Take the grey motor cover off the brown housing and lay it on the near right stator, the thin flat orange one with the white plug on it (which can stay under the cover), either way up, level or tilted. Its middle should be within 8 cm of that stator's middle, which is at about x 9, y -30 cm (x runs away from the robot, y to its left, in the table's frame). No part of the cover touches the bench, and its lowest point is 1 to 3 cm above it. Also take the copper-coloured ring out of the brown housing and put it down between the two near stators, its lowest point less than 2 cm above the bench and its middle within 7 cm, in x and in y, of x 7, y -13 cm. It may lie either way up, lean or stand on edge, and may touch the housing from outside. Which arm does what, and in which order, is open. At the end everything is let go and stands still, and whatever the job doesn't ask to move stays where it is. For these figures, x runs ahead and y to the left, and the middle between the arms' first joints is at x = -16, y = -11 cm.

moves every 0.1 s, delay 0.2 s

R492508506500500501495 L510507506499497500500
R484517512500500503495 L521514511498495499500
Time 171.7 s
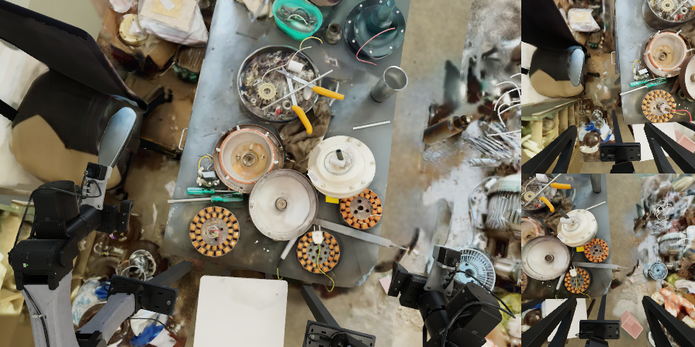C583 R582699220511586549598501478092 L415704262505590543598505479092

R476524518500500504488 L530521517497492498488
R475523520502501504491 L532524522497489498488
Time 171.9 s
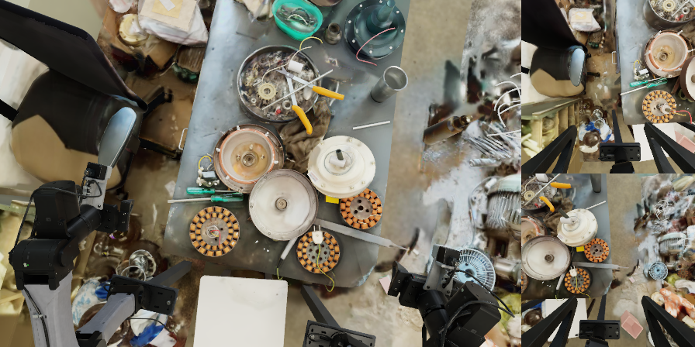C583 R580702221508587548598502480088 L417705263504591542598505479092

R476519522504503503495 L531523524499487498493
R486509516505505501500 L520515519501488498500
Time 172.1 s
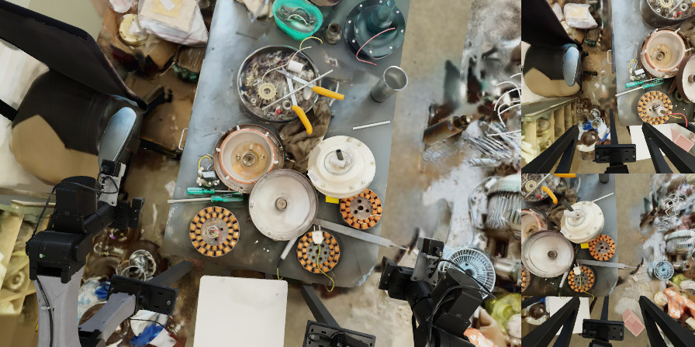C583 R575708224504589545598504483079 L423709265504592538598504481081

R486508516505505502491 L520514519501488498491
R484511518505505502491 L523515521500487498491
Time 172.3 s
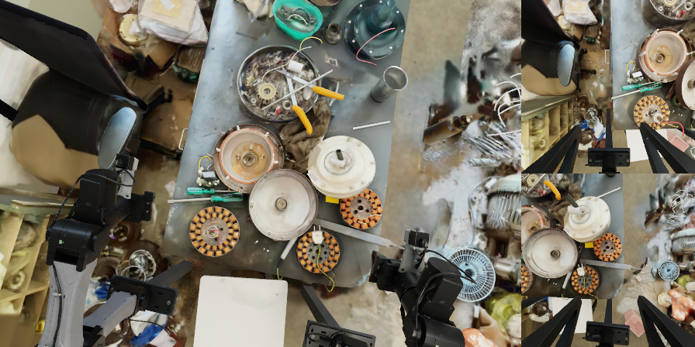C583 R571712227502589545598506483079 L428713267503593537599503484080

R477519521504504503495 L531520523499488498500
R483514516504503503500 L524516518500490498500
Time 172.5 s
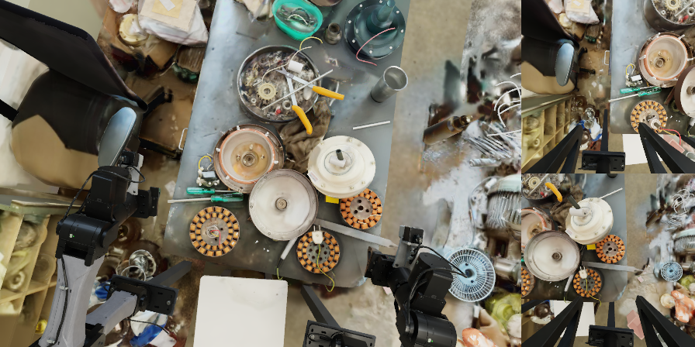C583 R568713229502589546598507482070 L431715270502593537599502490072

R485513519504504503491 L522513519501489498492
R484516522504504503491 L524513520501488498492
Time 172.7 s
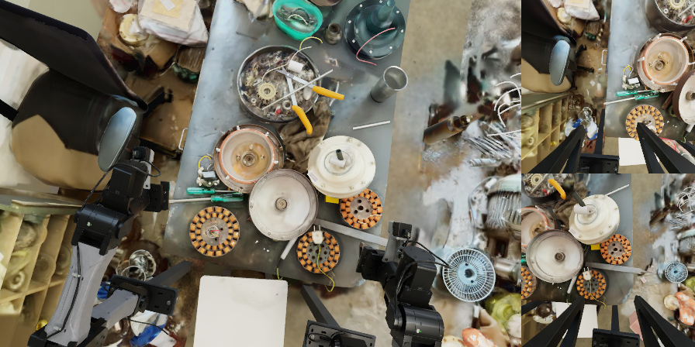C583 R563717231499589545598509484070 L437719272501594534600502492072

R478523524503504504495 L532519523500488498500
R483520519501503503500 L525513520501490498500
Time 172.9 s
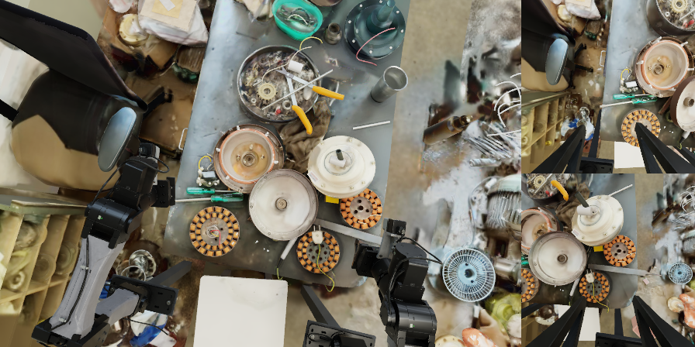C583 R562719234499588547598511482062 L439721274499594534600502497064

R484519520502504503491 L525508521502489497491
R483520522503504504491 L527505523503488497491
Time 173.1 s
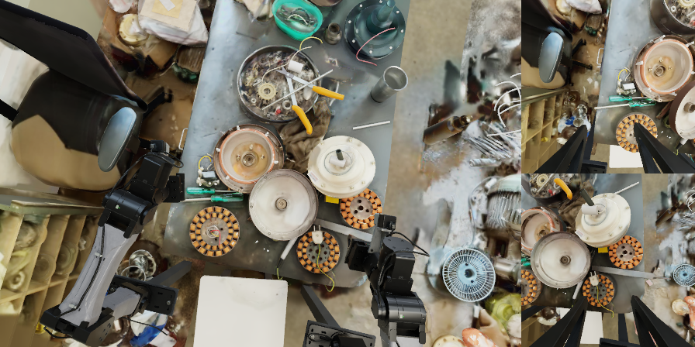C583 R557724236496589546598512483061 L445728276498595530600502501064

R477527524502503504495 L534510525502488497495
R484521519501503504500 L527510519502491498500
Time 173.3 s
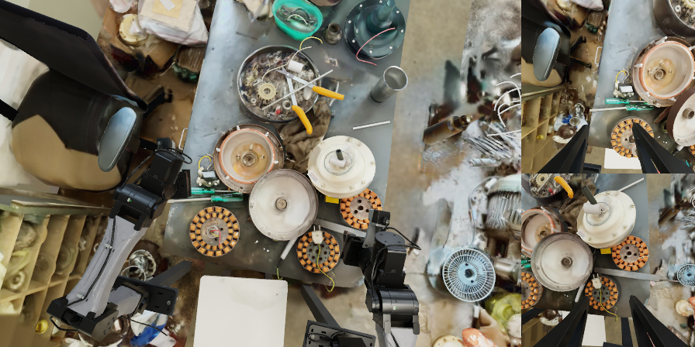C583 R555726239496588547598514483053 L448728279497595530600501506056

R485522519502503504491 L523513517501490498491
R484523520503503504491 L524513519501489497491
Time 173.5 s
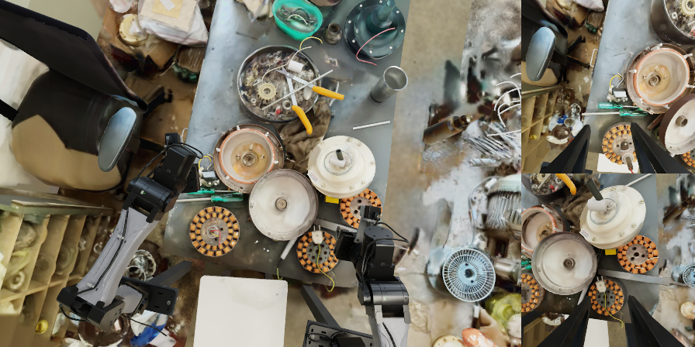C583 R551731241493589545597516483052 L454732282497596529600501509056

R479531521502502505495 L530518523501488497495
R484525517501502504500 L524515518501491498500
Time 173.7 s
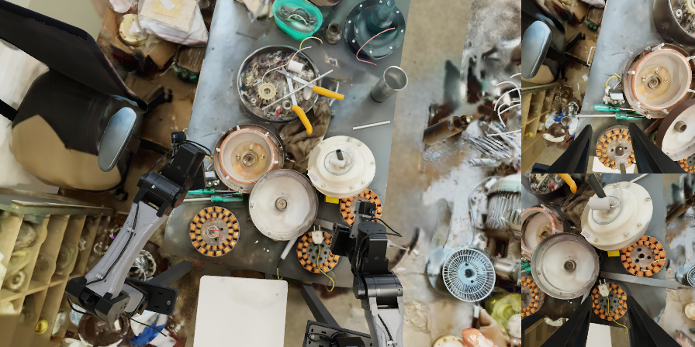C583 R549734243493588547597517482044 L456735284496596528599500514047

R486525516502502504494 L522518515501491498493
R486523516503502504494 L520516515502491498494
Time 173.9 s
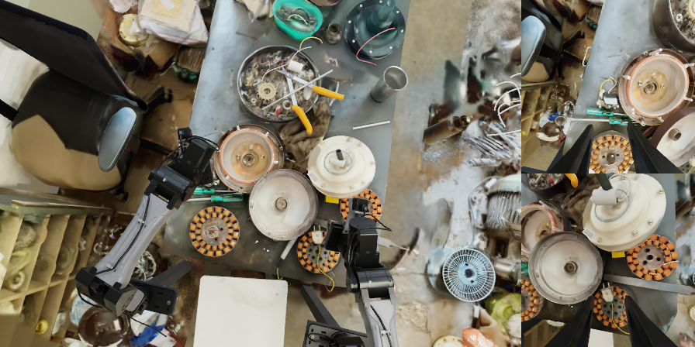C583 R546740245491589545597518483044 L461739286496596526598500518047

R485527515503502504500 L521517517502491498500
R486526513502501504500 L520518515501492499500
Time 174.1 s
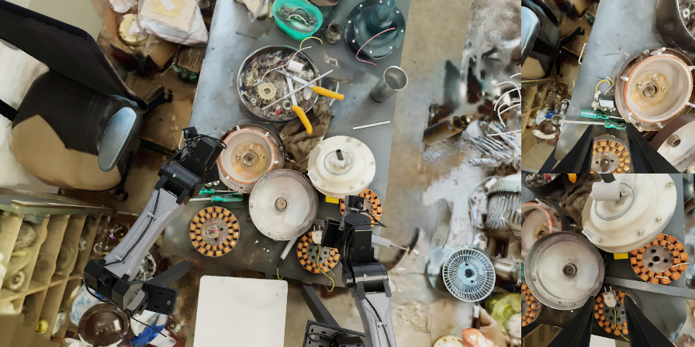C583 R545743247490588546596520482038 L463742287495597525598499521041

R490517511502502503500 L515512512501494499500
R492512511502502503500 L511508510502495499500
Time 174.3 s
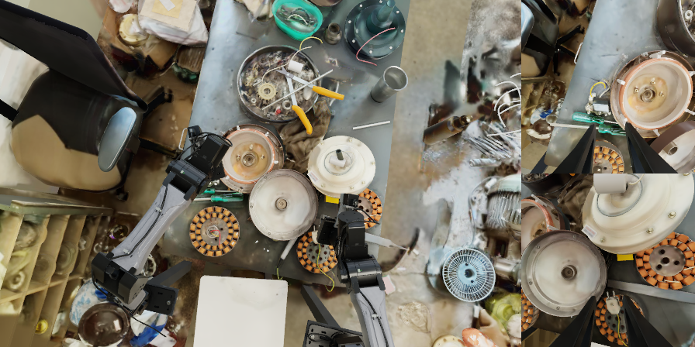C583 R543748248490589545596521482038 L466746289495597524597499524041

R492511509502501503500 L509506509502495499500
R493513506 L509507508502496499500
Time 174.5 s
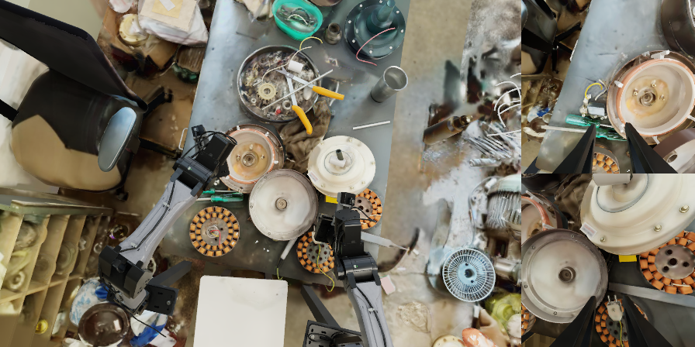C583 R542749250489588546596521482038 L467749290495597524596499527041

R493514504 L509509508502496500500
R493513504 L509508507502497500500
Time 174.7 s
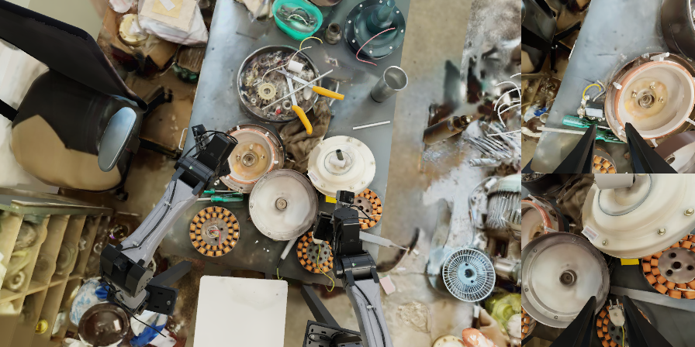C583 R541751251489588547596522482038 L468750291495597524596498528041

R493512504 L508508506501497500500
R494512503 L507508506501497500500
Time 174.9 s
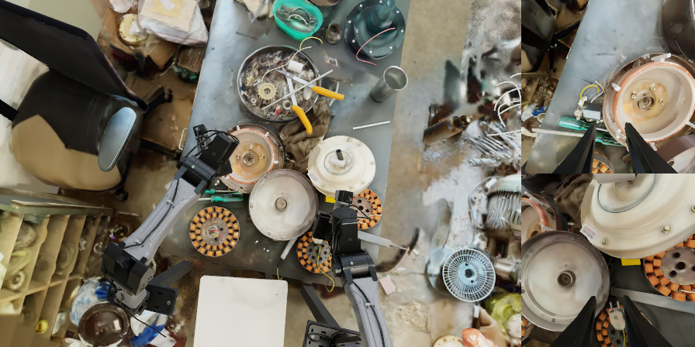C583 R541752251489587547596522482038 L469751291495597524595497530041

R494511502500501503500 L506508506
R495509502 L506505505
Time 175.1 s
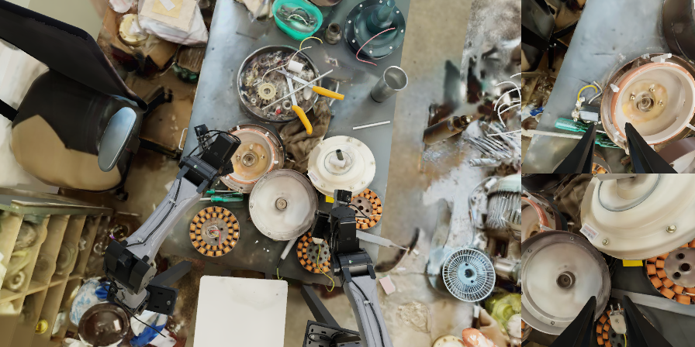C583 R540753252489587547596522482038 L470752292495597524595497531041

R495507501 L505502504
R495505501 L504501504
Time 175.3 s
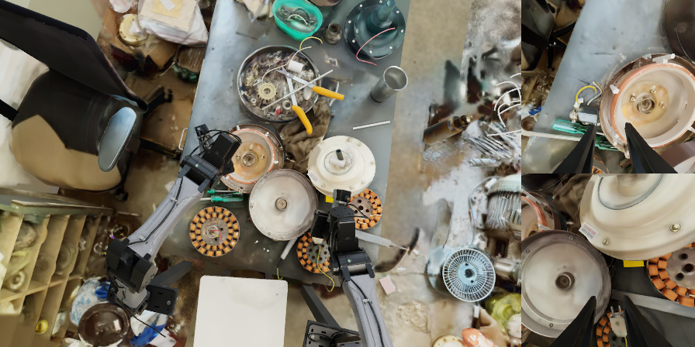C583 R540754252488587548596523481038 L470753292495597524595497531041

R496505500 L504501503
R496505499 L503501503
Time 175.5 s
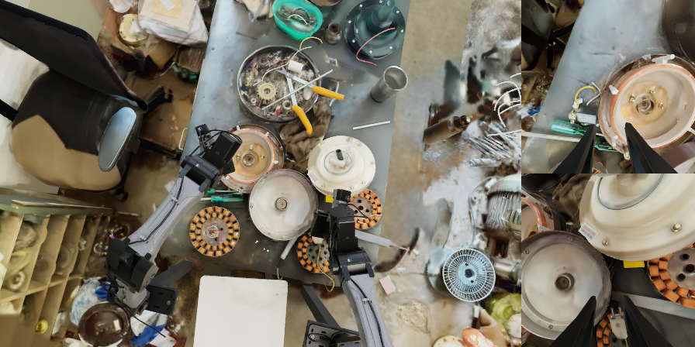C583 R540754252488587548596523481038 L470753292495597524595497531041

R496506499 L503500503
R496505499 L502499503
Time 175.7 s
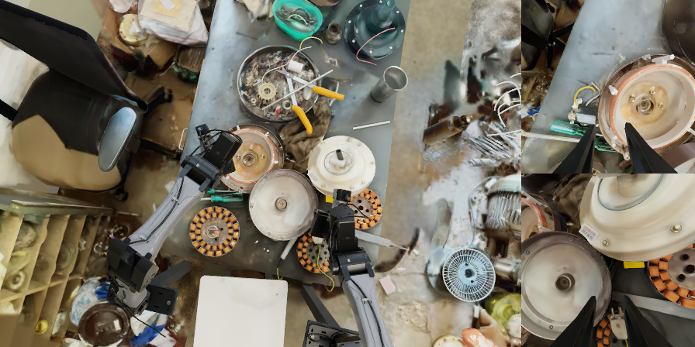C583 R540755253488587548595523481038 L471754292495597524595497532041

R497503499 L500498502
R498501500
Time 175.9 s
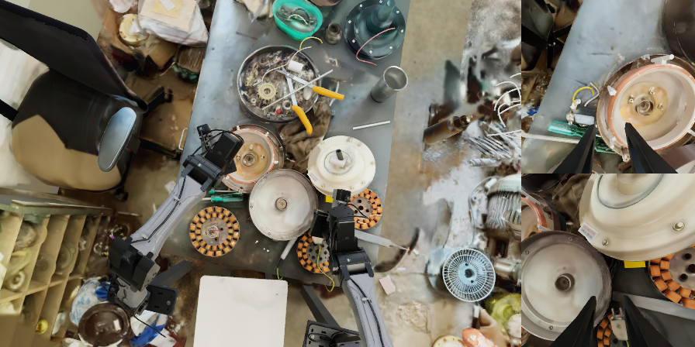C583 R540756252488587547595524481038 L471754293495597525595497532041

hold
hold
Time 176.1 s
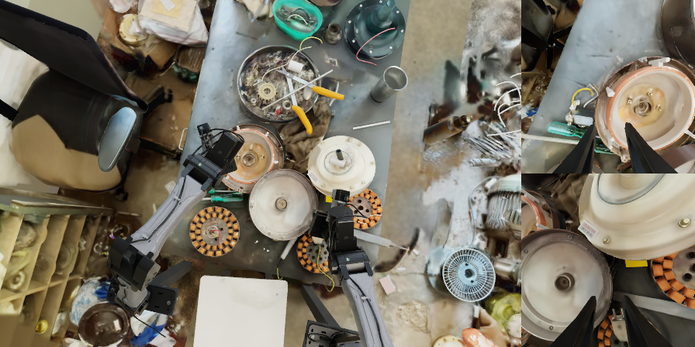C583 R539756252487587547595525481038 L471753293495597525595497532041

hold
hold
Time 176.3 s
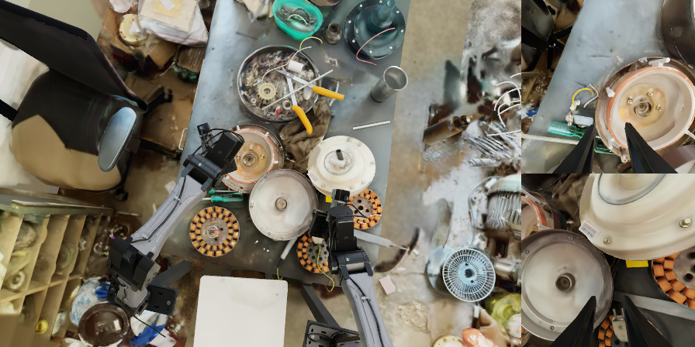C583 R539756252487587548595525481038 L471753293495597525595497532041

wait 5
R499510500496500502500 L504507498500500502500
R498520501493501504500 L508512497500499504500
R497526502491501503500 L507520497498500505500
R497522504493501502500 L504524499497500505500
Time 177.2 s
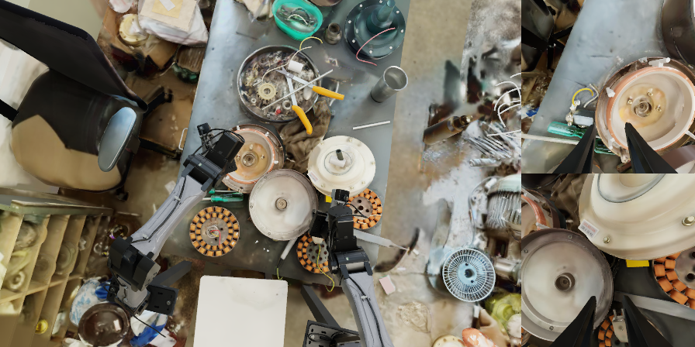C583 R539759252486589544595525480038 L472754293493596525595498532041

R498509506497501501500 L499518501497499504500
R498503509499501501500 L498514503498498503500
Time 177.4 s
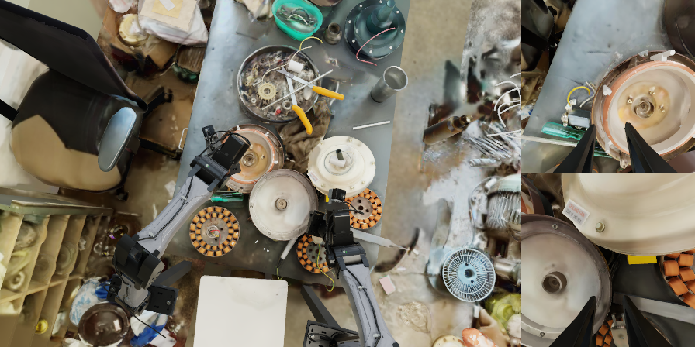C583 R538765251485591538595524478038 L474759292491597523595501531041

R497501511500501501500 L498511504
R497500512 L498509503499499502500
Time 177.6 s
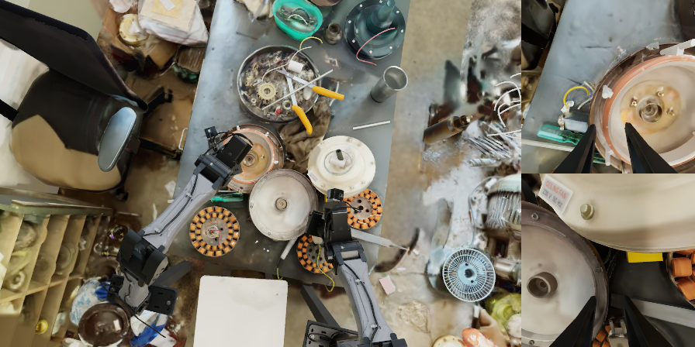C583 R538767250485592536594524478038 L474761292489597522595503531041

R498496512 L497507502
R498492511 L498505502
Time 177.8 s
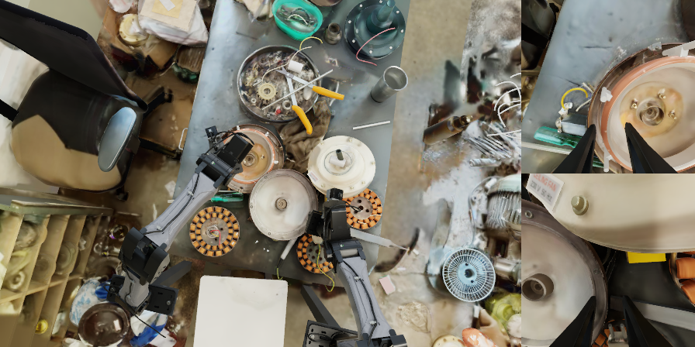C583 R538769250485593534594524477038 L474762293489597522595504532041

R498491510 L498502501
R498492510 L498500502
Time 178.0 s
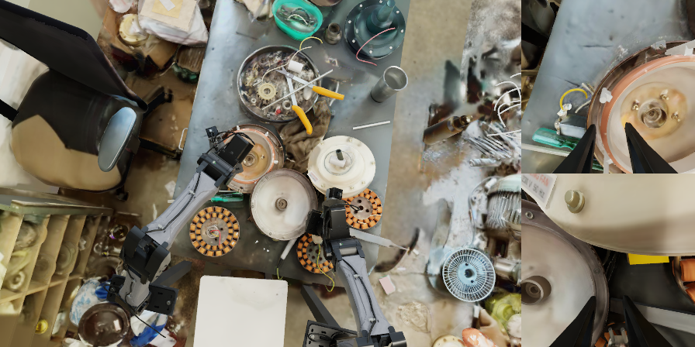C583 R538769251485593534594524477038 L474763293488597521595505532041

R498492510502500501462 L498501501500499500460
R499493508501500500462 L498501501500499500460
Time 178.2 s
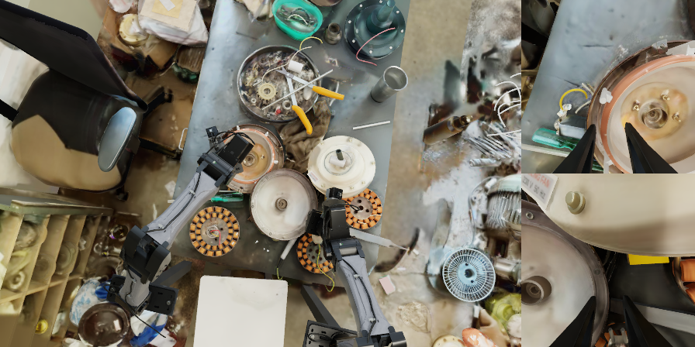C583 R538769251485593535594524477038 L474763293488597521595505532041

R500497504500500500485 L499501500500500500483
R501498500 L500501500500500499489
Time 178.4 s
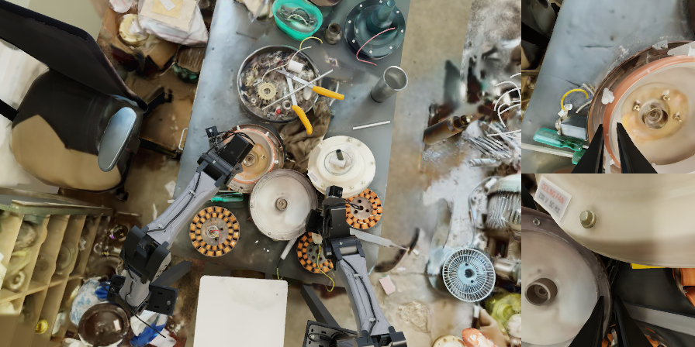C583 R537768253485592536594525477005 L473763292487597521595506532012

R502498500 L500501500500500499489
R501498500 L500501500500500499489
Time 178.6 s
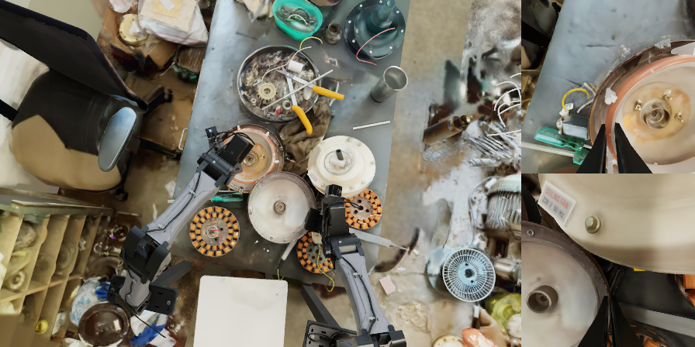C583 R537768253485592536594525477005 L473763292487597521595506532012

R499491496502500500496 L502493501501500498490
R498484493504500500496 L503485503503500497490
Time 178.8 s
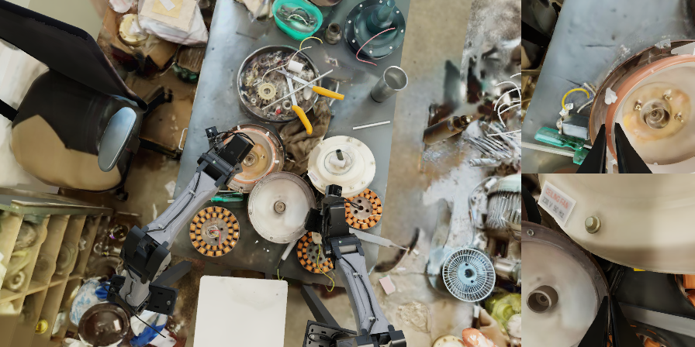C583 R537768253485592536594525477005 L473763292487597521595506532012

R499484493504500500496 L503486502503500497490
R499485493503500500496 L503486502503500497490
R498485496504500501496 L503486502503500497490
R497485498505500501496 L503486503503500497490
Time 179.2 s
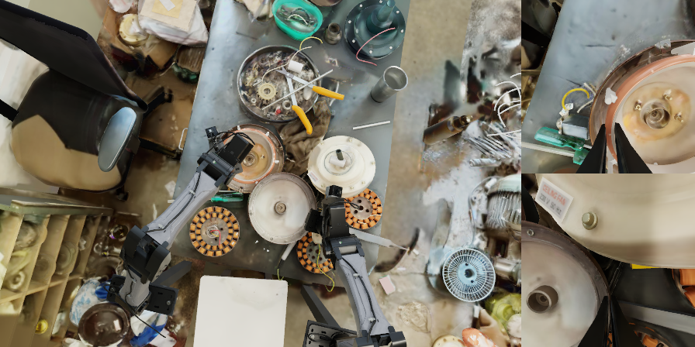C583 R537768252486593535594523477005 L473763292487597521595506532012

R497485498505500501496 L503486503503500497490
R497485498505500501496 L503486503503500497490
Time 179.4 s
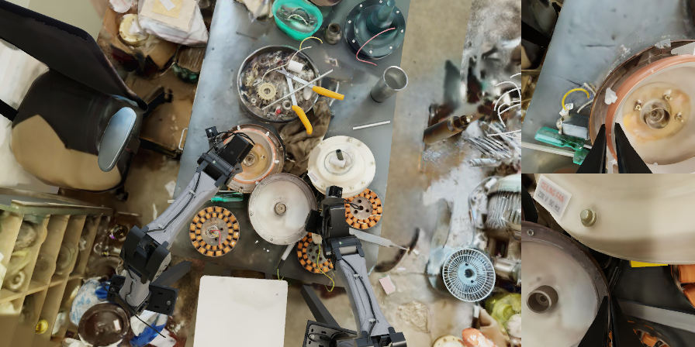C583 R537768252486593535594523477005 L473763292487597521595506532012

R497487499504500502496 L503486502503500497490
R498491502504501502496 L503486502503500497490
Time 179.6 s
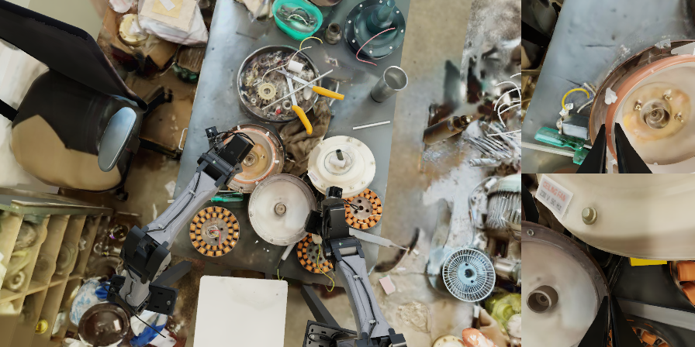C583 R537767251486592535595523477005 L473763292487597521595506532012

R499496502 L503487502503500497490
L503487502503500497490
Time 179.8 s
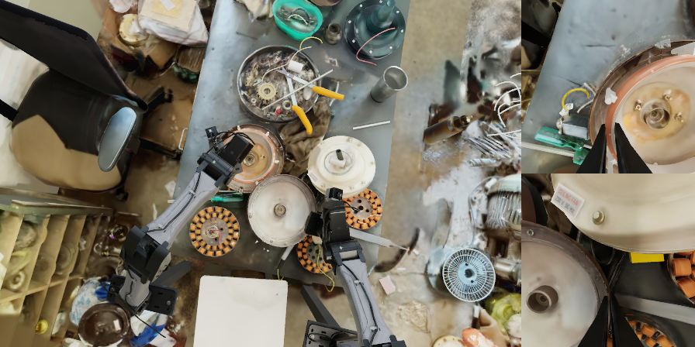C583 R537764251485592538594524478005 L473763292487597521595506532012

R499499503 L502487502503500497490
R499498505 L502488502503500497490
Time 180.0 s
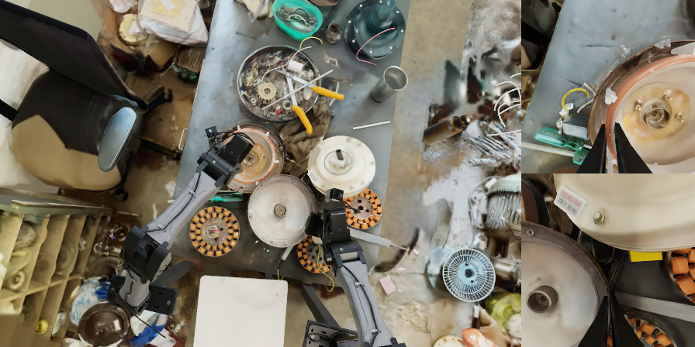C583 R537765250485592537594524477005 L473763292487597521595506532012

R499498505 L502491502
R499498504 L502497501
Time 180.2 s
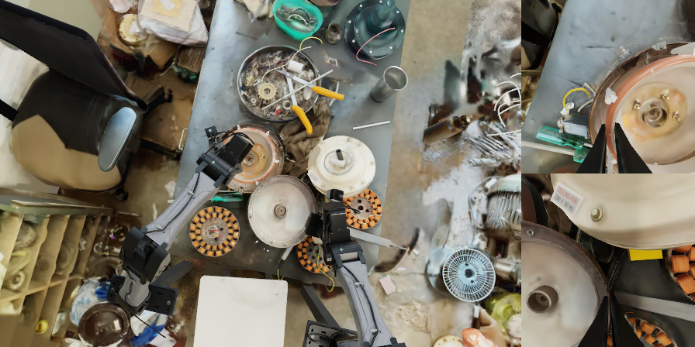C583 R537765250485592537594524477005 L473761293488597522595504532012

R499498503 L502503501
R499499502 L501505501
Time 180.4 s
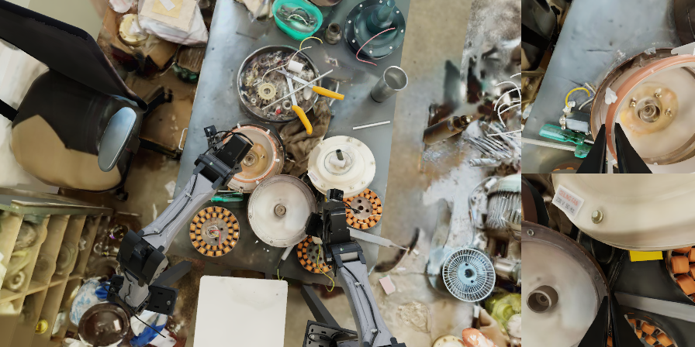C583 R537764251485591538594525477005 L473759293489597524595503532012

L501505501
L501505501
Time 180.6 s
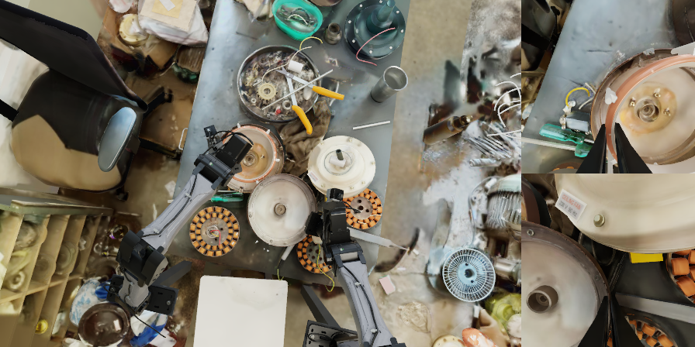C583 R537764251485591539594525477005 L473759293489597524595503532012

L502504501
L502503502
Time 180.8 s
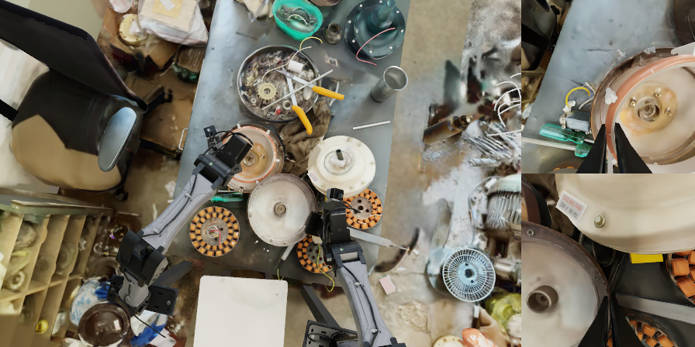C583 R537764251485591539594525477005 L473759292489597523595503532012

L502503502
L501502502
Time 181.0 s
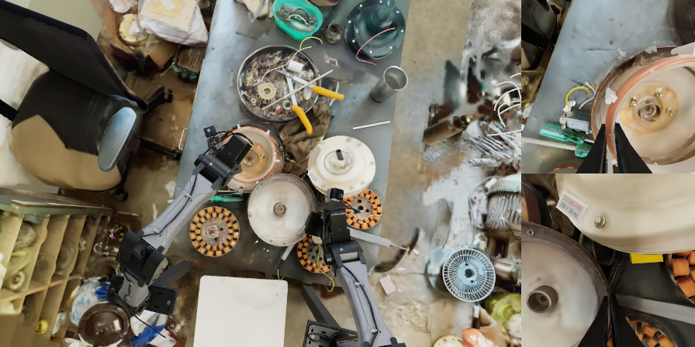C583 R537764251485591539594525477005 L473759292489597523595503532012

L501503502
L500503501
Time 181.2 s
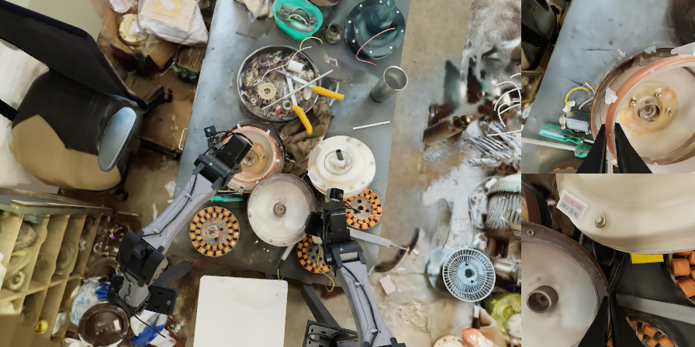C583 R537764251485591539594525477005 L473759293490597523595502532012

L500503501
L500503500
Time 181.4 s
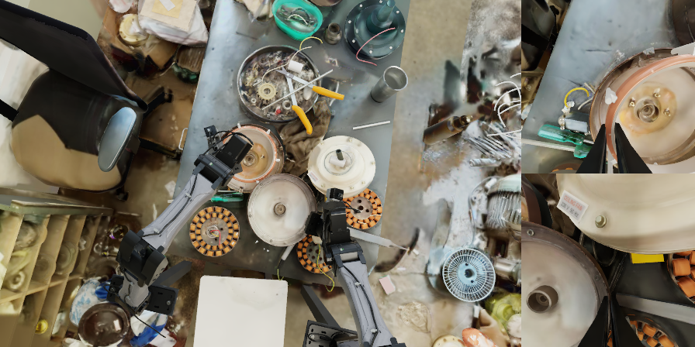C583 R537764251485591539594526477005 L474759293490597524595502532012

L500503500
R500487497 L500503500
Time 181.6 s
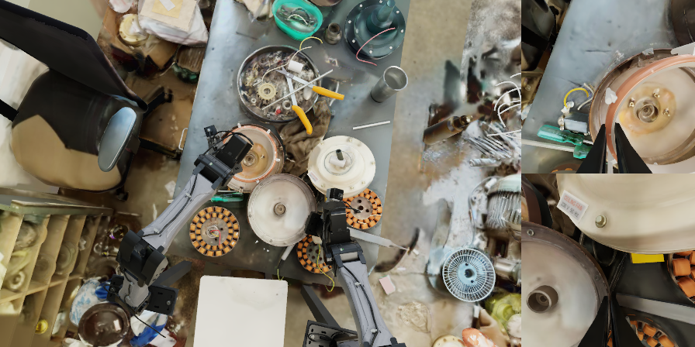C583 R537764251485591539594526477005 L474759293490597524595502532012

R500474494 L500502500
R501460490 L500502500
R502451488 L500502500
R502459491 L500502500
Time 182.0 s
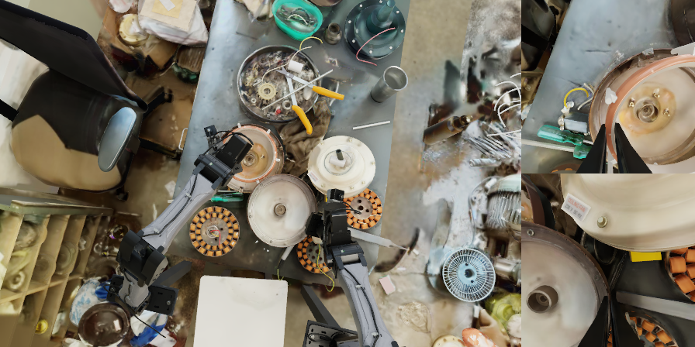C583 R537760250485591539594526477005 L474759293490597524595502532012

R512470483498500498496 L500492500
R522482473497500496496 L500481500500500499490
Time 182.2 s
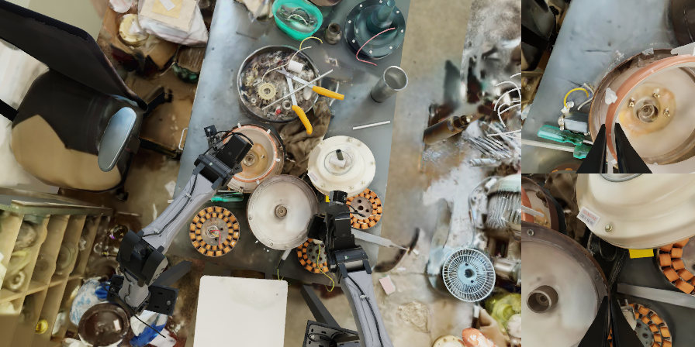C583 R537752250484589542594527478005 L474759293490597524595502532012

R525488469496499494496 L500475500
R533495467497499493496 L500465500500500498490
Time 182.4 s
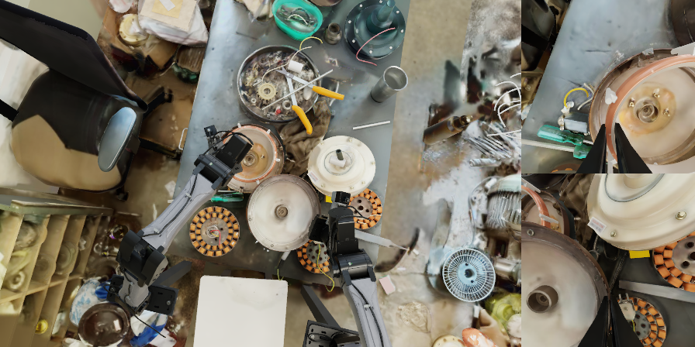C583 R538748248484589543594527478005 L474759293490597524595502532012

R536505465496499492496 L499457500500500497490
R540512462496498491496 L498453498500500497490
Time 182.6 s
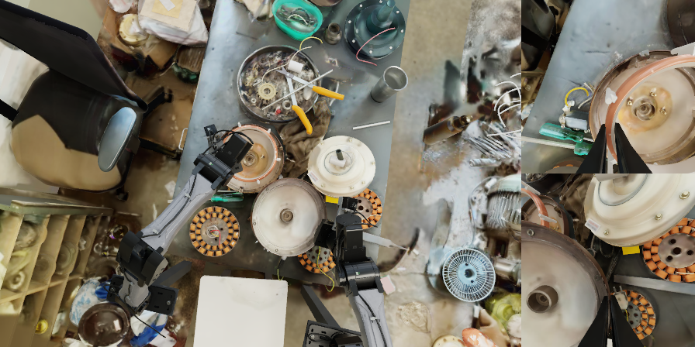C583 R542744244486588546594527478005 L475756293491597524595501532012

R528511471495497493496 L495464497
R527508473496497493496 L494470494499500499490
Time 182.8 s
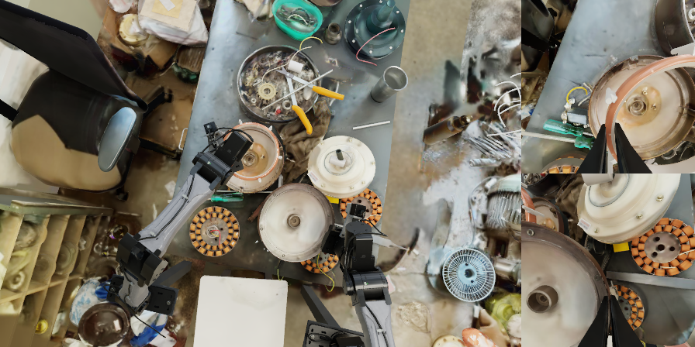C583 R548745239489588545594524476005 L476749294494596526595498532012

R529507473498496493496 L494474491
R536509467498497492496 L496470490499500499490
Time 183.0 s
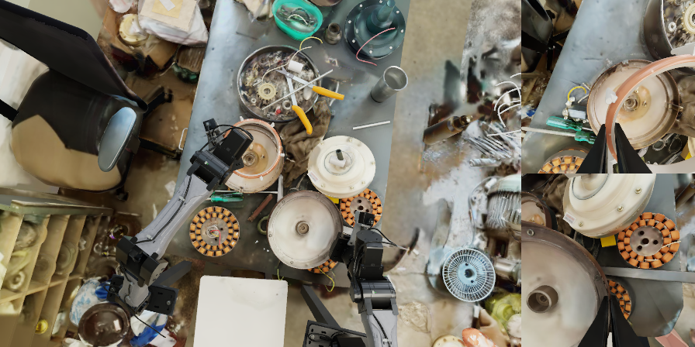C583 R552745236491589545595522476005 L476746294495596526595497532012

R526508474497497494496 L498472494
R523508475497496494496 L501477493501505498490
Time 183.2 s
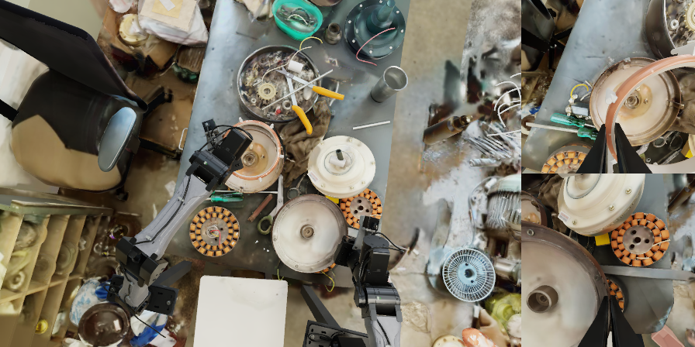C583 R558746232495588547595519475005 L476744293494597525595498532012

R524510473497495494496 L502480489501510499490
R530513467497496494496 L504480487502515500490
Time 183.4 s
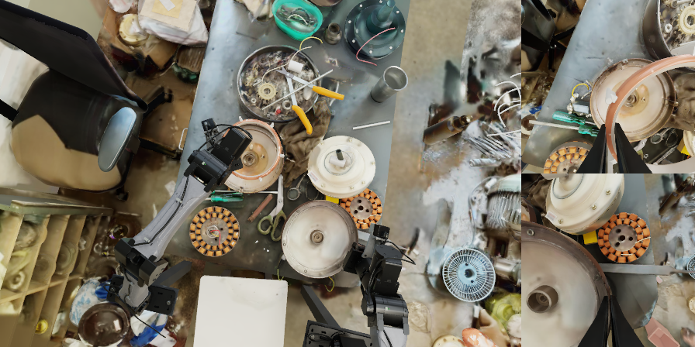C583 R562745229497588548595516475005 L476743293495597525595497531012

R533516466497497494496 L507480483503520500490
R530520467497495494496 L511480480504524500490
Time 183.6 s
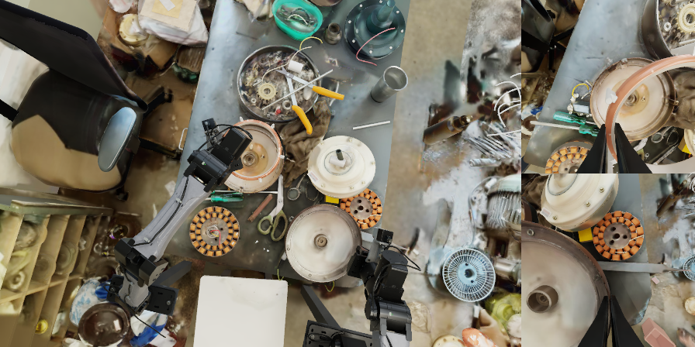C583 R568746225501587549596514474005 L476743293495597525596498527012

R516519476496494497496 L513477484505520498490
R512520481497493497496 L517476485506521497490
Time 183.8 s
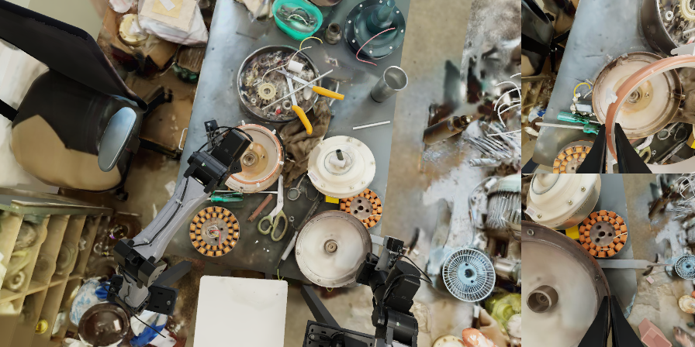C583 R574748220504587549595511472005 L476744290494597523598502519012

R512520484498493498496 L519478485507523496490
R509517487499494499496 L519480482506526497490
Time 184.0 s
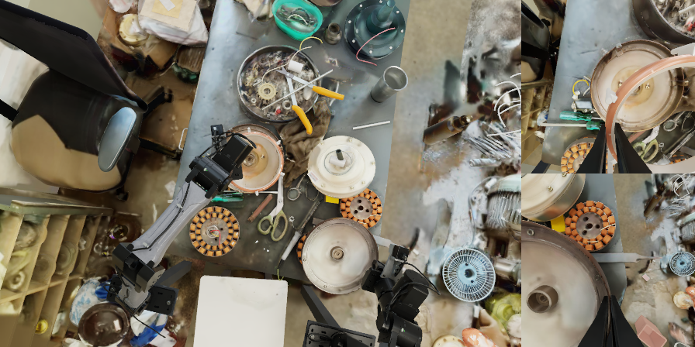C583 R577751217506588548596508473005 L478743287496597524600502509012

R505511492498495499496 L520481480506528497490
R498505499499494499496 L523480480506529497490
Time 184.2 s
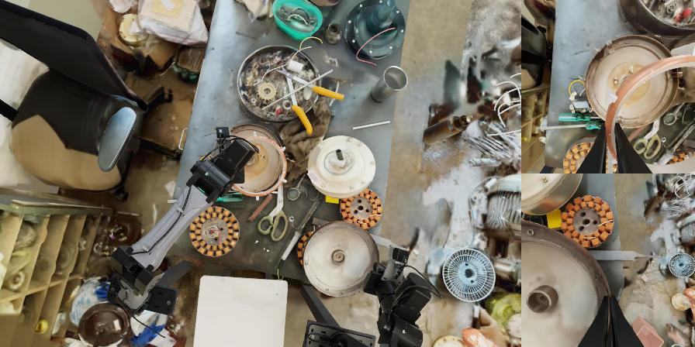C583 R580754213507588547596508473005 L479744284498597525600503499012

R496504500499495500496 L523481480506529496490
R496505499499496501496 L523481480506529496490
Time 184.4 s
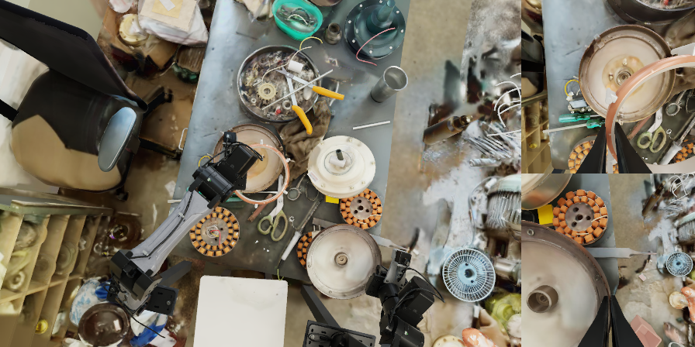C583 R580754213507587548596506474005 L482744281500597526599504486012

R496506497498497502496 L522481480506529496490
R496506497498497502496 L522481479505529496490
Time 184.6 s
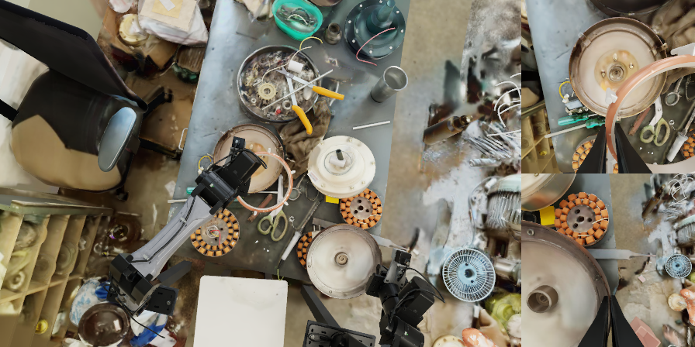C583 R580754214507587549597506476005 L485744278503596527596505473012

R497505497498498502496 L523482478505529496490
R498505497 L523482477505529496490
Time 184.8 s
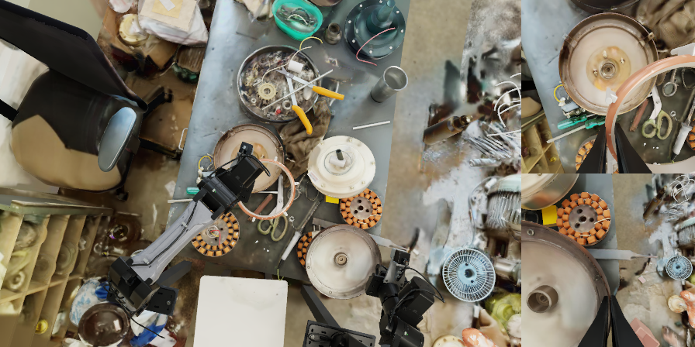C583 R580754214506587549597506478005 L487744275505596527592506461012

R499505497 L523483476504530496490
R499504497497501501496 L523483476504530496490
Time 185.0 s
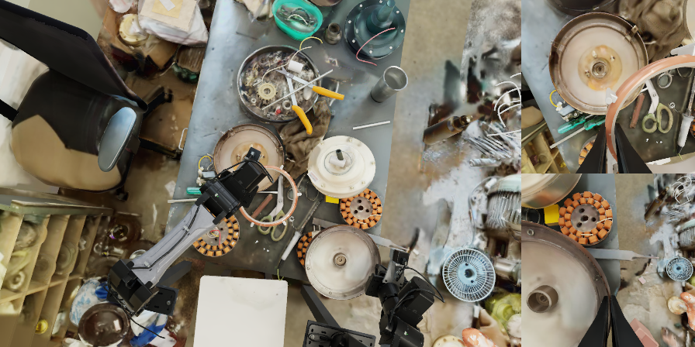C583 R579754214505587549598506479005 L490745273508596527586507450012

R500504497 L522484476503530496490
R500503497 L522484475503529496490
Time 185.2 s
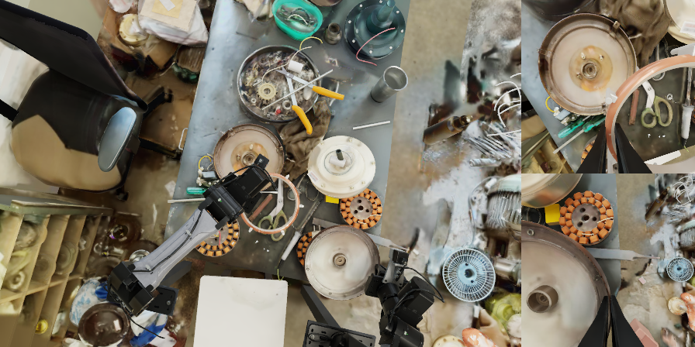C583 R579754214505587549598507479005 L492745270511596527578508439012

R500502497 L521484474503530496490
R500501498 L521485472502530496490
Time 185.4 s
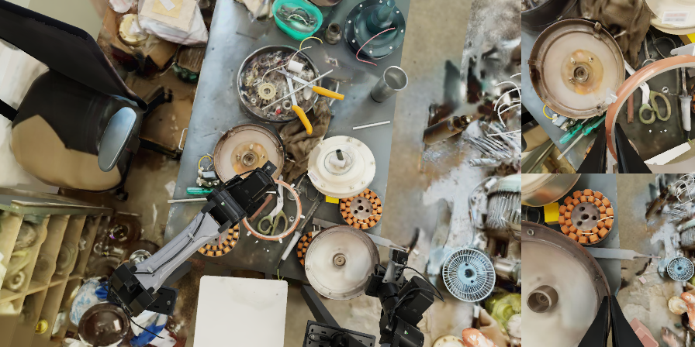C583 R579755214504587549598507479005 L495745267513596526570509429012

R500501498 L520485472502530496490
L515484477501522496490
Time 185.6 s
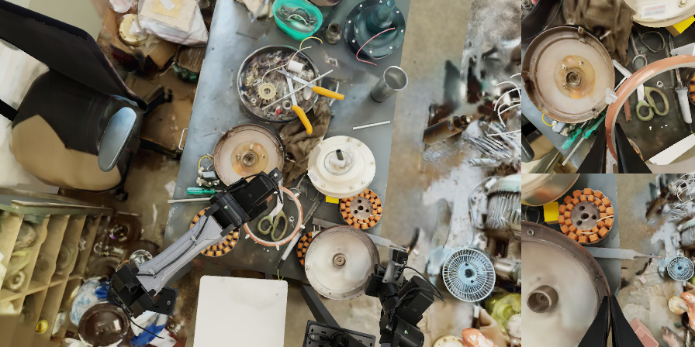C583 R579755214504587548598507479005 L497745264516595525560511421012

L513487479500522496490
L511489481500522496490
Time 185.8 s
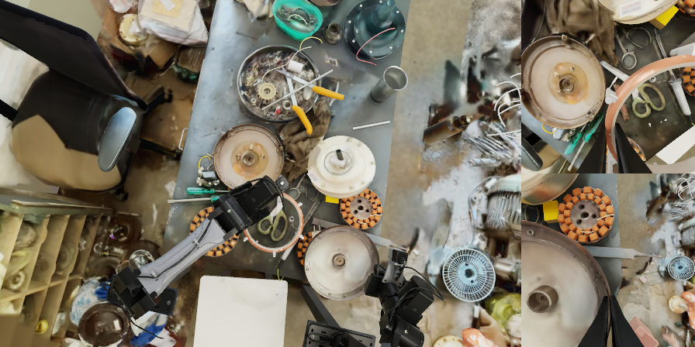C583 R579755213504588548597507479005 L500745261519595524550512414012

L510490482500520496490
L509493483499515496490
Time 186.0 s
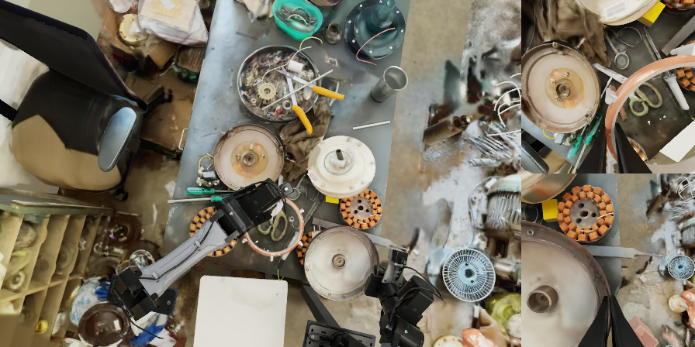C583 R579755213504588547597507478005 L501745260520595523543513411012

L507496483498510496490
L506497484497507496490
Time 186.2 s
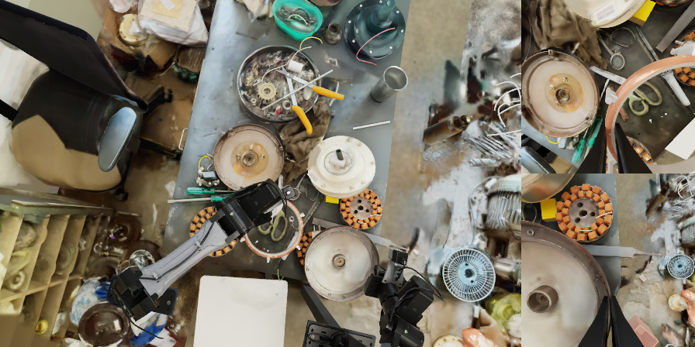C583 R579755213504588547597507478005 L501746260522595523537514408012

L505498485497505496490
L506497486497505496490
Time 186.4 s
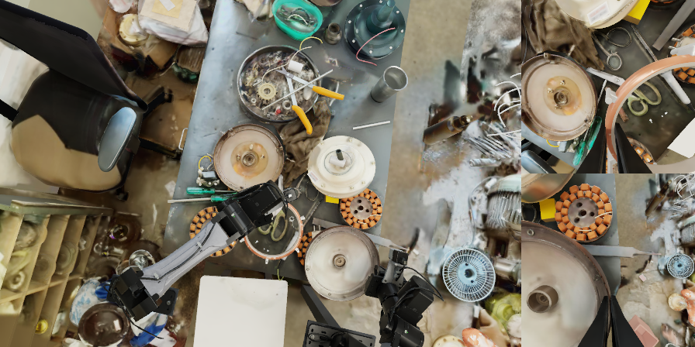C583 R579755213505588547597507477005 L502747259522595522535514407012

L506497486498505495490
L505494487497504496490
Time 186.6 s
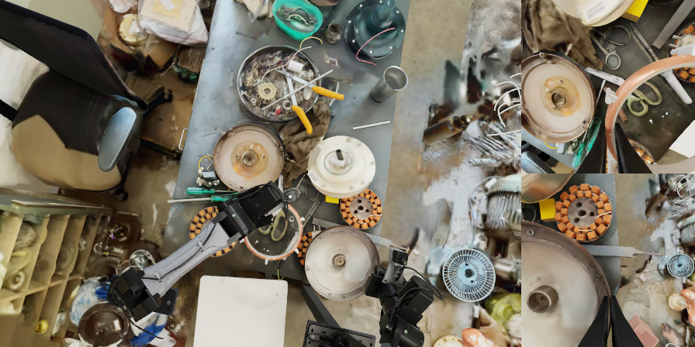C583 R579755213505588547597507477005 L502748258522595522535514407012

L504492488497504496490
L504489489497504496490
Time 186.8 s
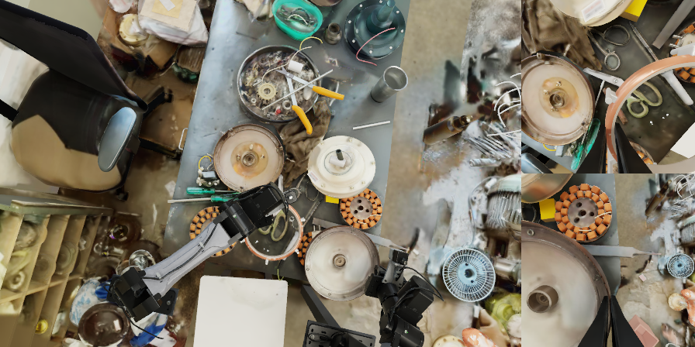C583 R579755213505588547597507477005 L502750258522595522534514407012

L504489489497504496490
L504489489497504496490
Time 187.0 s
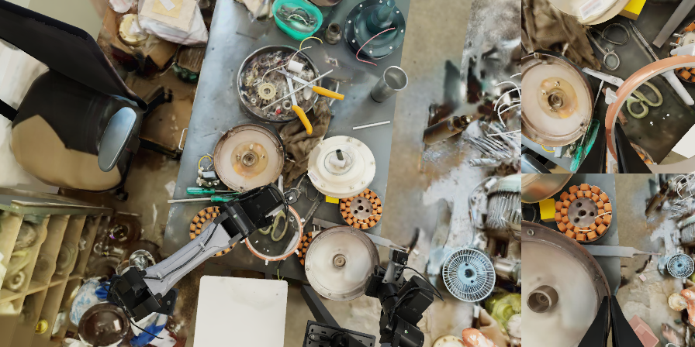C583 R579755213505588547597507477005 L502750258522595522534514407012

L503489490498503496490
L502489491499503497490
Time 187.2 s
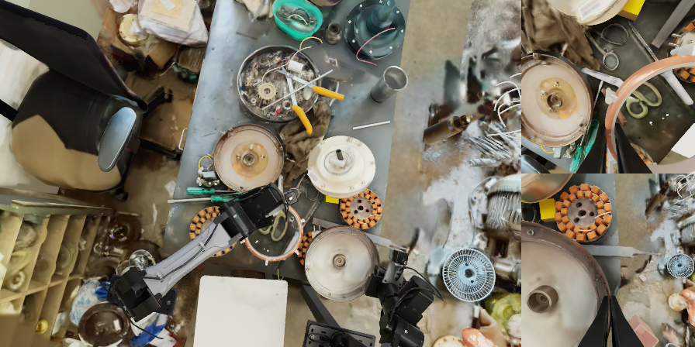C583 R579755213505588547597507477005 L503750257523595521533513407012

L500491494
L499497496
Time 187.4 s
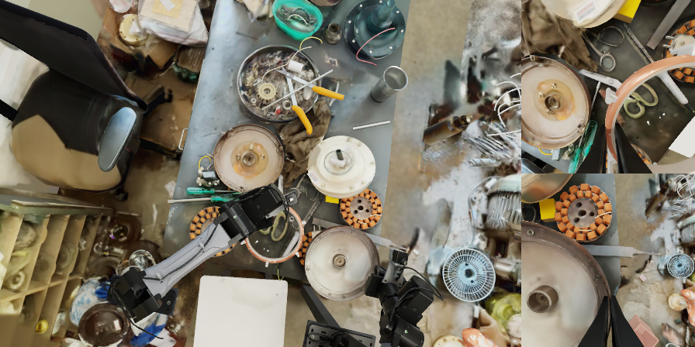C583 R579755213505588547597507477005 L504748256525595520532511406012

L497503498
L497506499
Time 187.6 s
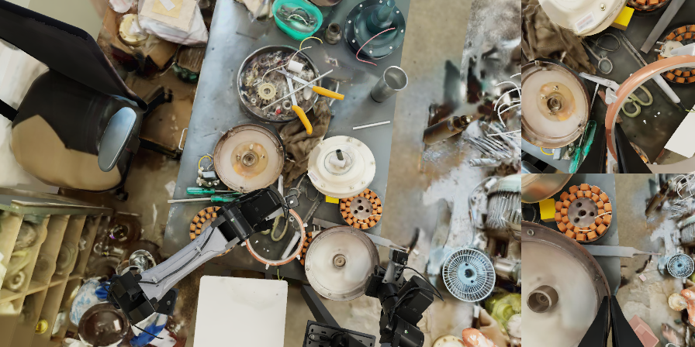C583 R579755213505588547597507477005 L504745255528594520531511406012

L497506499
L497505500
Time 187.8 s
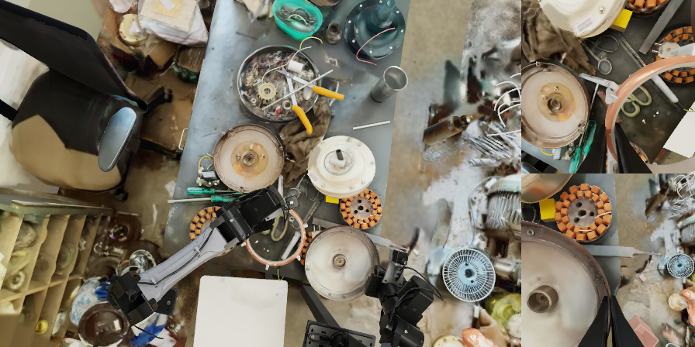C583 R579755213505588547597507477005 L504746255527594520531511406012

L497505500
L498504500
L498504500
L498503500
L498503501
L499503501
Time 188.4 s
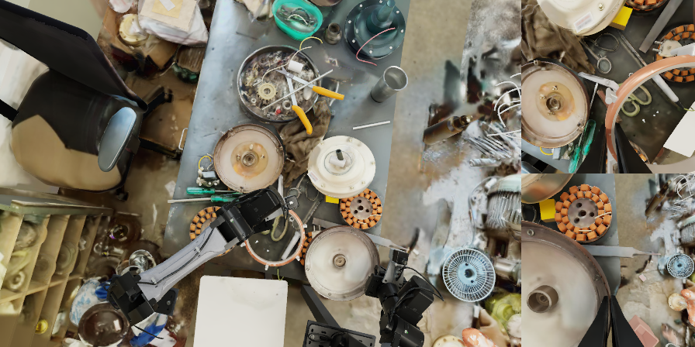C583 R580755213505588547597507477005 L504746255527594520531511405012

L499503501
L499503501
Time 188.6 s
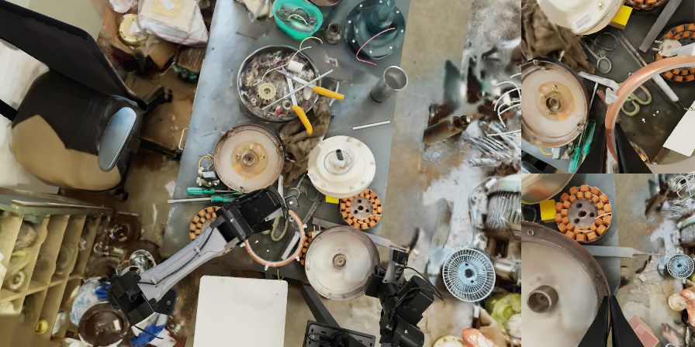C583 R580755213505588547597507477005 L503746255527594519531511405012

L500513502498499503490
L501524502497499505490
L501533502495499507490
L502539502494499508490
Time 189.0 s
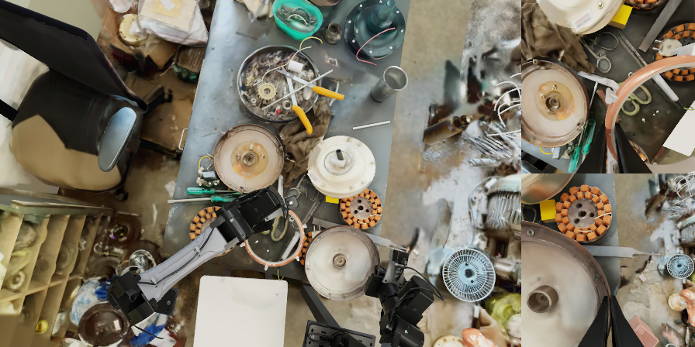C583 R580755213505588547597507477005 L503747255526595519531510405012

L501538502495499507490
L501532502496499506490
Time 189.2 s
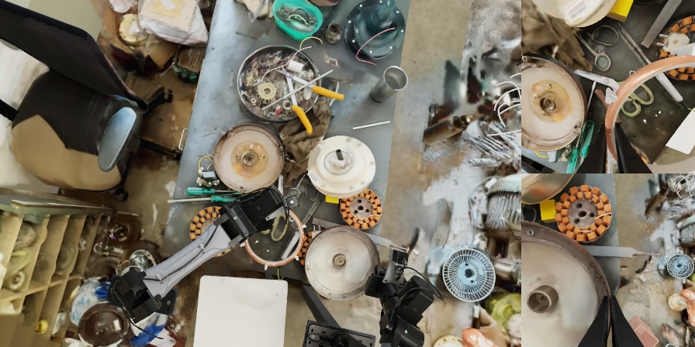C583 R580755213505588547597507477005 L503753255522596516530509405012

R495505503498500502496 L501527502496499505490
R490510506495500504496 L501528503496499505490
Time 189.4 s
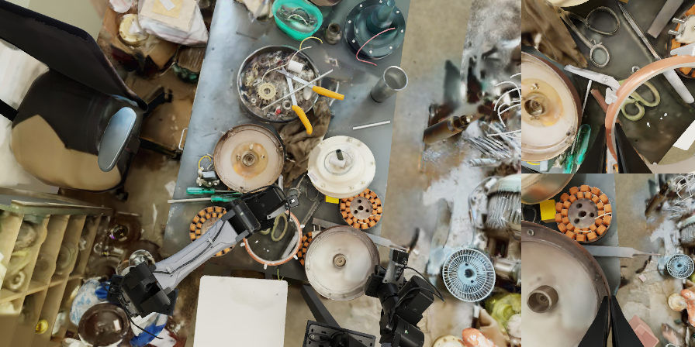C583 R580755213505588547597507477005 L503758254518597513530507405012

R487514507492500506496 L501526502497499505490
R488514506493501505496 L502520502498499503490
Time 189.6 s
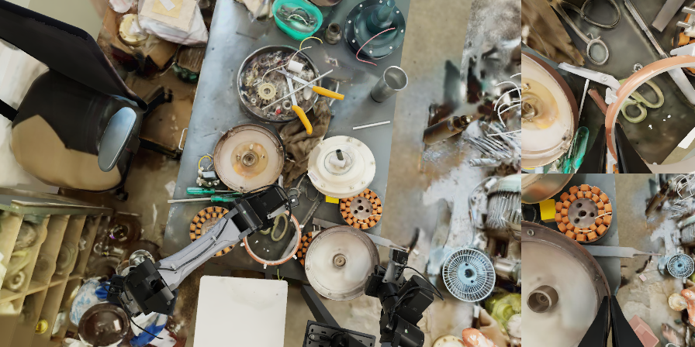C583 R578756214503589545597508478005 L502761254516598512530506405012

R493511504494502504496 L503513503499499502490
R496510502495502503496 L503512503499499502490
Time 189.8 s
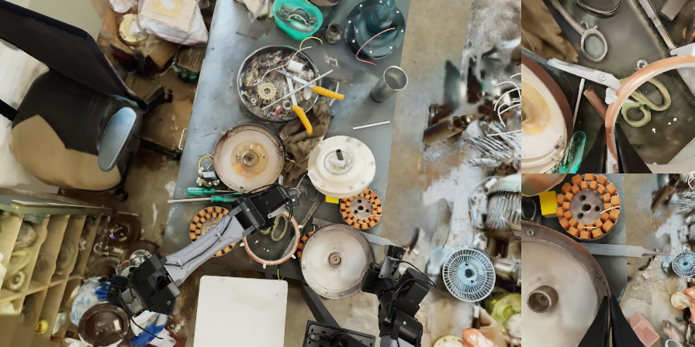C583 R576758215499591541597511479005 L502765254513599510530505405012

R498509501495502502496 L502514503
R498508500496501501496 L502515503498499502490
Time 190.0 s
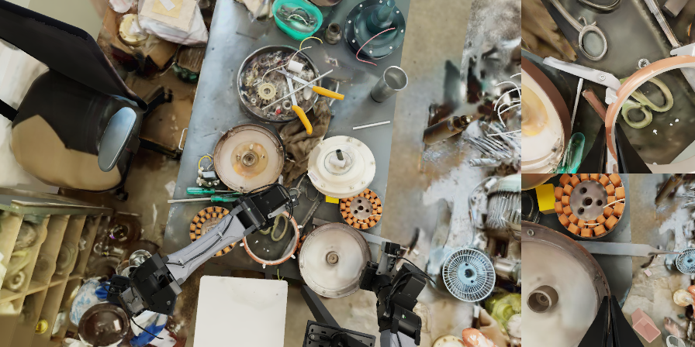C583 R575760215497592538597512478005 L502765254513599510530505405012

R498509499496501501496 L502513503
R499509499496501502496 L502513503
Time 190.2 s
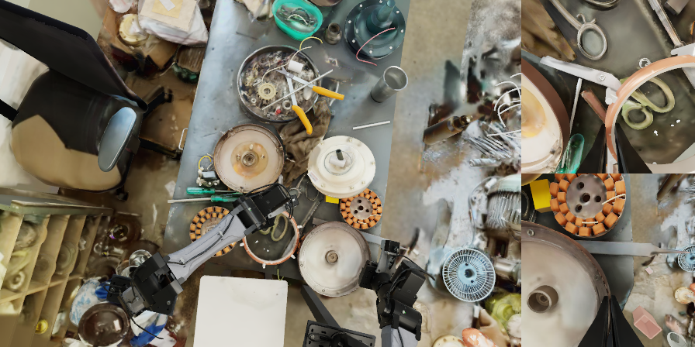C583 R575761215497593536596512477005 L502766254513599509530505405012

R500510499495501502496 L502513503
R500507500497500501496 L502512502
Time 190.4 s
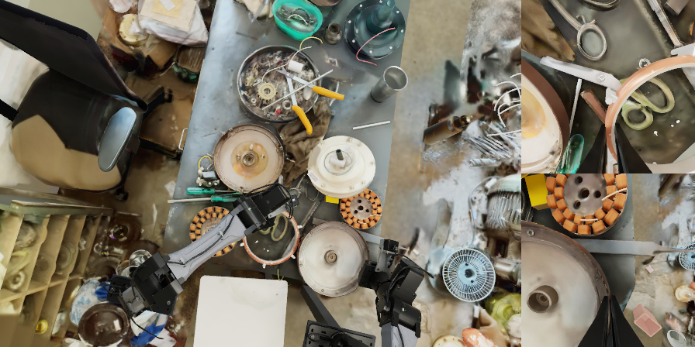C583 R574762215496594534596513476005 L502766254513599509530505405012

R500504500 L501511502
L499508502
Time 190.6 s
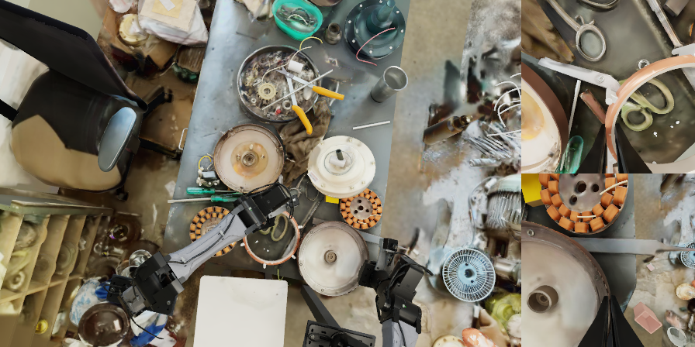C583 R575763215495595532596514476005 L503767254513599508530504405012

L499503502
L498503501
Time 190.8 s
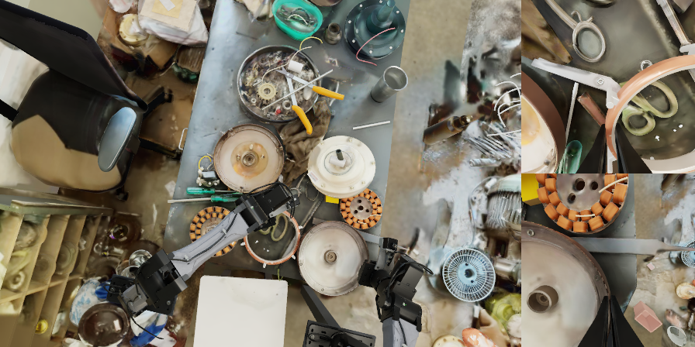C583 R575764215495595532596514476005 L503768254512599508530504405012

L498503501
L498503501
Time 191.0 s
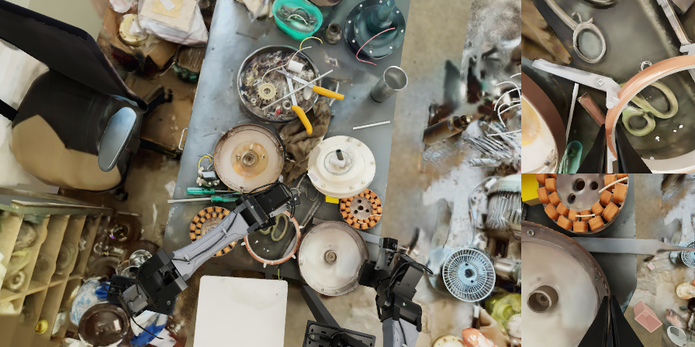C583 R575764215495595532596514476005 L503768254513599508530504405012

L498503500
L498503500
L498503500
R499501499 L498503501
R499501498 L498503500
R499501498 L498503500
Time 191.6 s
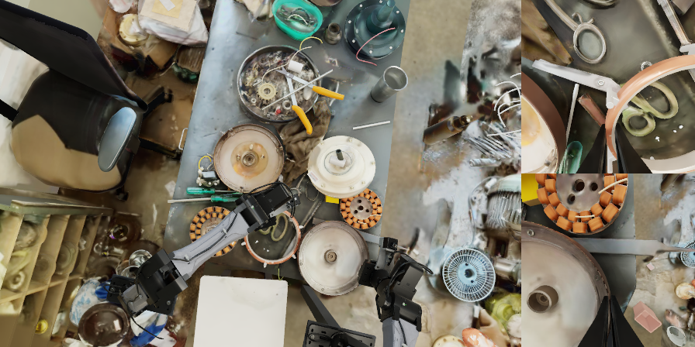C583 R575764216495595532596513476005 L503768254513599508530504405012

R499501498 L498503500
R499501498 L498503500
R499501498 L498503500
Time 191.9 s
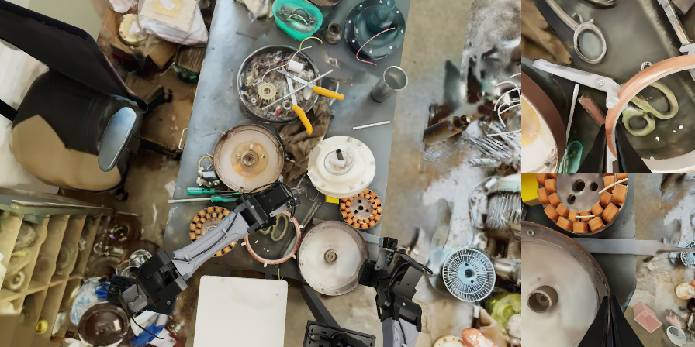C583 R575764216495595532596513476005 L503768254512599508530504405012

R499501498 L498502500
L498502500
L498502500
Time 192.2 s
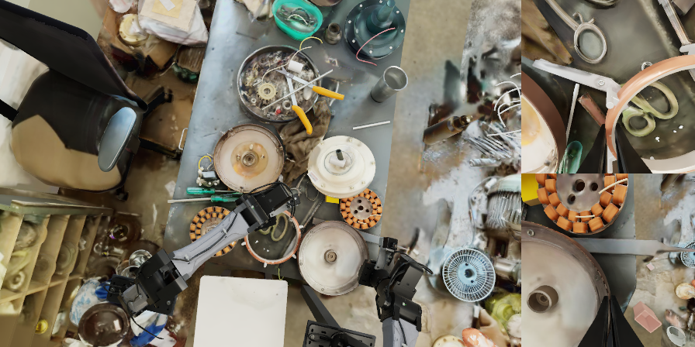C583 R575764216495595532596513476005 L503768254512599508530504405012

L499502499
L499502499
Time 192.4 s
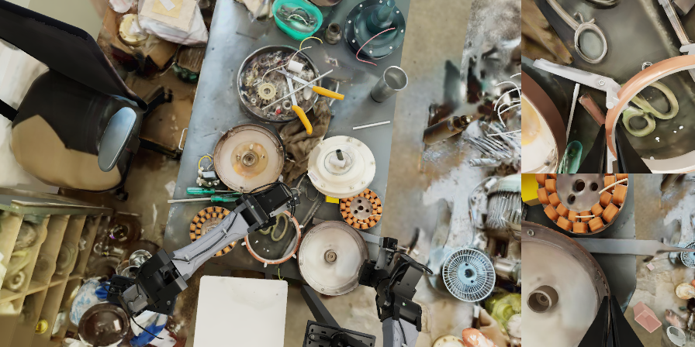C583 R575764216495595532596513476005 L503768254512599508530504405012

L499502499
L499502500
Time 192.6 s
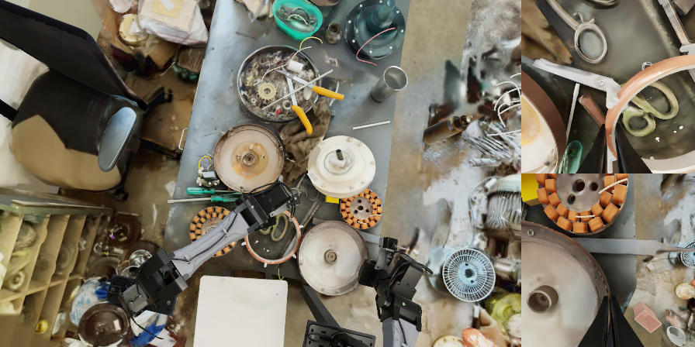C583 R575764216495595532596513476005 L503768254512599508530504405012

L499502499
L499502499
R499504499 L499502499500501501521
R499506499 L498502500500500501521
R500505500 L499502500500501501517
R501502501 L500494500
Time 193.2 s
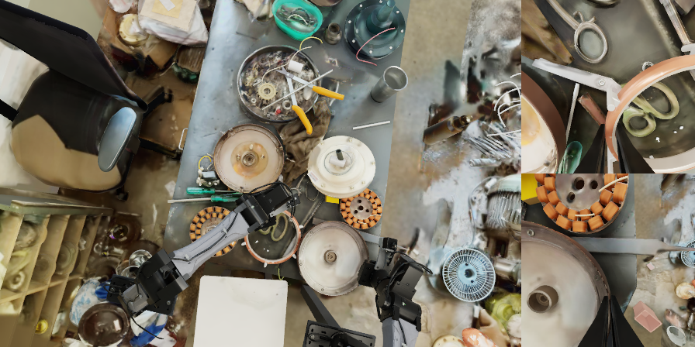C583 R574764215495595531596513476005 L503770254510599508531504405031

R501501502501500499528 L501478500
R501501502500500500528 L501466500
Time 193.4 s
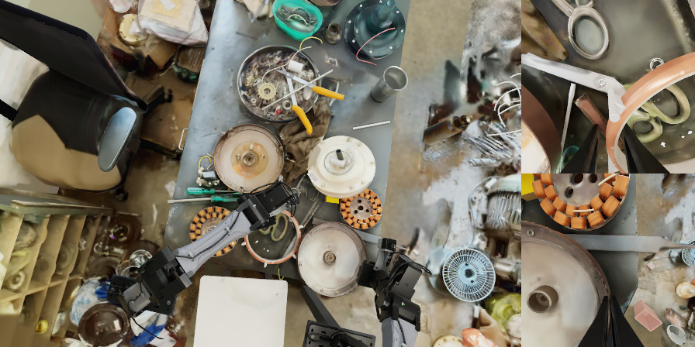C583 R574765215495595531596513476005 L502771254509599507531504405032

R501501501500500500519 L500452502502501497500
R501502500 L497441502502501497500
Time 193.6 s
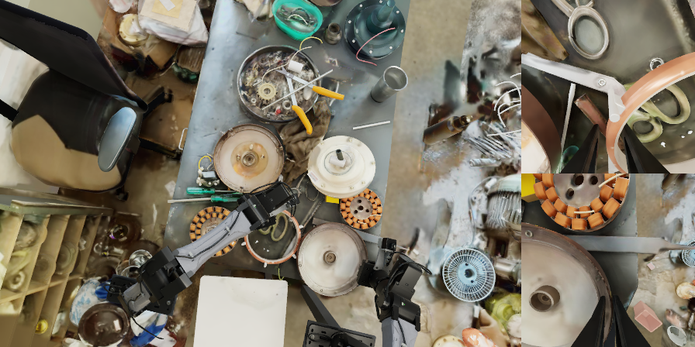C583 R574764215494595532596514476031 L503770254509599507531504405032

R502502499 L492442499
R502492499 L481435499501501499519
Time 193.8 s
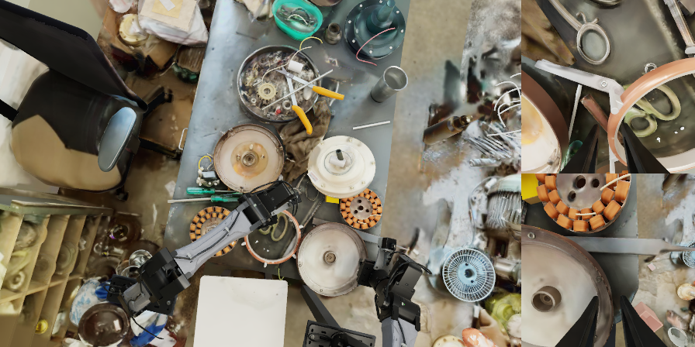C583 R574764216494594532596514476031 L504766255511599508531504405032

R501481499 L471430501500501499519
R503463498 L466433503500501499519
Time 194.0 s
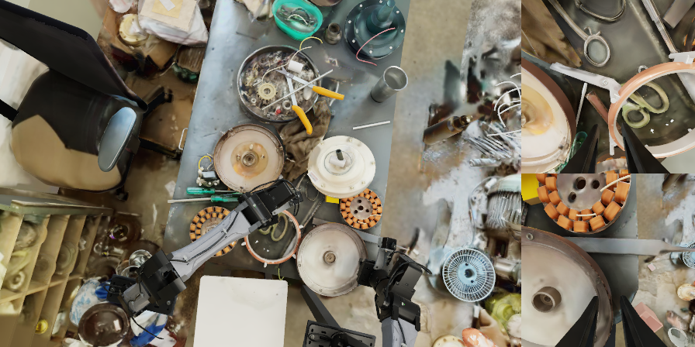C583 R574764216494594533596514476031 L504760255511599508531505405041

R505448498 L466438503500502499510
R508448494499500499518 L475455497500503499505
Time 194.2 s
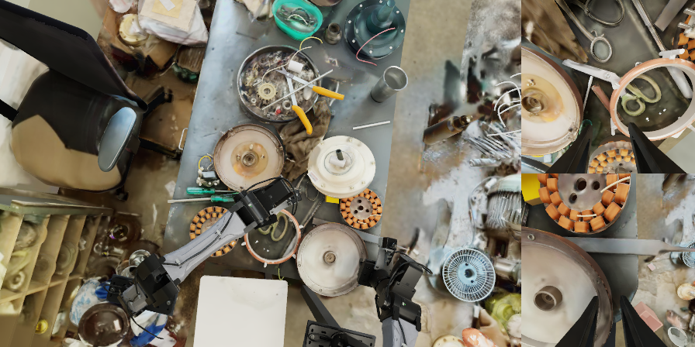C583 R575761216494594532596514476031 L500751257511599509532505405055

R507459488497500500518 L484470492499503500500
R507473483494500501509 L490479491499503499500
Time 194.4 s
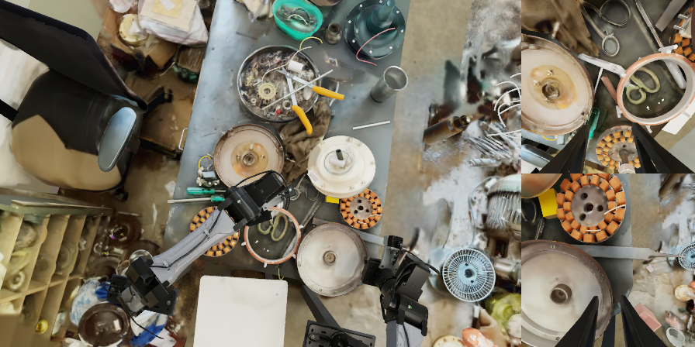C583 R576751219496593536596513477040 L497745259511599510533505406060

R505479483494499502500 L493480493500503498500
R503483486495498501500 L495480494500503498500
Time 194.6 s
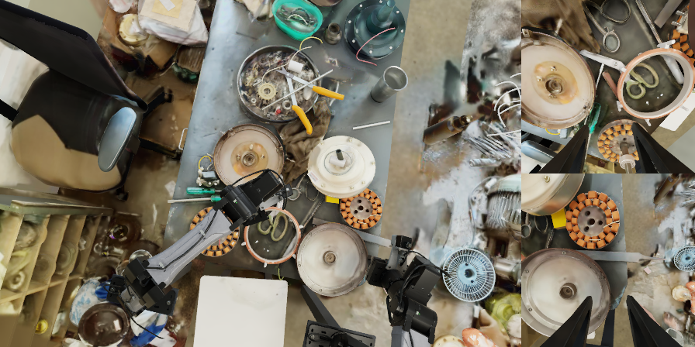C583 R578747218497593535596513475049 L495745258509599508532505405060

R503486489496497501511 L495480495501503497500
R503488490497497501511 L497480496501502497500
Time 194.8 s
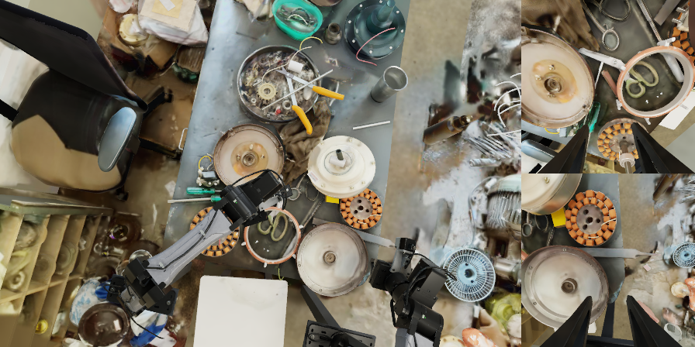C583 R579744217497594534596513474049 L495745258509599508532505405060

R504488491497498501506 L498484497501501497500
R504489492497498501500 L500491498
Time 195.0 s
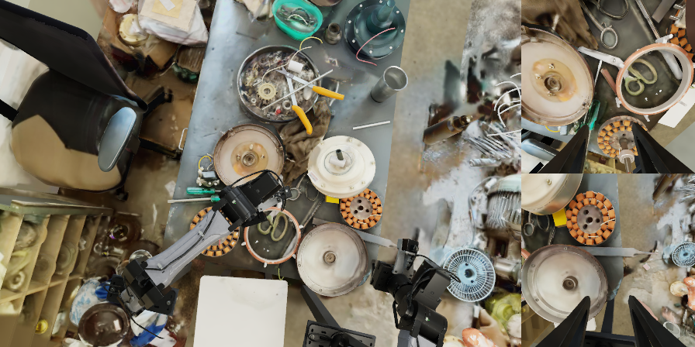C583 R579742216496594534596513475059 L494742257510599509530505405060

R504489493497498501500
R504490493497498501500 L501504500
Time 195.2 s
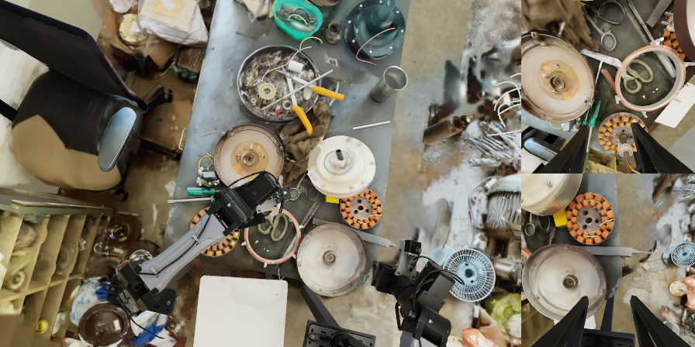C583 R580741216496594534596513474060 L494739257512599510530506405060

R504492494497498501500 L501504501
R502495494497498501500 L501504501
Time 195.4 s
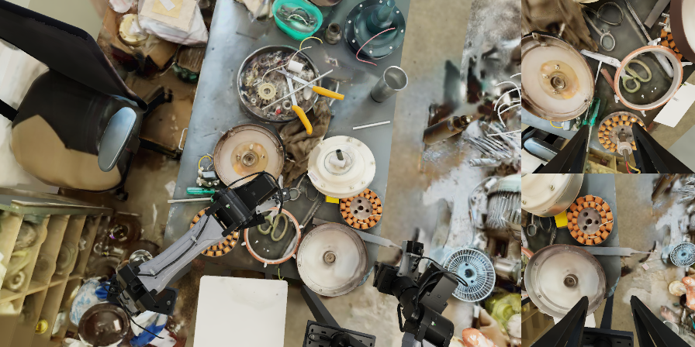C583 R581739216496594534596513474060 L494739256512599509530505405060

R500497494497498501500 L501504501
R500498495497498501500 L501504501
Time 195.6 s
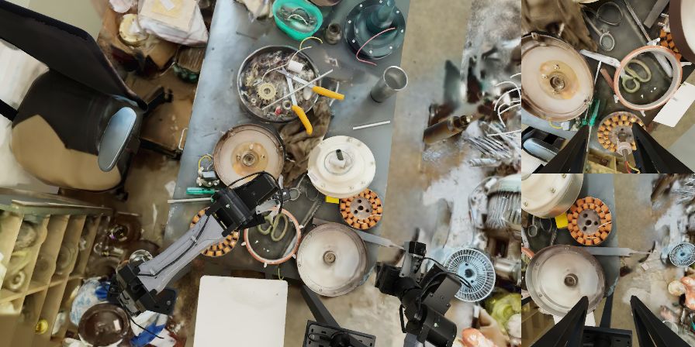C583 R582738215497594534596513474060 L494739256512599509530505405060

R500498495497498501500 L501504501
R500498495497498501500 L501504501
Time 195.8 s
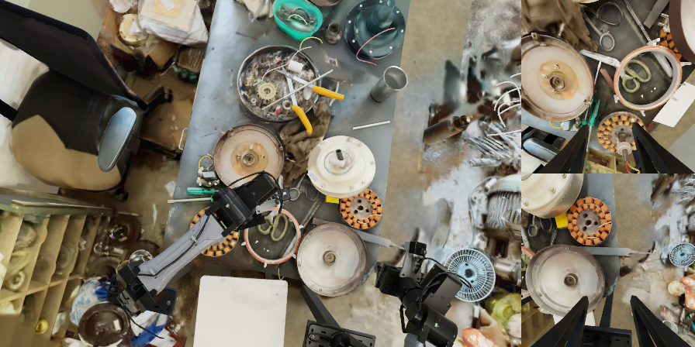C583 R581738215496594534596513475060 L494739256512599509530505405060

R500499496 L501503501
R500500497 L501504501
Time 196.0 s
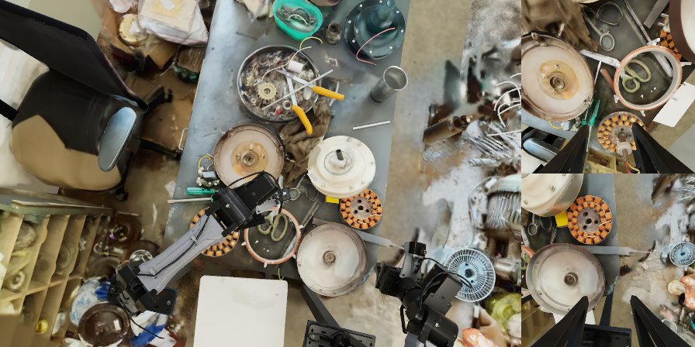C583 R582738215496594533596513475060 L494739256512599509530505405060

L501503501
L501503501
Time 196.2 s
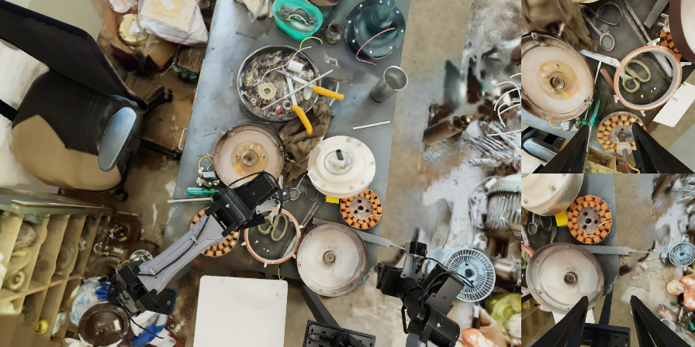C583 R582738214495595532596513476060 L494739256512599509530505405060

L501503501
L501503501
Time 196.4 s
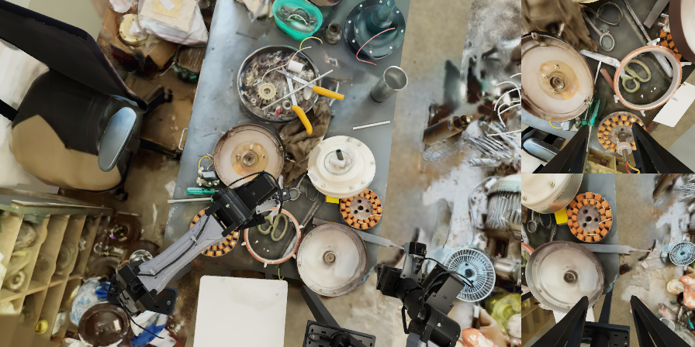C583 R582738214495595532596513476060 L494739256512599509530505405060

L501503501
L500503501
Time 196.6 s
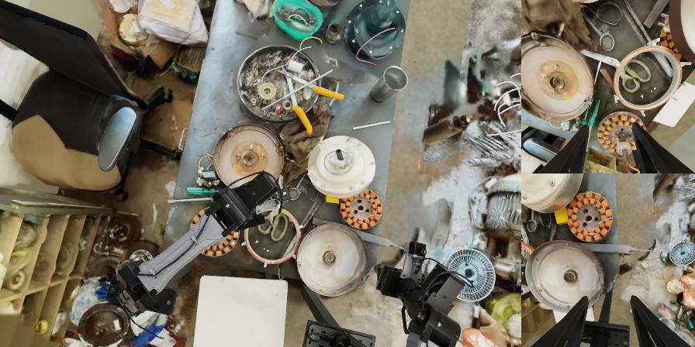C583 R582738214495595532596513476060 L494739256512599509530505405060

L500502501
hold
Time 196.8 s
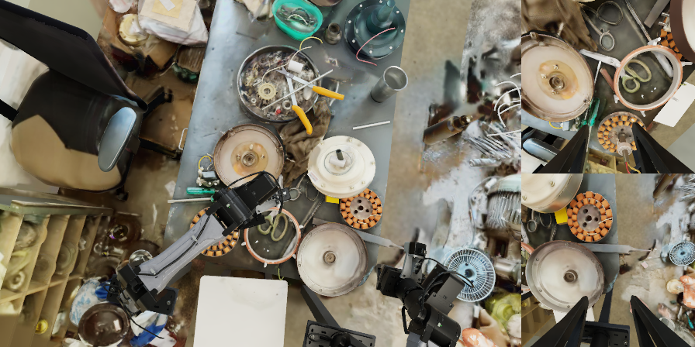C583 R582738214495595532596513476060 L494740256512599509530505405060

hold
hold
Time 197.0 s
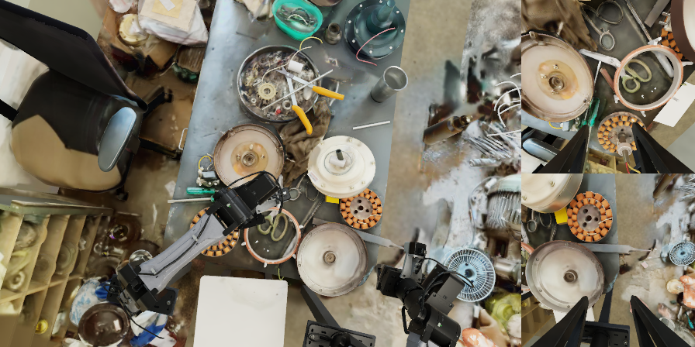C583 R582738214495595532596513476060 L494740256511599509530505405060

hold
hold
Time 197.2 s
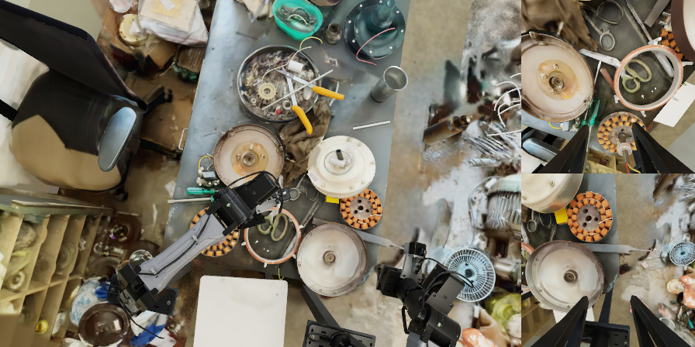C583 R582738214495595532596513476060 L494740256511599509530505405060

hold
hold
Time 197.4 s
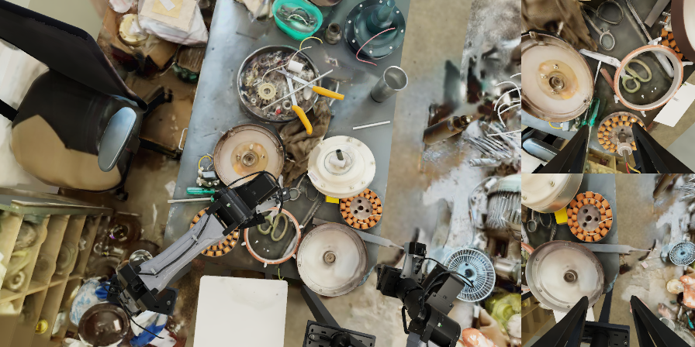C583 R582738214495595532596513476060 L494740256511599509530505405060

hold
hold
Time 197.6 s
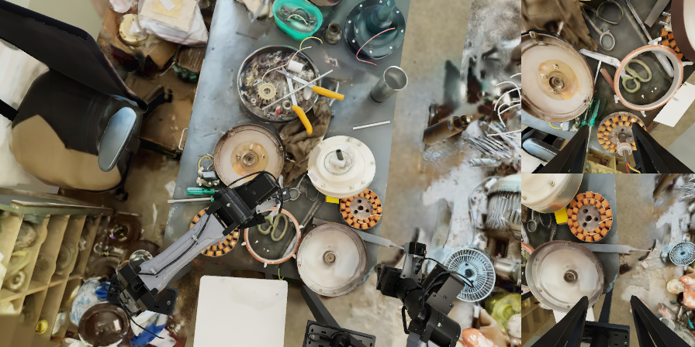C583 R582738214495595532596513476060 L494740256511599509530505405060

hold
hold
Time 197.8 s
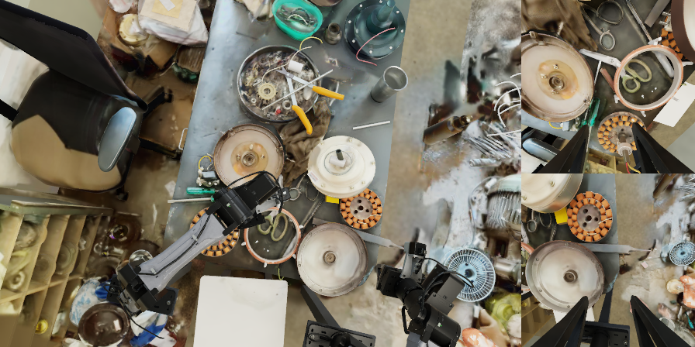C583 R582738214495595532596513476060 L494740256511599509530505405060

hold
hold
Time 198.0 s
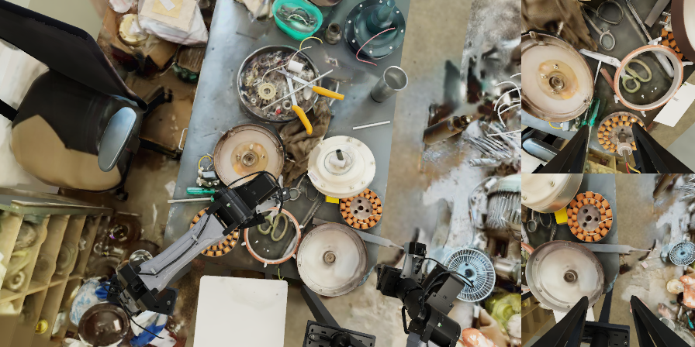C583 R582738214495595532596513476060 L494740256511599509530505405060

done
